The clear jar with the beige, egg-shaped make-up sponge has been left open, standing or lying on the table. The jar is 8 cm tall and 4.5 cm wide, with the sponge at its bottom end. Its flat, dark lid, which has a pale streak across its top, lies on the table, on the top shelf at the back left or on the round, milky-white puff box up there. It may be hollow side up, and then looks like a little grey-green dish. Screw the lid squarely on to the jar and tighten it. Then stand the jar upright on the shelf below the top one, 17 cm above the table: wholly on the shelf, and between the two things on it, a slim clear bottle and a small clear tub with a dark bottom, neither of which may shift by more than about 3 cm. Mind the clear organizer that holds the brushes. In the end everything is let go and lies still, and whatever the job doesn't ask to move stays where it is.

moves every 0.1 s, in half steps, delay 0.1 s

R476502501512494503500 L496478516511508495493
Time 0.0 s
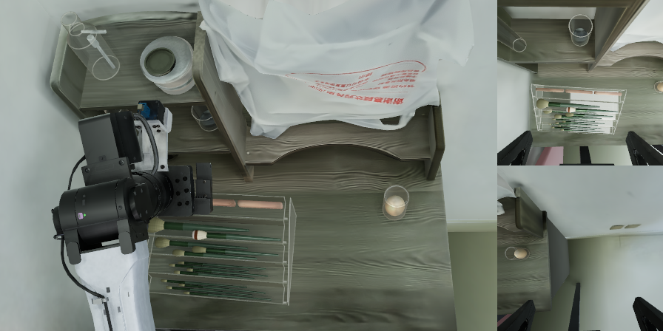C565 R579682313504587549599502488095 L441679326507587549600498491095

R449504503521488508500 L490456533519516490493
R411504503538478516493 L486418559536528484485
R387490508554470522493 L488392577548540481488
R374484517561466529492 L495380586558550482482
R371478524563462533495 L503378589564556485488
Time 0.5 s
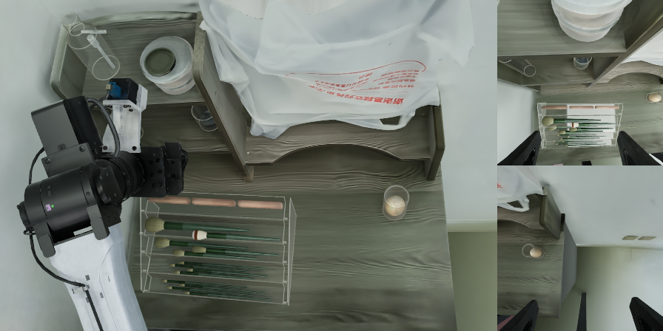C565 R566687311493580560600508501087 L436668334516578560598493482075

R372476531560460537493 L511392588561552490486
R372476531558458538495 L517402586557548494492
R370470528556456540493 L525428583545538497495
R369464524556454542500 L525446583536528498500
R371458520554450542494 L527466571524518499500
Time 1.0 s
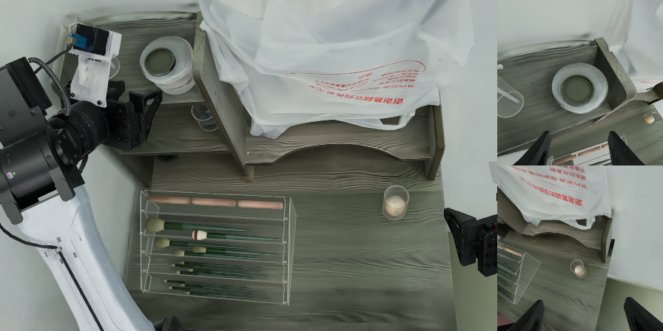C565 R541692313461555574592522532076 L435653350536557574591497459059

R372454516554448542500 L527476563518514500500
R372450512554446542493 L520478540512508499500
R370450508552444544495 L512478523510504499500
R373448505552442544493 L505480511508502499500
R373452503548440541495 L505482507508502499500
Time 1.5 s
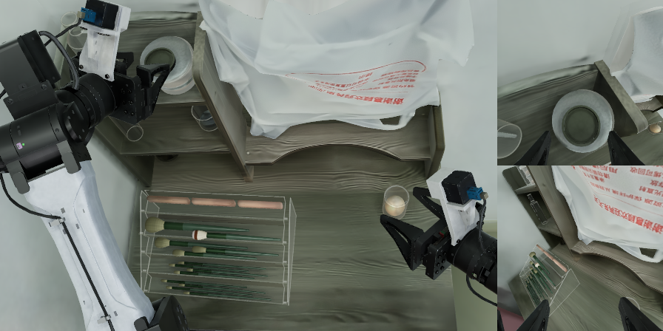C565 R516694316429526566570529565066 L437651359540552575589500454058

R390444496546446537495 L505484507506502499500
R407438490545452535500 L505484507506502499500
R445430484539468528500 L506486505506504499500
R472438483530480521500 L506492505
R490454483519488514500 L506498503
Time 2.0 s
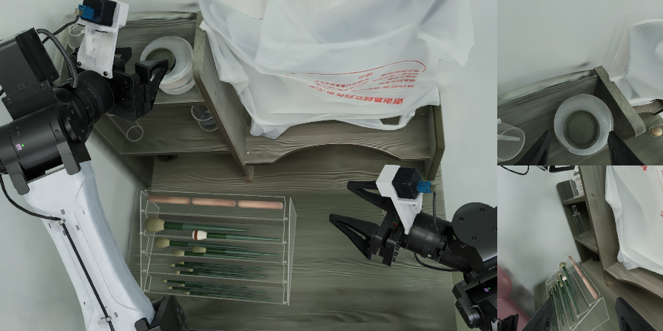C565 R498693318411504546545527585061 L438649359540550577589501454058

R494470485511492509500
R495486487506494505500
R495492489502494502500
R495496491 L500504500
R497496494 L500504500
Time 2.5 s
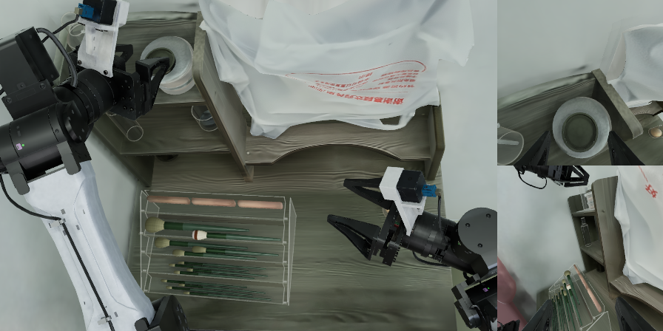C565 R497688317410497543541523588061 L438649360541549577588501452058

R498498498 L498504500
L498504500
L498504500
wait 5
L502508504
L505510507498498500500
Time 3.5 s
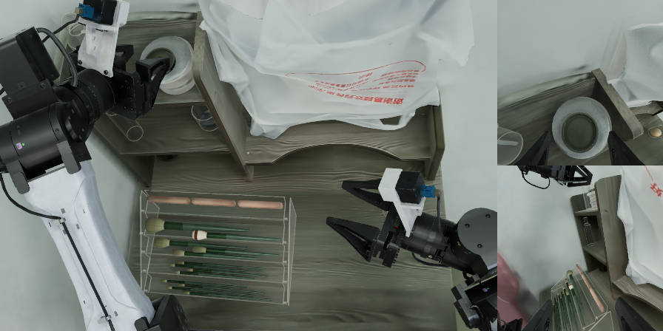C565 R496688316409497541540524589061 L438649360541549577588501452058

L505512509
L505502509
L503500508
L503496508504496502500
L503500508
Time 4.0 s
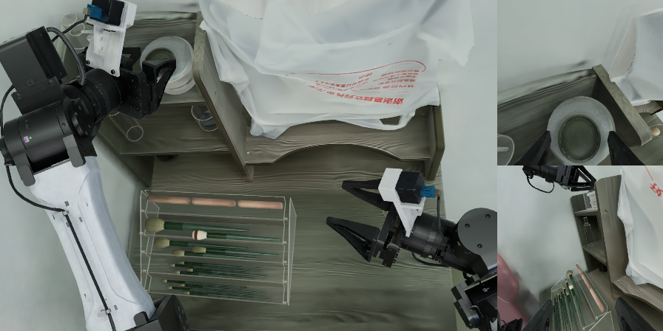C565 R496688316409497541540524589061 L439653362543551575587498451058

L504494504504496502500
L500498502506496503500
L498498500506496505500
L499500494504496502500
L499504492
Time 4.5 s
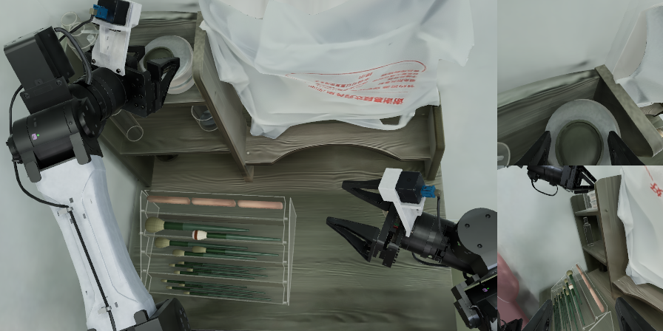C565 R496688316409497541540524589061 L440655364543550576587499451058

L501510492
L501512492
L499514492496496502500
L499516492494496499500
L499516492494494499500
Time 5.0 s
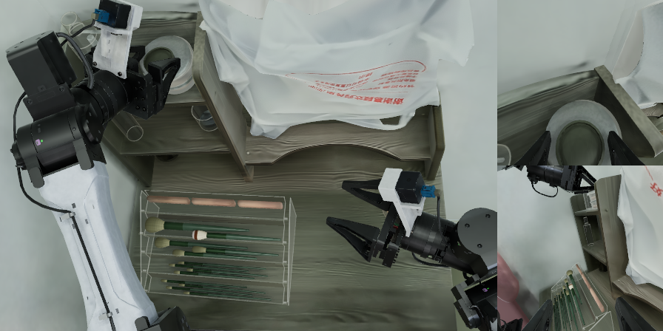C565 R496688316409497541540524589061 L440655364542547577587502451058

L499516490492494499500
L500500500500500500500
hold
hold
hold
L500500500500500500460
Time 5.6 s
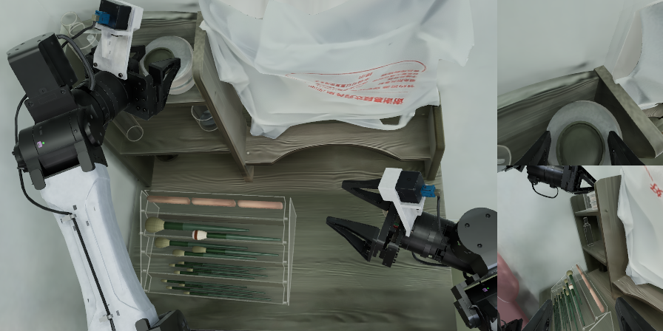C565 R496688316409497541540524589061 L440655364542547578587503451058

L500500500500500500460
L500500498500500500460
L500500498500500500460
L500500498500500500460
hold
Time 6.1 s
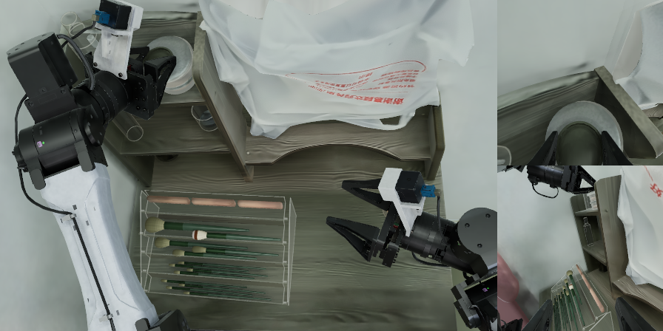C565 R496688316409497541540524589061 L440655364542546578587503451044

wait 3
L500488484
L497474470
L503464438498500496490
L506454410499498494490
L526468392496494483490
L549484385495494471490
L577518398483490450490
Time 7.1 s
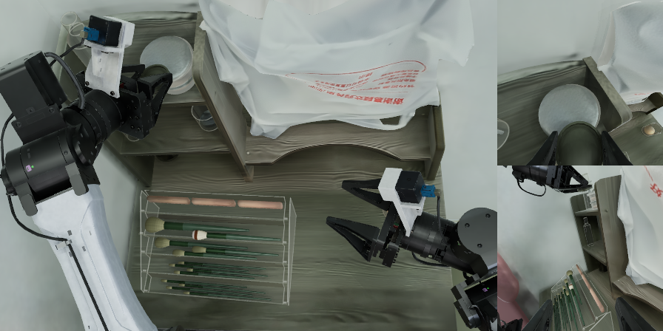C565 R496688316409497541540524589061 L441653352544547576588495453044

L591536423477486433490
L598546446472482423490
L603542459470480418490
L599532462471478416490
L596524466471478416490
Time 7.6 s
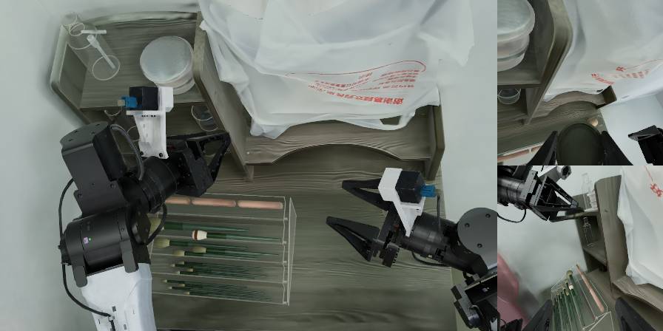C565 R496688316409497541540524589061 L460669335557544569580450467044

L592520468467478416490
L590520471463480418490
L587520473458480419490
L585520475456480419490
L570510483461482428490
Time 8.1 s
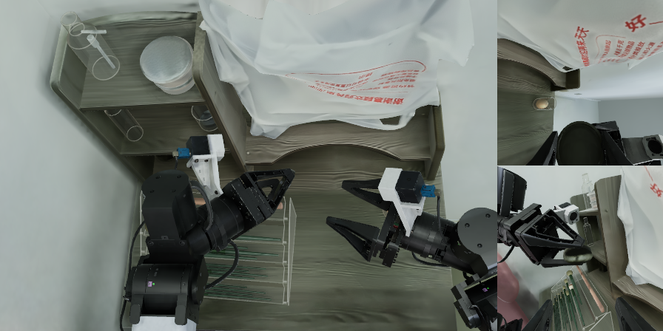C565 R496688316409497541540524589061 L481685324572534560546411496044

L555498492469482436490
L527474507485482456490
L511462513499484474490
L496456516508488485490
L495464512511490491490
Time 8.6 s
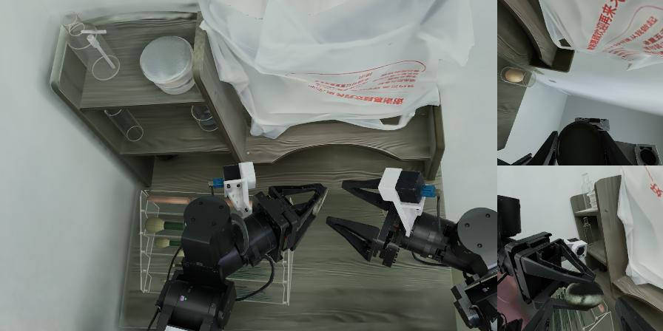C565 R496688316409497541540524589061 L490691321577527558519404519044

L495468508513492493490
L495472508513494495490
L497478506510496497490
L498490504506498501490
hold
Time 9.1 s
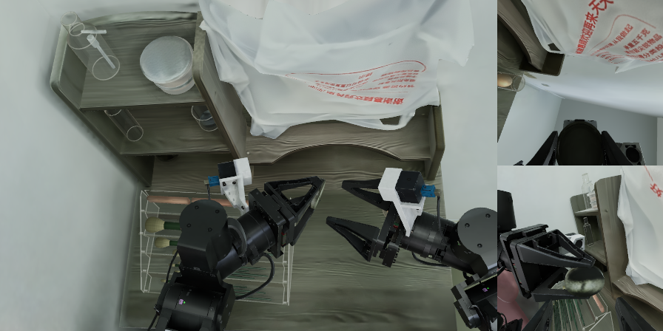C565 R496688316409497541540524589061 L490687322576521561515402515044

hold
hold
hold
R492498503500500500495
R483496508500502500495
R485498508
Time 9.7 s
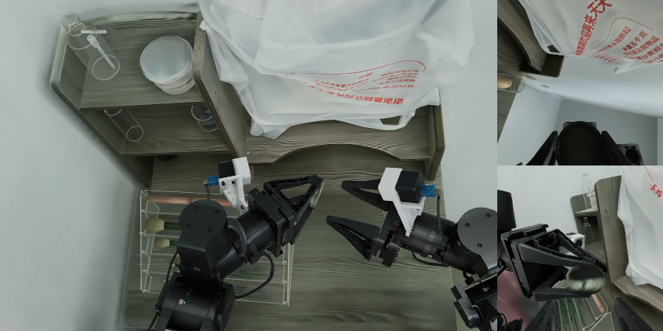C565 R496688316409496541539523589057 L489687322575521562515402515044

R483504510
R484508514
R482506514
R482504514
R482504514
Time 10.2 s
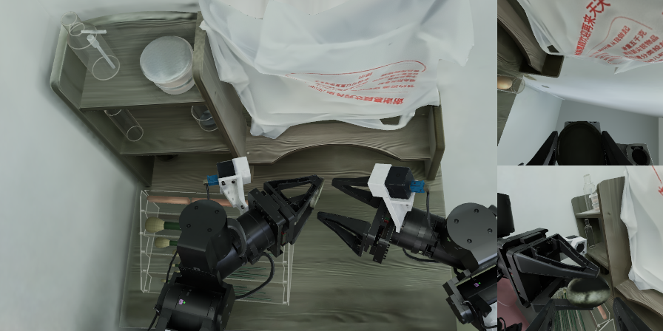C565 R493687317409496541539524589056 L489687322576521562516402514044

R482504514
R487504511
R491502507
R495504506
R495504506
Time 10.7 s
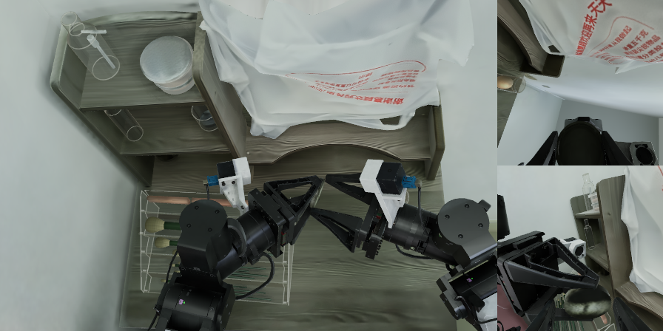C565 R491687319409497541539524589056 L489687322575522562516402515044

R495504506
R496504504
R498504504
hold
hold
hold
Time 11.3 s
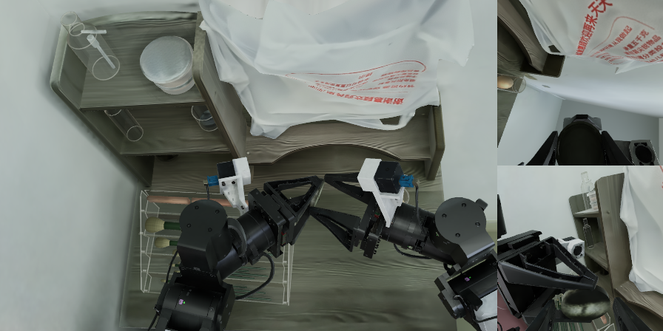C565 R490687319409497542540524588056 L489687322575522562516402515044

hold
hold
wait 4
R498500500
hold
R498500500500500500460
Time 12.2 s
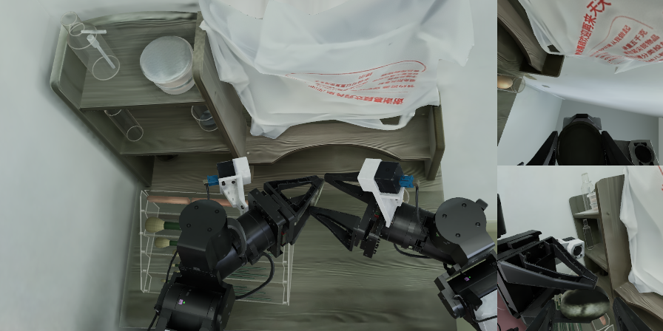C565 R490687319409497542540524589056 L490687322576522562516402515044

R498500500500500500460
R498500500500500500460
R498500500500500500460
R498500500500500500460
hold
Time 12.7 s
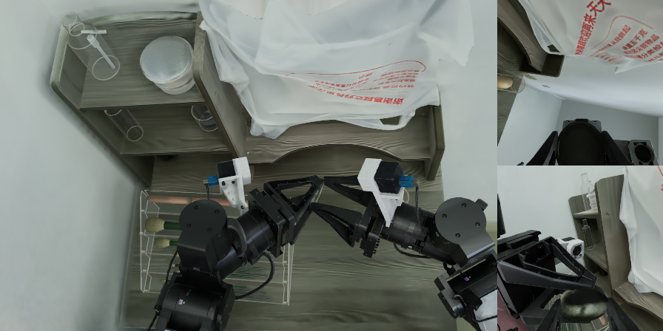C565 R490687320409497542540524588044 L490687322576522562516402515044

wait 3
L500500500500500500517
L500500500500500498517
L500500500500500498515
hold
R504498502
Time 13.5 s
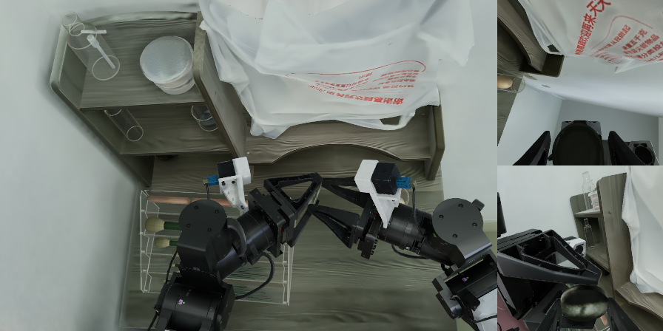C565 R489687319409497542540524589044 L490687322576521562516402515059

R504498502
R506498503 L498502502
R506498501 L494502503
R517498494 L485508508500500502505
R530500487 L478512514501500506505
R554498482503504494490 L482532516510500517505
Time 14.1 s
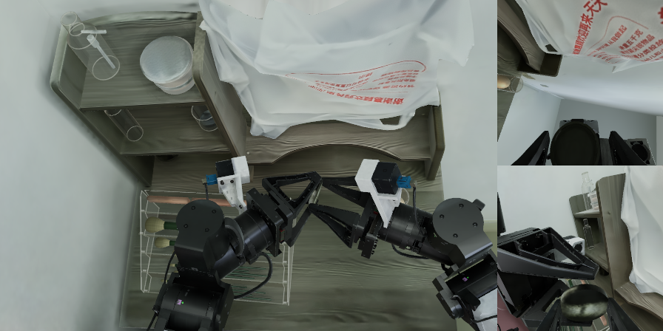C565 R490687320410496543541523588044 L489686322576520562515402514062

R571504473503506488490 L494548515519502526500
R585508477505512472490 L517572512532504540500
R590514485506518460490 L531596511543502553500
R595518500506524442490 L543606511550502562500
R595512512507528432490 L540602518559498565500
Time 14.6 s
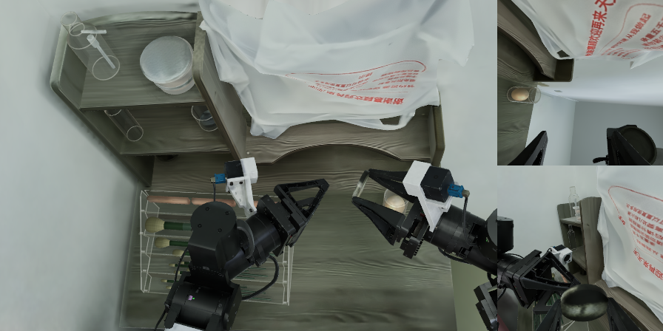C565 R508680319416500554554509584044 L492697323575525561532405500065

R599512517506526422490 L536596524565496567500
R603524517501526416490 L533592528567496568500
R609532518494520409490 L533584530569496568500
R611536518486516406490 L533580530571496566500
R599542511481510415490 L533576528571496566505
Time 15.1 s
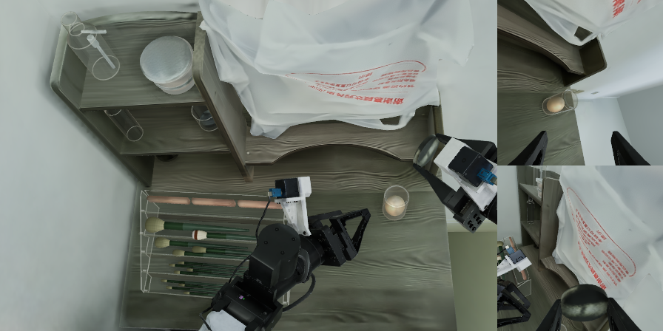C565 R530669327436524573566468568044 L504718322568534564564430469065

R585550499478504427490 L533570528572496564505
R550554483477498451490 L533564528574498562500
R524548478481496472490 L533560528574498562500
R506542479483496488490 L526548525567498553500
R502530484487498495490 L522530524560496545500
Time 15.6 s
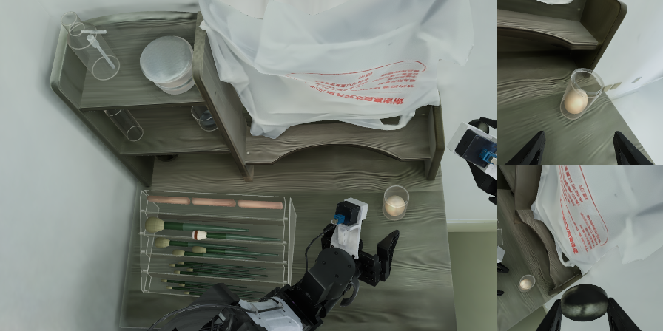C565 R543672330453549573553449568044 L516742321558538572581481445069

R499522488490498499490 L513494528546494525500
R499518490492498501490 L505476525533494512500
R499514492492500501490 L494476517521492506500
R499510494494500501490 L491492511511494507500
R498508498 L491502507505494507500
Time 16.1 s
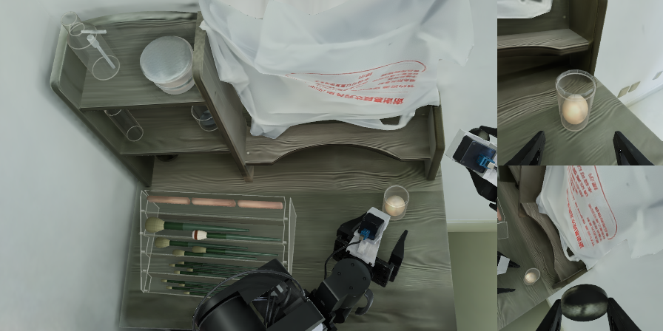C565 R544674328454552572552451570044 L519740324555529579583498444069

R498504500 L492506503503496506500
L494508503501496506500
L496508502
L498508500
L500508498
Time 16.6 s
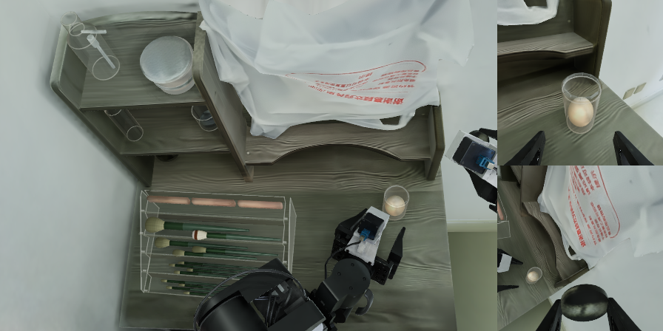C565 R544675328453553571552452570044 L518740325552528581584501446069

L500508498
L500508498
L500504498
L500504498
hold
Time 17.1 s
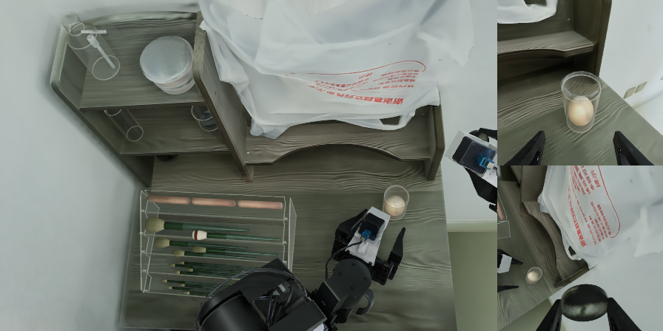C565 R544675328453553571552452570044 L518740325552529581584502446069

hold
hold
hold
hold
L518504524
L533510550502502498500
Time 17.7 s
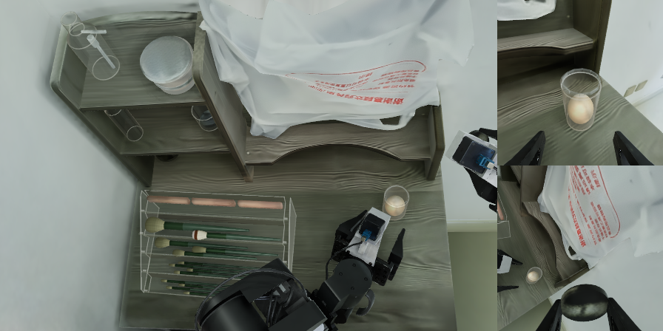C565 R544675328453553571552452570044 L518741325552529580584502446069

L542516563502502498490
L534522562500502500490
L518516536500502502494
L508510517
L500508502500504504460
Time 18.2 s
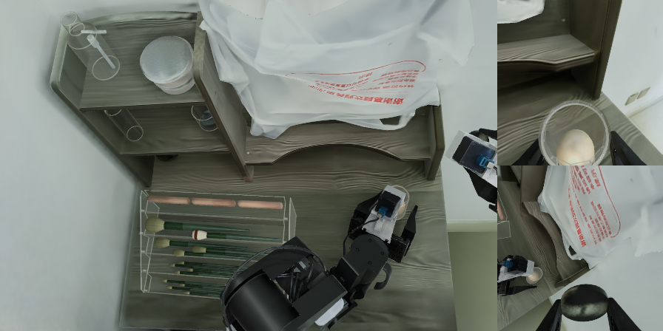C565 R544675328453553571552452570044 L525743335552527581584501446060

L496508500500504504460
L496508502500502504460
L496508502500502502460
L496508502498502502460
L496508502
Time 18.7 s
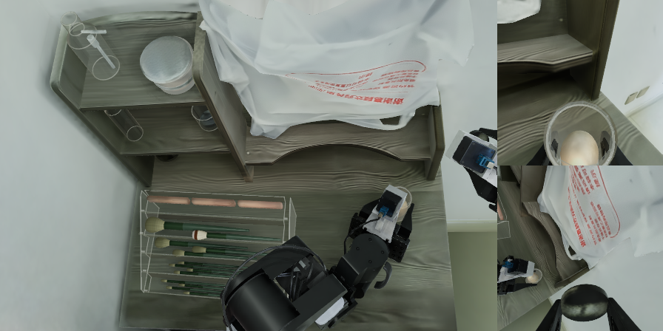C565 R544675328454553571552452570044 L526743335553527580583502445044

L496508500
L496508500
L496508500
L496508498
L496506500
L496506498
L496506498
L496506498
L496506498
L496506498
L498506498
L498506498
L498506498
L498506498
L498506498
L498506498
L498506498
L496506498
L498506498
L498506498
L498506498
L498506498
L498506498
L498506498
L495490489497500506490
L490476481495502508490
L485462468488504519490
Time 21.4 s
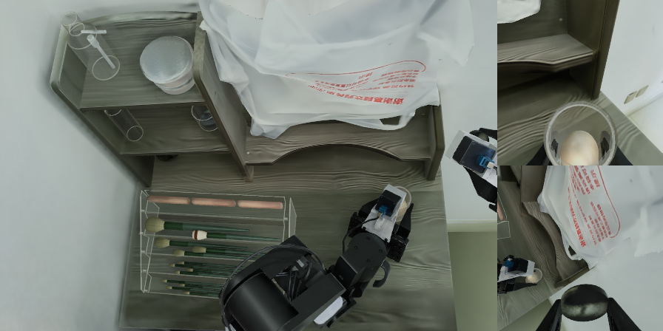C565 R544675328454553571552452570044 L525743334553529580583502444044

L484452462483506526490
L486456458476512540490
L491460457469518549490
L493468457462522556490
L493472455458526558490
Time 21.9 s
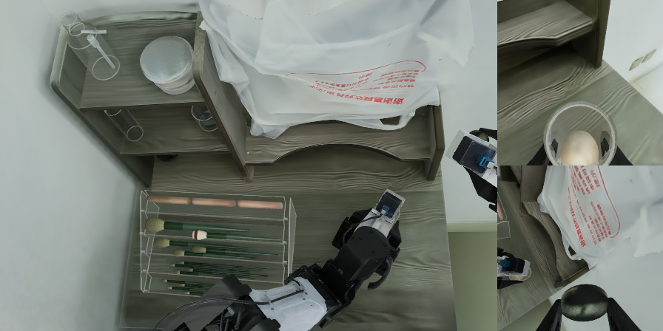C565 R544675328454553571552452570044 L518741326542561567578513439044

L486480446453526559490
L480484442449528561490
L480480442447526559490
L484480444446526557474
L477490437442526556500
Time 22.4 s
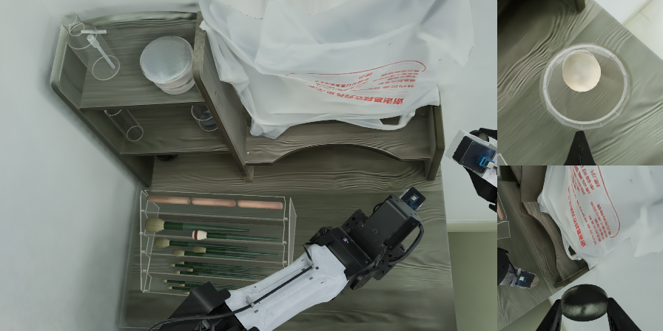C565 R544675328454553571552452570044 L515741319520590538564518425000

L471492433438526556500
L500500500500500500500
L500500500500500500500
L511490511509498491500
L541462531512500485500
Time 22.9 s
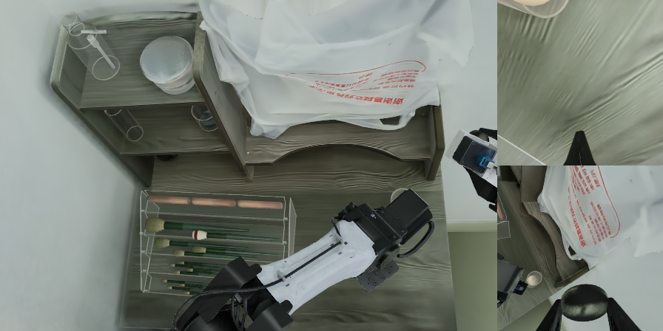C565 R544675328453553571552452570044 L507748309495599511554512417000

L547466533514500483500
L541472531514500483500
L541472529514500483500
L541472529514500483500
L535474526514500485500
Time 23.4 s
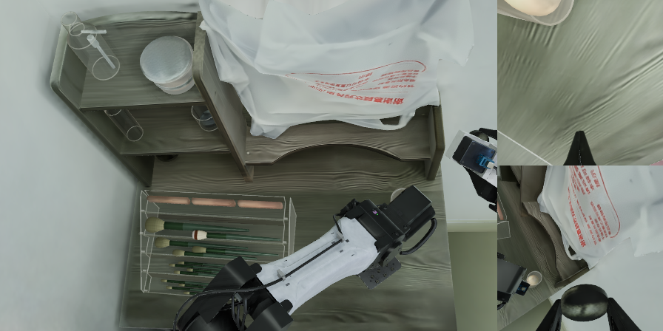C565 R544675328453553571552452570044 L509746311496599513554512417000

L526480521509500489500
L517488514507500493500
L509490507505500494500
L504494502
L500496500
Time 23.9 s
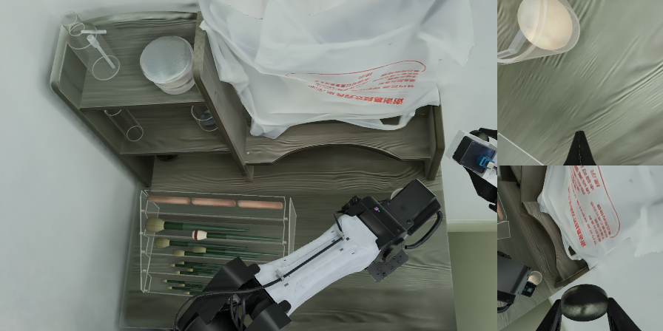C565 R544675328453553571552452570044 L512744314502599517555513417000

L498496500
L498496498
L496498498
L496500498
L496502498
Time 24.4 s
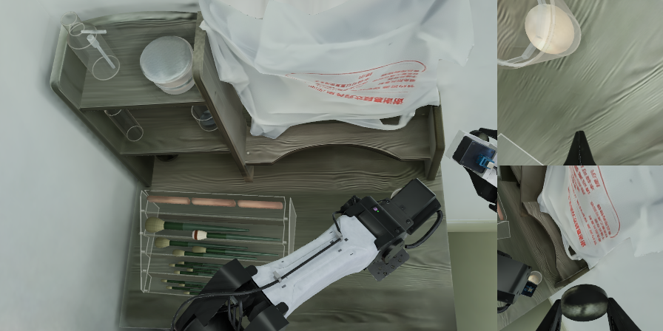C565 R544675328453553571552452570044 L513743314503598518555513418000

L496504498
L496504498
L498494498507498493540
L500484500516496484540
L507470507528492467540
L522458518539490454534
L537462530546488443526
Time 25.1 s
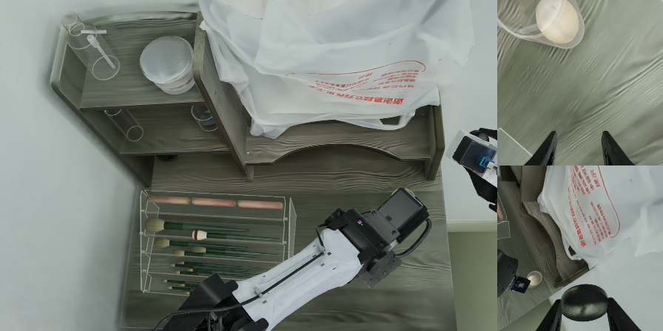C565 R544675328453553571552452570044 L510740312513595527559514421062

L550468542551486439510
L563478555555486434500
L572478564558486430500
L577472571562484426500
L583458573565484422500
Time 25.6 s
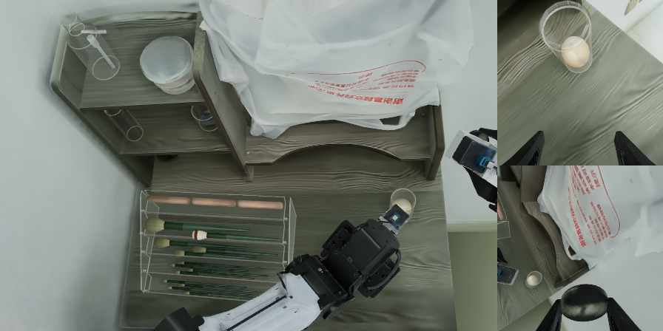C565 R544675328453553571552452570044 L513741315536579550569514429071

L584450575567484419500
L579448573567484419500
L569438566563486422500
L562428559560486426500
L546424541549490441500
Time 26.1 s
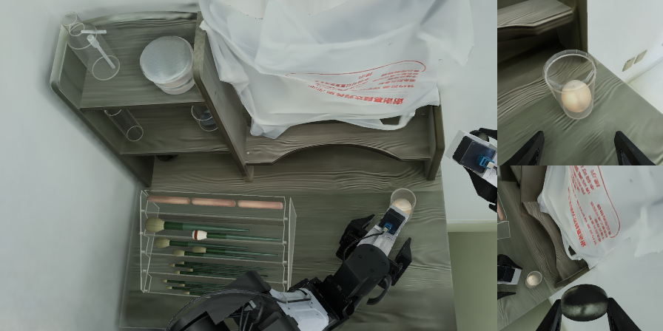C565 R544675328453553571552452570044 L522745324552546572578509438071

L531424527535494455500
L518428516526496467500
L513452509516498480500
L508474505509498487500
L506488503505500492500
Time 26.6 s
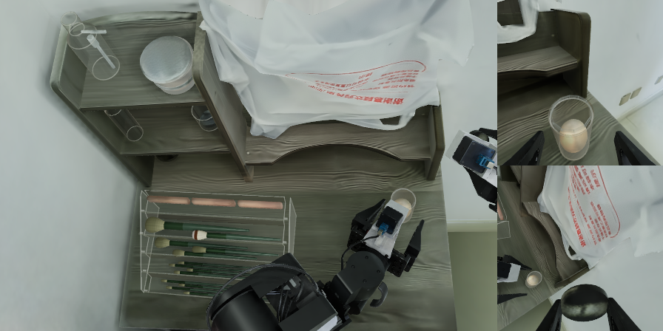C565 R544675328453553571552452570044 L525737327556523580581503442071

L506494501505500494500
hold
hold
hold
hold
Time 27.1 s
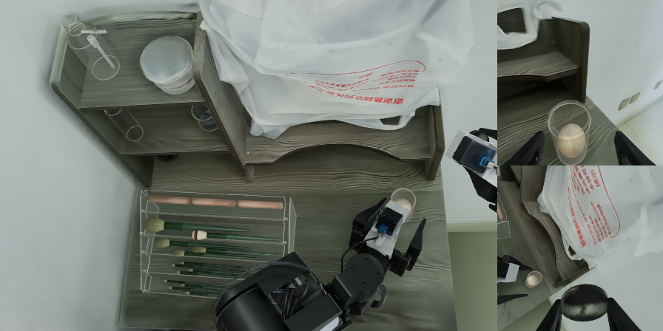C565 R544675328453553571552452570044 L526736327556519580582502442071

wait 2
L499516510495500506500
L496530518491500507500
L499540524491500509494
L499548526489500511494
L505546527491502509490
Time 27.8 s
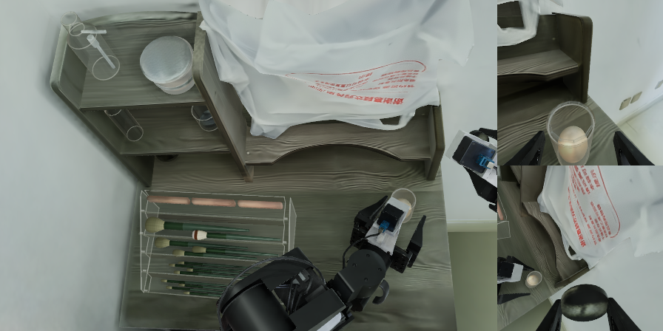C565 R544675328453553571552452570044 L527738330555521581582502443068

L509540527493502507493
L508528519494502503500
L503518508496502504500
L500510502496502504460
L498508502496502504460
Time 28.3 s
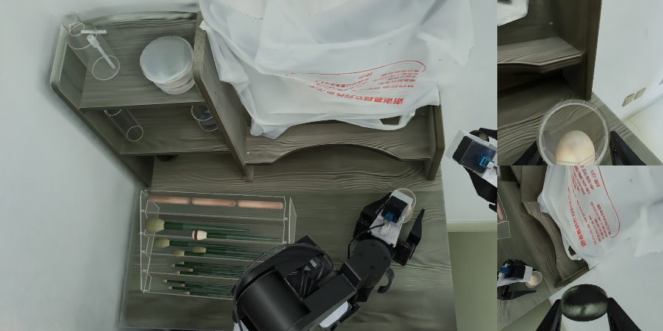C565 R544675328453553571552452570044 L528743333555524580582503443052

L498508502496502504460
L498508502498502504460
L496508502498502504460
L496508502
L496508500
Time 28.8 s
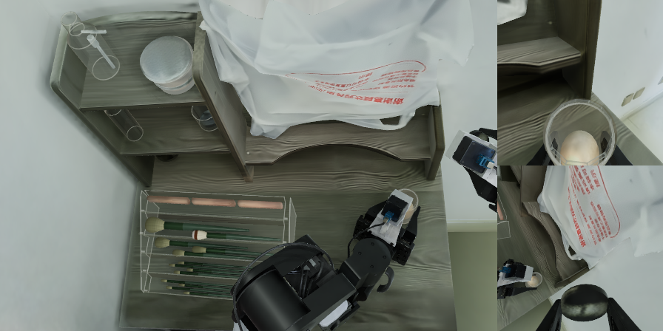C565 R544675328453553571552452570044 L528743334556524580582502442044

L496508500
L496508500
L496508500
L496508498
L496508498
L496508498
L496508498
L496508500
L496508498
L498506498
L498506498
L498506498
L498506498
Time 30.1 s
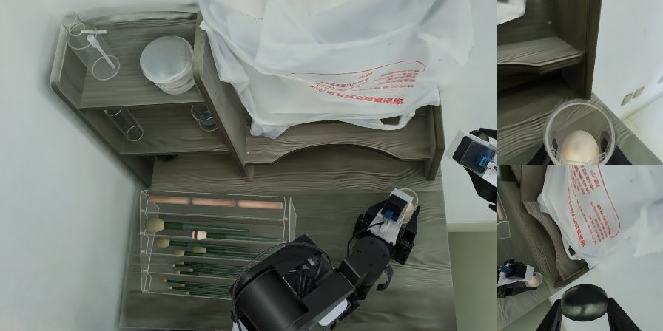C565 R544675328453553571552452570044 L528743334556525579581503442044

L498508498
L498506498
L498506498
L498506498
L498506498
L498506498
L498506498
L498506498
L498506498
L498506498
L495488493
L493470489
L486448478493502505490
L487432474493504507490
L485428470486508515490
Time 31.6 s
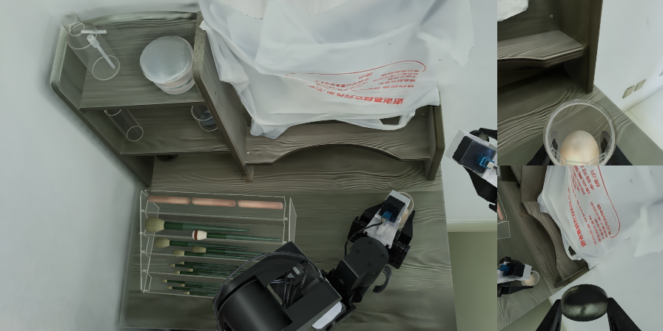C565 R544675328453553571552452570044 L525743331554533578581505442044

L489428471482512518490
L489442467473516529490
L490458465464520536490
L490466465459522542490
L480472460457524546490
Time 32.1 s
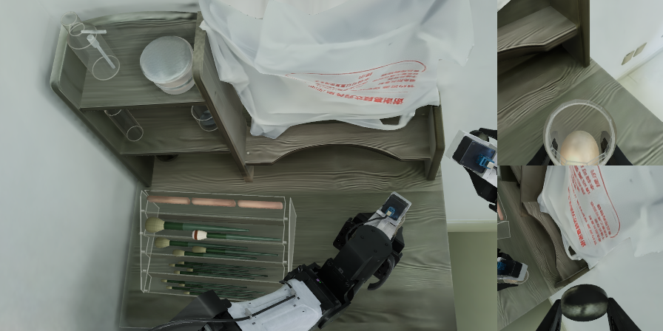C565 R544675328453553571552452570044 L519738323547561564574511434044

L476476457457524548490
L475474455457524546490
L476470457457524546490
L476476457457524546490
L474482457455522547490
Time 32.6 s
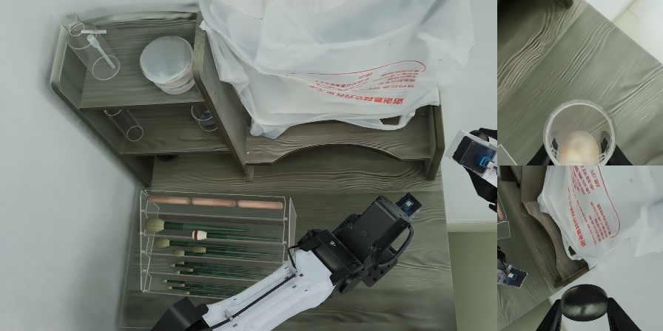C565 R544675328453553571552452570044 L512738314521593529558512419044

L472484457455522547490
L476482459457522546490
L476482459457522546490
L482492466464520538490
L487504470471516531490
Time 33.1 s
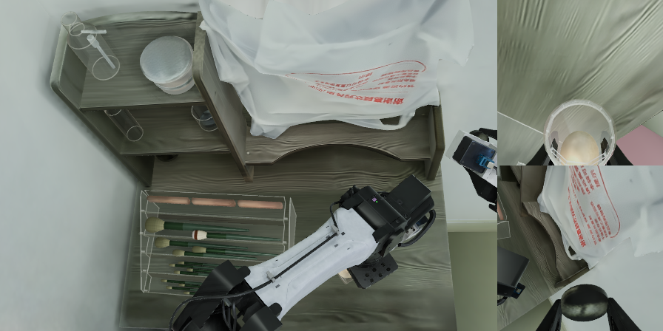C565 R544675328453553571552452570044 L505740305486599496544503410044

L498524480482512516490
L511538493491508505490
L523542509501504494490
L527548513505502490490
L534534518509502487490
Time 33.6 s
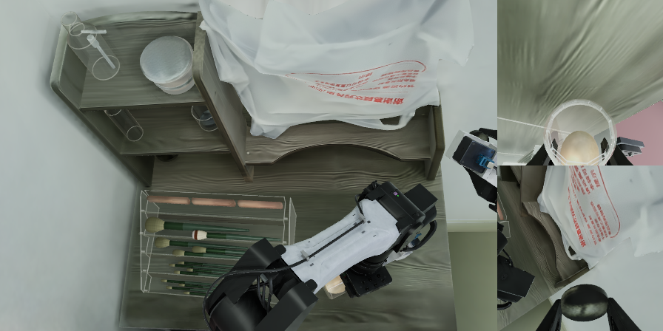C565 R544675328453553571552452570044 L500746300471595484540497408044

L540520522512500483490
L542508525512500481490
L540504522512500483490
L538504522510500485490
L536502520510500485490
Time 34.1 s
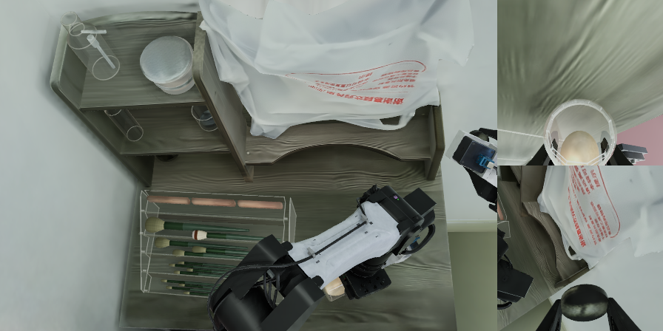C565 R544675328453553571552452570044 L500749300472595485539497408044

L534502520510500485490
L529500515507500489490
L521498512507500491490
L513496509505500494490
L506496505
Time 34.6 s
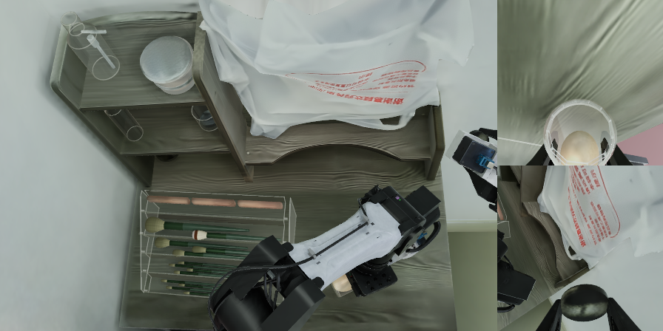C565 R544675328453553571552452570044 L504750302477597488539498408044

L502496502
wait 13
L498504500
L498510500
L498516500
L498522500
L498520498
L496524498
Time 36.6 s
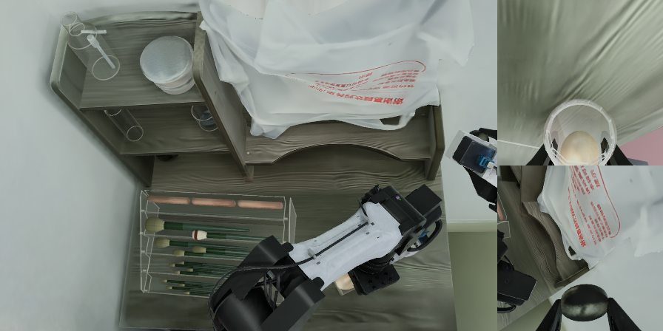C565 R544675328453553571552452570044 L505750303479597489539498408044

L496528498
L494532495
L494536495
L494532495
L494528495
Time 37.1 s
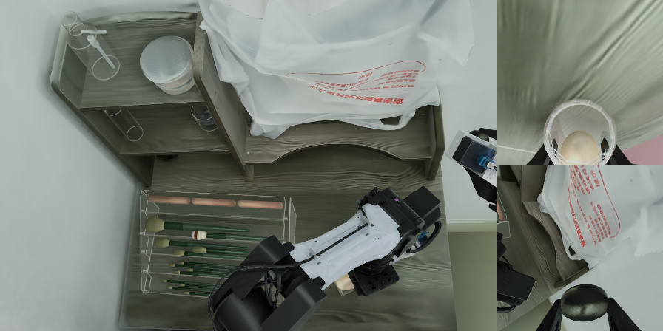C565 R544675328453553571552452570044 L505752303480597490539499408044

L494528495
L494528495
L494528495
L494528495
L500500500500500500490
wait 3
L500500500500500500523
L500500500500500500523
L500500500500500500521
hold
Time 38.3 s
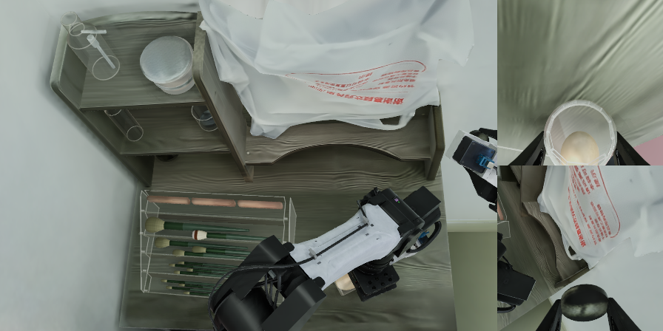C565 R544675328453553571552452570044 L505752303480597490539499408065

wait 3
L498500500500500498500
L498500500503500494500
L498498500508500483500
L502490502513500471500
L509478507521500452505
L517478514526500440505
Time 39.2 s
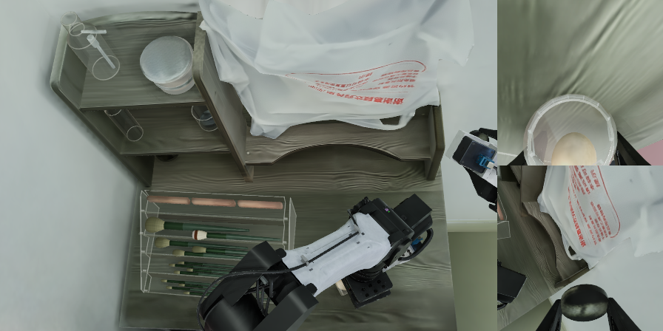C565 R544675328453553571552452570044 L502753300487599493538499408067

L520480518526500440500
L529480525524502444500
L535484526518504460500
L533486526513504471500
L528486521510502481500
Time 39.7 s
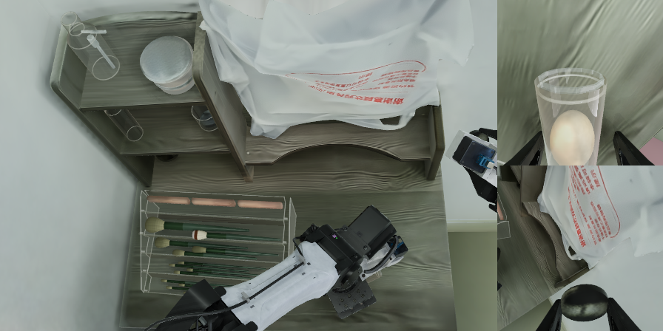C565 R544675328453553571552452570044 L501751300510599502539498408069

L520486516507502487500
L515486514505500490500
L513486513505500490500
L511486511505500492500
L509488509505500492500
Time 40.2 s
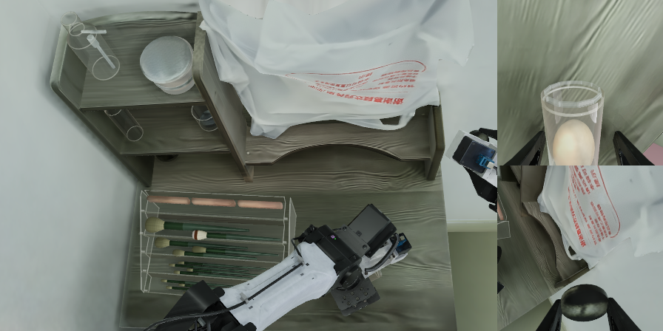C565 R544675328453553571552452570044 L504750301514599504538499408069

L506494505
hold
hold
L498502500
L498502500
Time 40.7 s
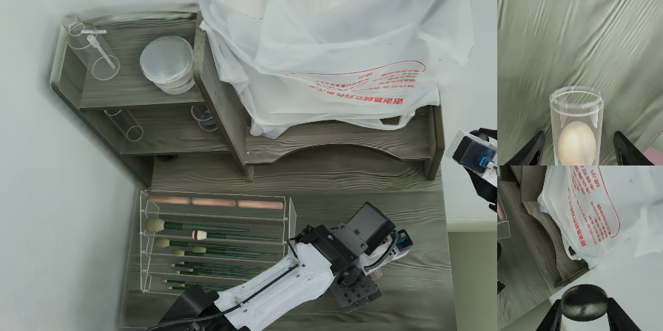C565 R544675328453553571552452570044 L505749302517598506538499408069

L498502500
L498502498
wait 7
L498504500
L498506502498500502500
L500506502498500502490
L500508504498500502490
L502508504498500502494
L502508504
L502506504498500502460
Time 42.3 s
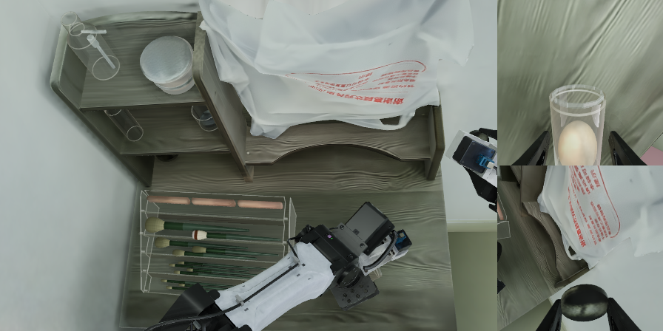C565 R544675328453553571552452570044 L504749302517598506538499408060

L502504504500500502460
L504504504500500502460
L504502504500500502460
L502504504500500502460
hold
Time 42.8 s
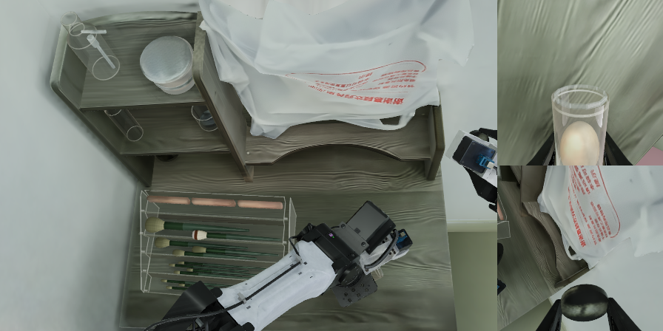C565 R544675328453553571552452570044 L505750302517598505538499408043

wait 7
L496484500502500498490
L496466502
L493440507509500487490
L492416515519500476490
L493402525535500457490
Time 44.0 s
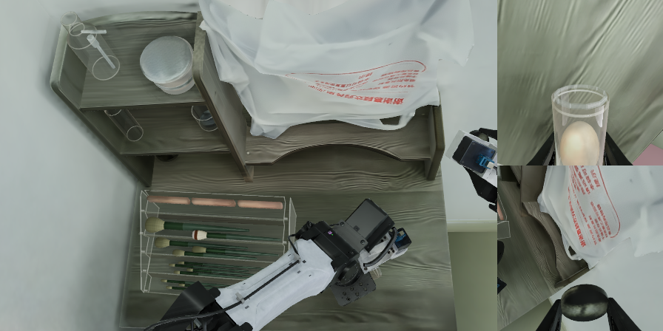C565 R544675328453553571552452570044 L504747303517598506539499408043

L489406527544502448490
R498500500 L487420529552504443490
L496420538561506440490
R485510494494492499490 L505414547571508439490
R469518489488486499490 L510404553579510440490
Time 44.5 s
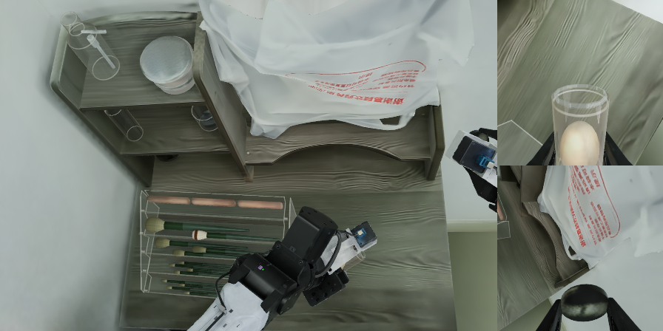C565 R544675328453553571552452570044 L497734307543585532543512410043

R438536477476472495490 L512396558587510443490
R415544467469460493490 L512388558590510447490
R396552457463450488490 L517382552587510453490
R387558448459444486490 L519374546585510459490
R387564444458442483490 L524376535572510465490
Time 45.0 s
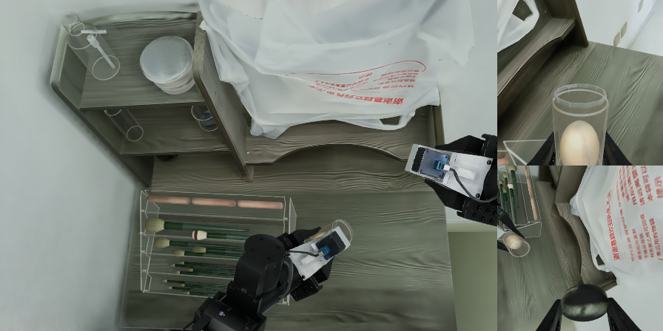C565 R529683324443565550534464587044 L493725313561552559548535420043

R393566444460446484490 L524384525561508472490
R413562452467456486490 L520404516547506479490
R424558460473464489490 L515426508534504484490
R447544472483478494490 L510444503524504486490
R460532484490486497490 L506454501519502488490
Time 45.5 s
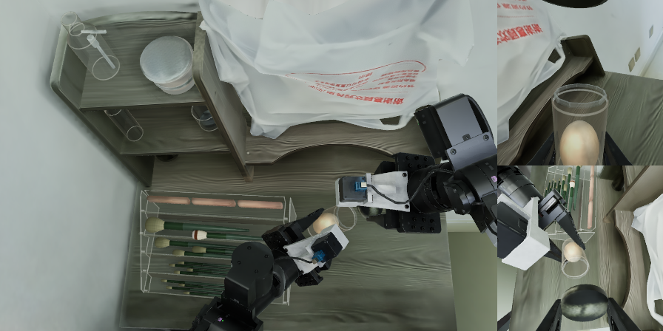C565 R508698316440579513501485599044 L495714317567531568550548428043

R479514490496492500490 L506458499517502490490
R488510495 L506460497517504490490
R494512495 L506464499515502492490
R497512494 L504474498511502493490
R497512494 L504488498504502496490
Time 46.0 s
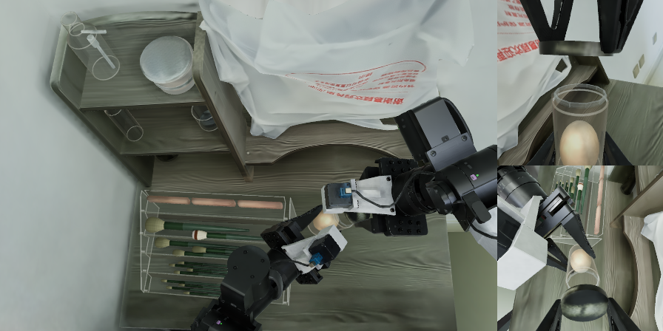C565 R505698316439579512499484599044 L496710317568524569552551431043

R497512494 L502496498
R497510494
R497506494
R499502494
R501500494
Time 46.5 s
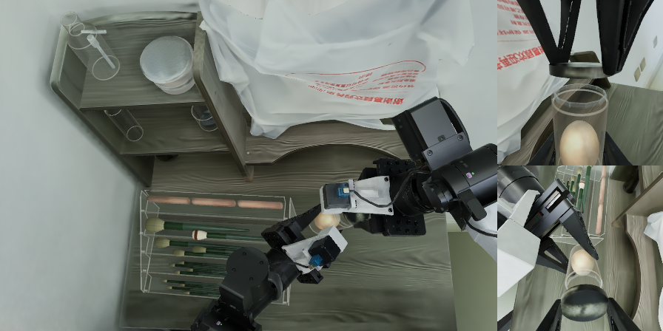C565 R505700316440579510498486599044 L496709317569522569552551432043

R501500494
R500500496
hold
hold
hold
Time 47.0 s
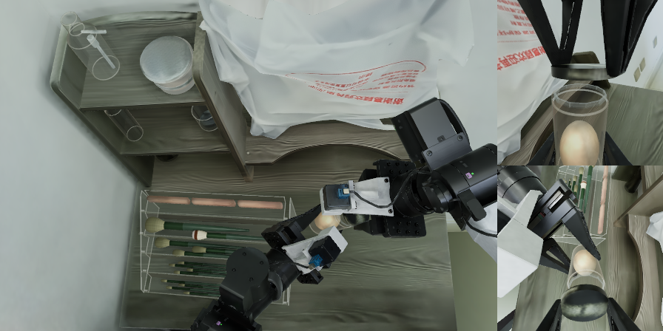C565 R505700315440579509498487599044 L496709317569522569552551432043

hold
hold
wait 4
R500504502
R497506506
R495510506
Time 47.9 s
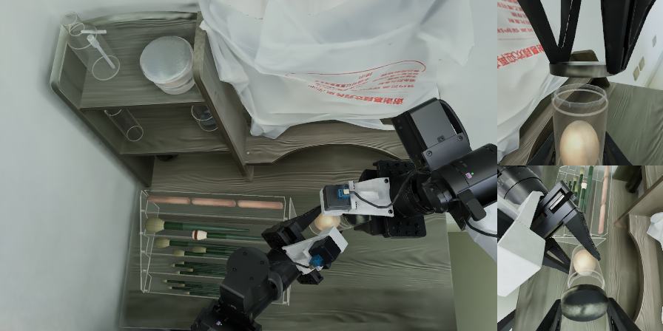C565 R505700315440579509497487599044 L496710317569523569552551431043

R493508507
R493506507
R493502507
R495500508
R495500508
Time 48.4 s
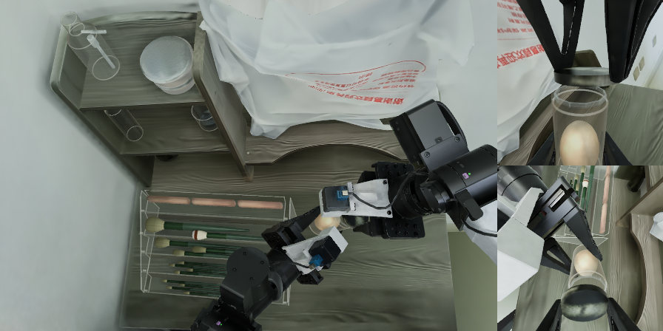C565 R505701315440580508497487599044 L496710317569523569552551431043

R495502506
R497502506
R498500504
hold
hold
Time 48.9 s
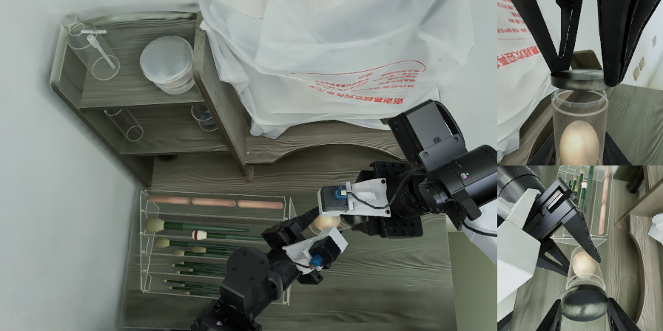C565 R504702316440579509497486599044 L496710317569523569552551431043

hold
R500502504
R497506506502502500490
R495508506
R494512503
R494510503
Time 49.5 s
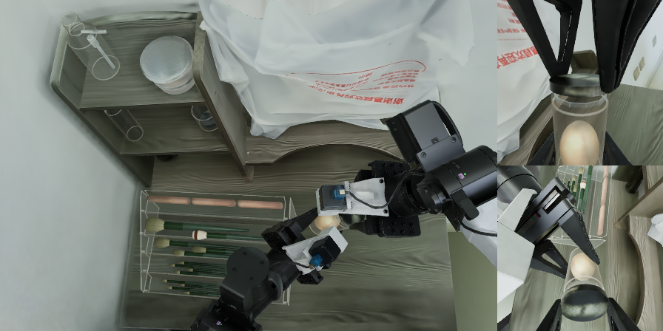C565 R503702316439579509497486599044 L496709317569523569552551431043

R494512503
R494512503
R494514503
R496510502
R496508502
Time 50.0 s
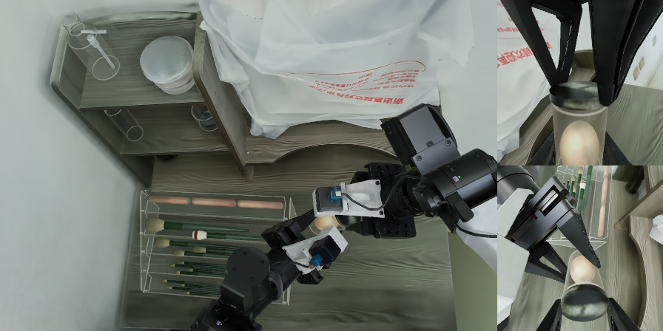C565 R502704316439579510498486599044 L496710317568524569552551431043

R498506502 L500496500
R498506502 L502496500
R498506502 L502496500
R498506502 L502496500
R498506500 L502496500
R498504500 L502496500
L502494500
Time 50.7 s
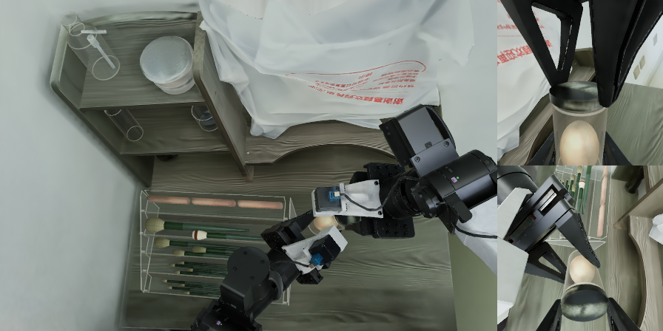C565 R502704317439579510498486599044 L496710317568525569552551431043

L502492498
L504492498
L504494498
L504494498
L504494498
L502492498
L502494498
L502494498
R500502498479526504490 L502494498
R500502498459550508490 L502494498
R500502498443572510490 L502494498
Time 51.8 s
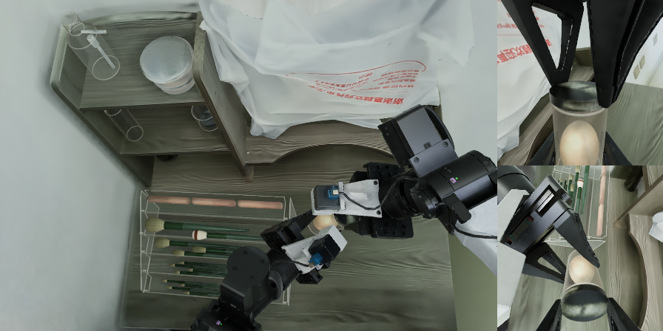C565 R502705317440579511503489599044 L496710317568525569552551431043

R500500500434582511490 L502492500
R500500500430588513490 L502492500
R500500500426592512490 L502492500
R500500500426594514490 L502492500
R500498500426596514490 L502490502
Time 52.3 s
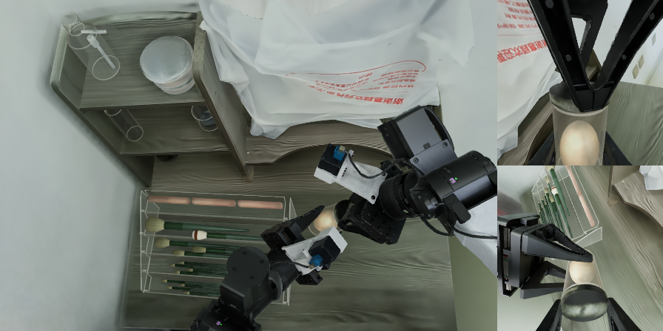C565 R502705315441580510549526584044 L496711317569525568551551431043

R498498502426596514490 L502490502
R498496502426596516490 L502490502
R498496502426598516490 L500490504
R496496502426598516490 L500490504
R496494502424600518490 L500490504
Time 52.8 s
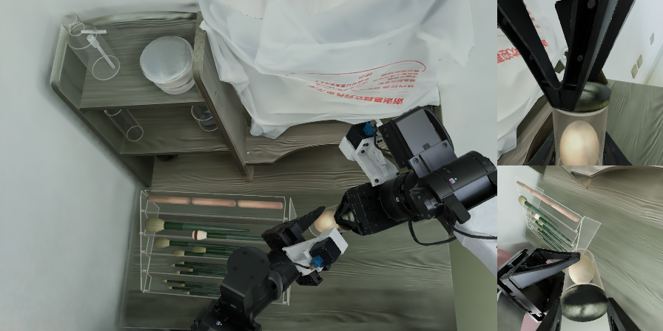C565 R502705314442581509578552533044 L496711316569525567550550429043

R500500500500500500490 L497486510508496501490
R500500500500500500490 L495484512510494501490
R500500502506492499490 L495484512510494501490
L497486510508496501490
L497486508508496501490
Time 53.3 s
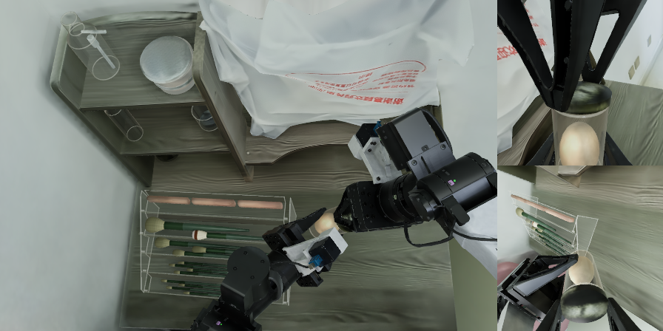C565 R502705314442581510581555519044 L496711316570526567551549429043

R502502498 L497486508508496501490
R502502496 L497488506506498501490
R505502494 L500488504
R505504494 L500488504
R505504494 L500490504
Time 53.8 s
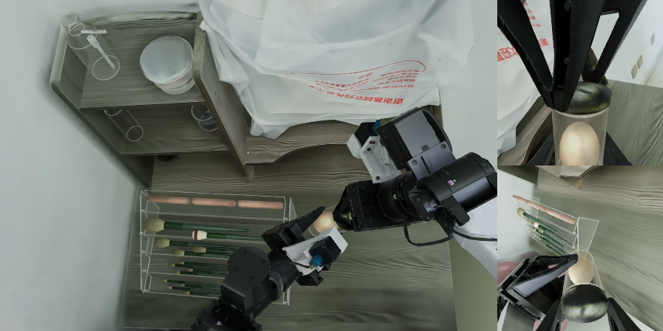C565 R501705314442581510581555520044 L496711317569525568551550430043

R505504494496500498519 L500490504
R505504494496500498519 L500490502
R505504494496500498517 L500490502
R508500499 L494532497489498505490
R516502504500506496500 L490554497481496510490
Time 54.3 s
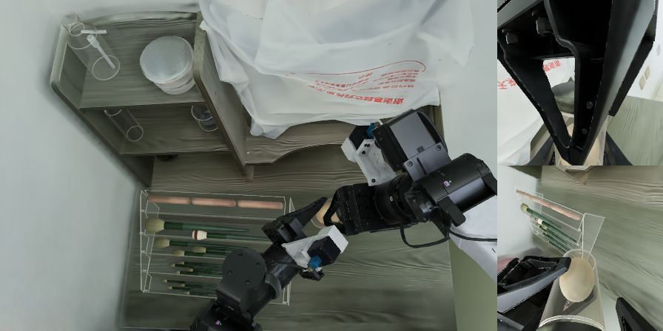C565 R499705313440580508579557521062 L497703317571514569553555435043

R517504506501506494500 L490556497481496510490
R518502504501506494500 L490554495481496510490
R516500502500504496500 L490554495481496510490
R522486500 L490552495481496508490
R528472501 L490548497483496508490
R544446501 L482546498485496506490
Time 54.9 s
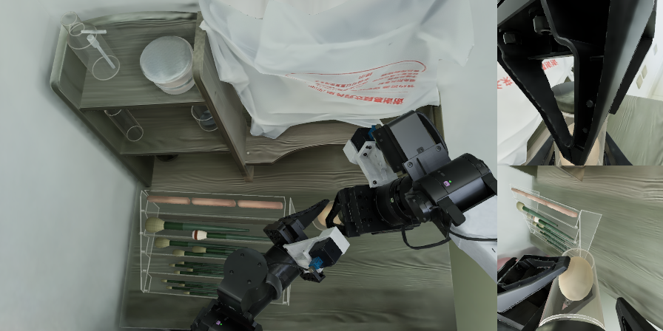C565 R501706312442581506580556520062 L498704317571516568551554433043

R556418502506502501500 L472538501487496507490
R558408502510500501500 L447518510492492499490
R553412496510498501500 L430498515497490492490
R528442487506494503500 L416476517502488482490
R510462485506492505500 L407466520503488474490
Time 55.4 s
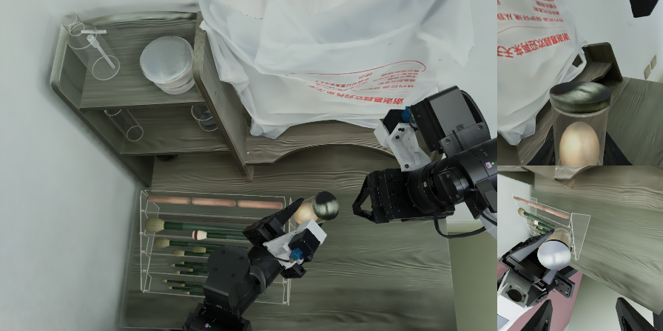C565 R511696313445583509583554515062 L486708321563521575559551437043

R499476490506492505500 L401454526504484466490
R494476497509494507500 L400444532506482460490
R492474501509494507500 L400438534511480457490
R492472503511494509500 L397436539513476455490
R492474503511496509500 L389440540515470453490
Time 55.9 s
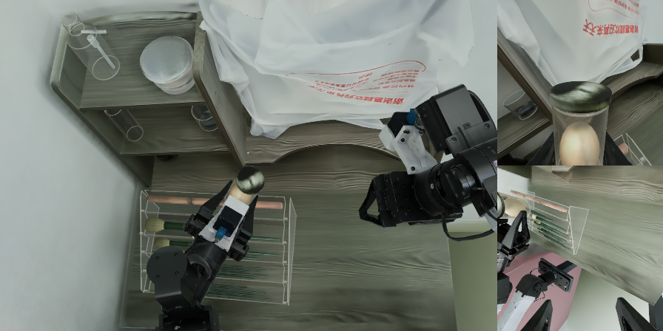C565 R513694311446584506583553517062 L456703330541508591585533458043

R494478503507496507500 L385438542519466454490
R494482503507498507500 L384434546525466456490
R496486504506500505500 L386430552528466461490
R498494500 L406430566529470469490
L425426577532476479490
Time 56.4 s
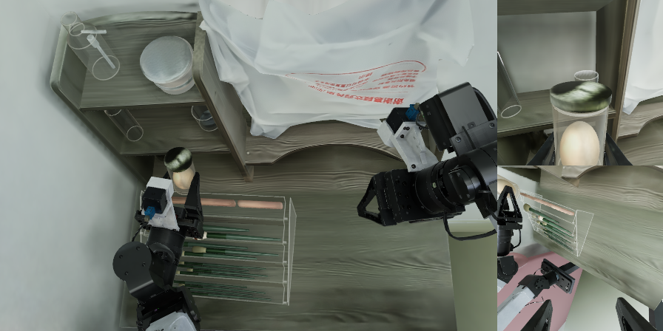C565 R512692312443582509581555520062 L433703339519500598598508481043

L459438586529486489490
R500504502 L480454590525492497490
R500504500 L501468583520498500490
R500504500 L504480573518498504490
R500504500 L502486553514498503490
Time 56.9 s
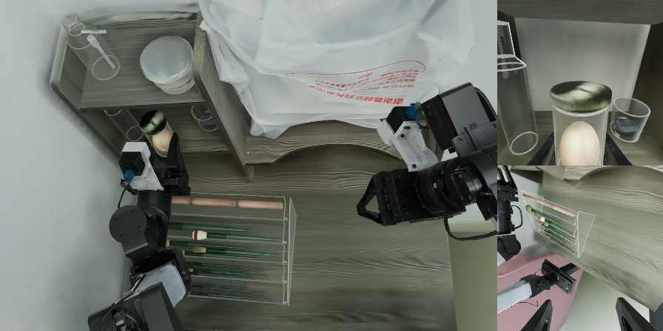C565 R512691312443581509581555521062 L426701356509492599600500491043

R500504500 L504490539513498505490
R500504500 L504480523513500505490
R500504500 L504480515512502505490
R500504500 L505480509508502503490
R500504500 L505480509508502503490
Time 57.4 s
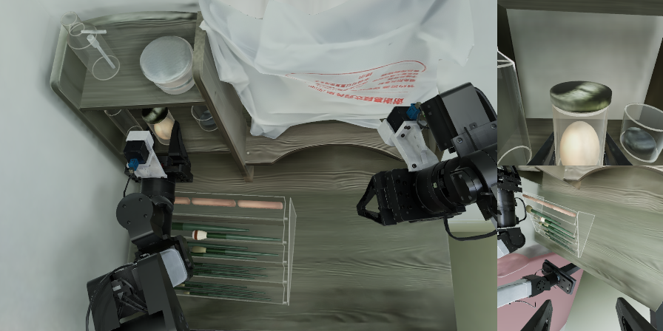C565 R512691312443581509581555520062 L425703361507490599600500493043

R500504500 L505480509508502503490
R500504500 L507480509508504503490
R500504500 L507484507506504503490
R500504500 L506492503
R500504500 L506498501
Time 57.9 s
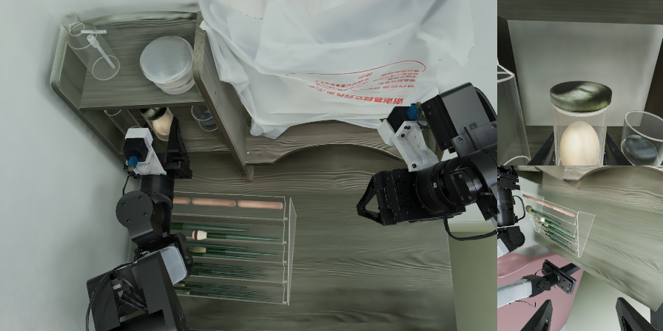C565 R512691312443581509581555520062 L426701362507487599600502493043

hold
hold
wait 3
L500508500
L500514500
L498514500
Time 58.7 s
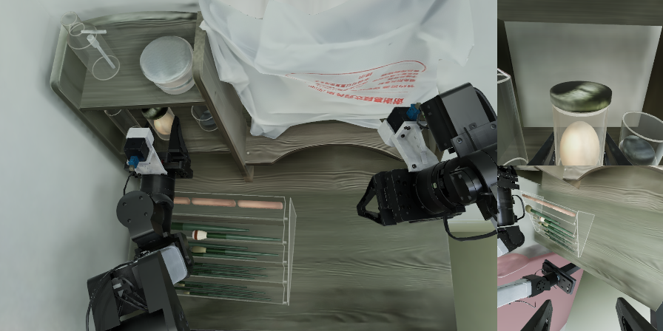C565 R512691312443581509581555519062 L426701362508487599600502492043

L500514498
L500512498
L500510496
L500516496
L500522496
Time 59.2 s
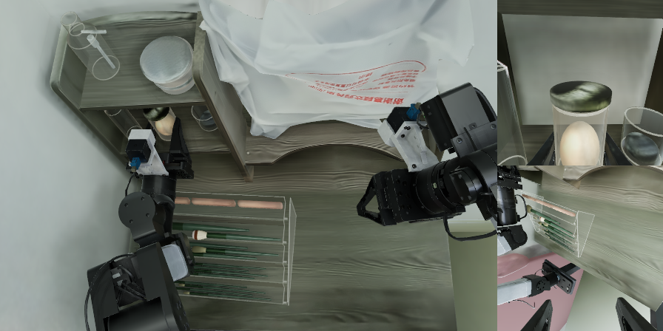C565 R512691312443581509581555519062 L426702362509485599600502492043

L500528496
L500534496
L500534496492500497490
L500500500500500500490
L500500500500500500490
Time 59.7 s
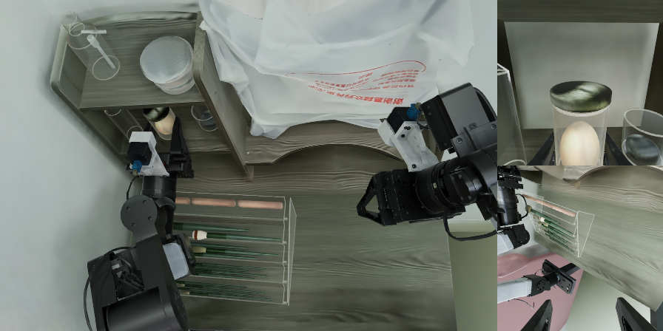C565 R512691312443581509581555519062 L426702362509481598600504492043

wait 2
L500504500496500498490
L500508500492500497490
L500512500490500497490
L500518500488500495490
L500518500488500497490
L500518500488500497490
L500516500488500497490
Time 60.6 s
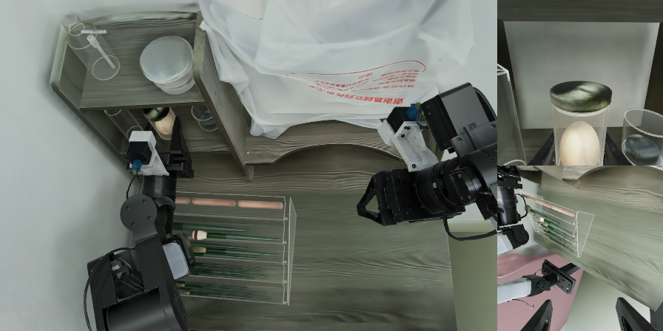C565 R512692312443582509581555519062 L426702363509482598600504492043

L500516500490500497490
L500516500490500497490
L500516498490500497490
L500516498492500497490
L500516498492500497490
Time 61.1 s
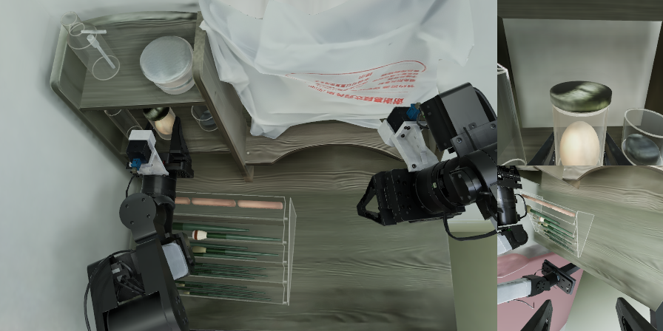C565 R512692312443582509581555519062 L426702363509484598600503492043

L500514498
L500514498
L500514498
L500514498
L500512498
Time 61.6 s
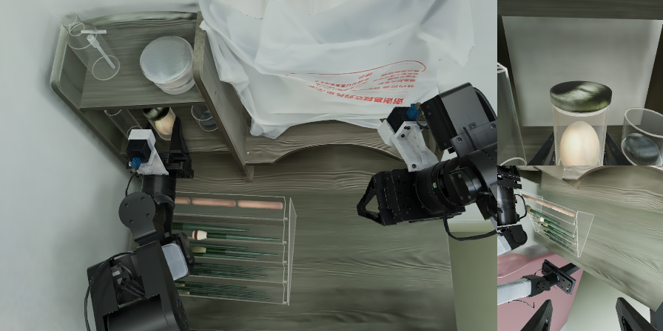C565 R512692312443582509581555519062 L426702363509485598600503492043

L500512500
L500512498
L500512500
L500512500
L500510500
L500510500
L500510500
L500510500496500498520
L500510502496500498520
L500508502498500498519
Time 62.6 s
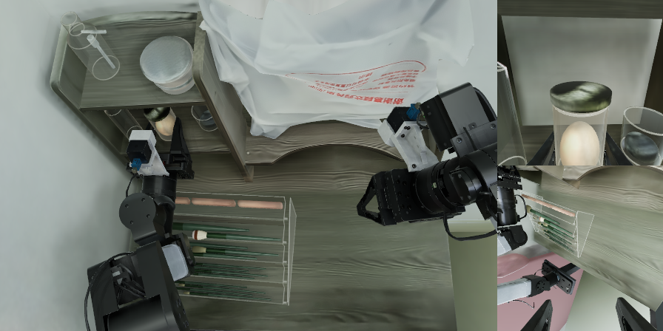C565 R512692312443582509581555519062 L426702362509485598600503491052

L496506504
L496506500
L496504496
L494500481494498497500
L493498469494498497500
L493488449494498499500
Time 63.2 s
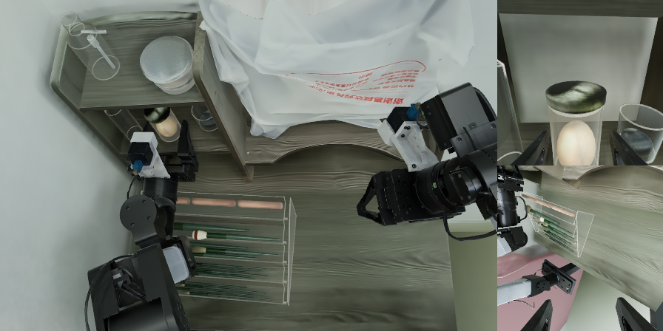C565 R512692312443582509581555519062 L427704360509488599600502491062

L491472437498500502500
L490454426
L492432423512502505500
L495424431515502508500
L498426439515502510500
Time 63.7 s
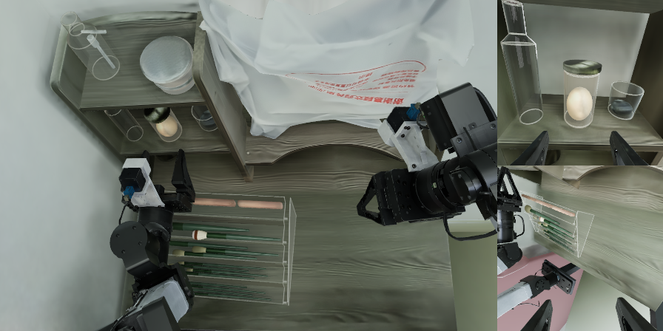C565 R512692312443582509581555519062 L425704347508496600600497492062

L500438464515502510500
L500452482515502510500
L500462496513502507500
L498458498515500510500
L496452500517500510500
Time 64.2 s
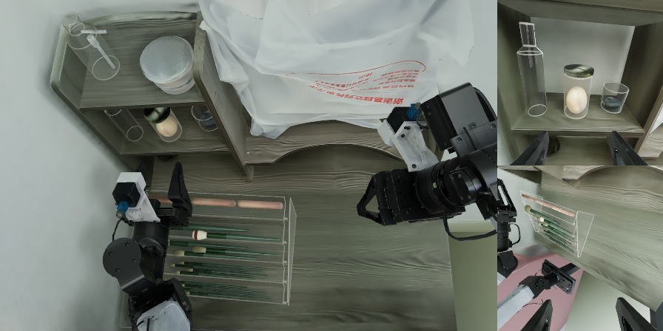C565 R512692312443582509581555519062 L426702341509497600600496491062

L494448499519500512500
L496448500521500512500
L498448500519500512500
L500454500517500510500
L498464502513500507500
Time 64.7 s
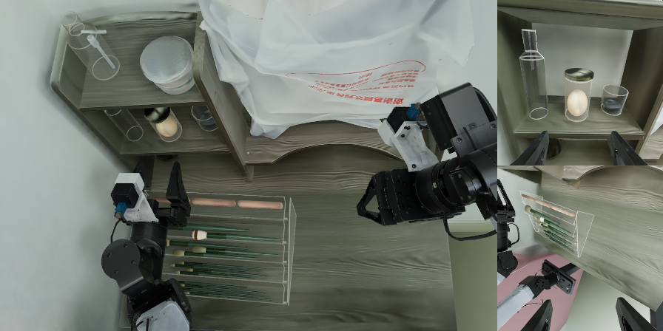C565 R512692312443582509581555519062 L425699341509494599600498491062

L498478502510500505500
L498492500
L498502500
L498508502
L500510502
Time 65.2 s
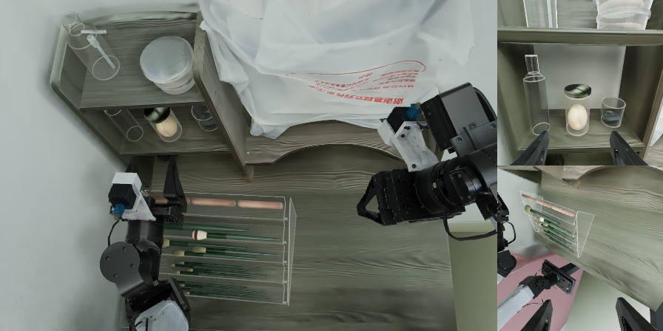C565 R512692312443582509581555519062 L425694341510488599600502491062

L500510502
L500508502
L500508502
L500506500
L500504500
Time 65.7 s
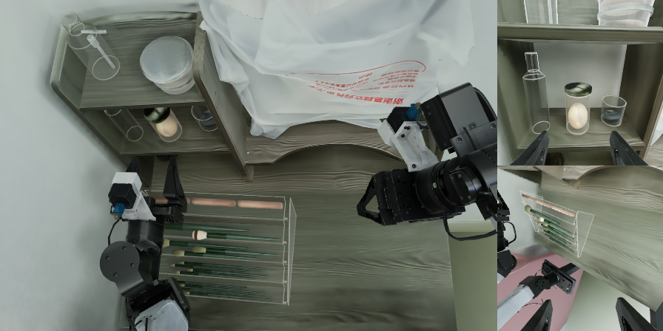C565 R512692312443582509581555519062 L425695341510489599600502491062

hold
hold
hold
hold
hold
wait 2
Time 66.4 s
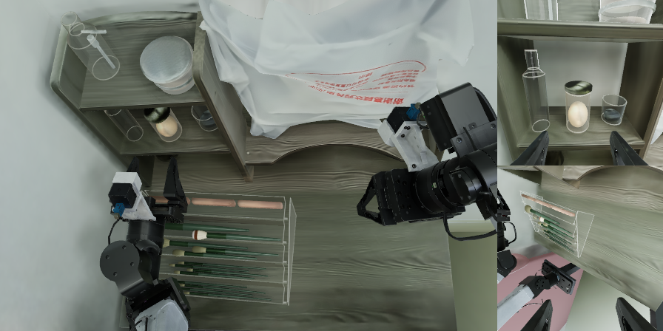C565 R512692312443582509581555519062 L425696341510490599600501491062

hold
hold
hold
hold
hold
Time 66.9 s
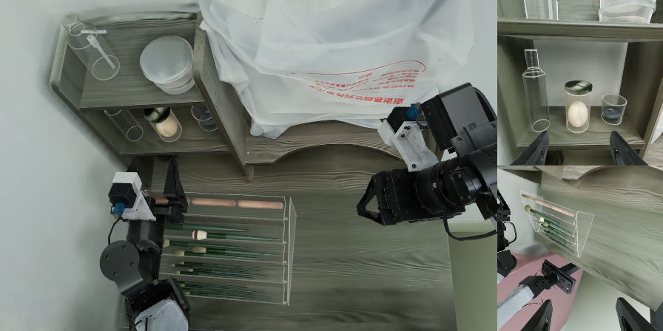C565 R512692312443582509581555519062 L425696341510490599600501491062

done
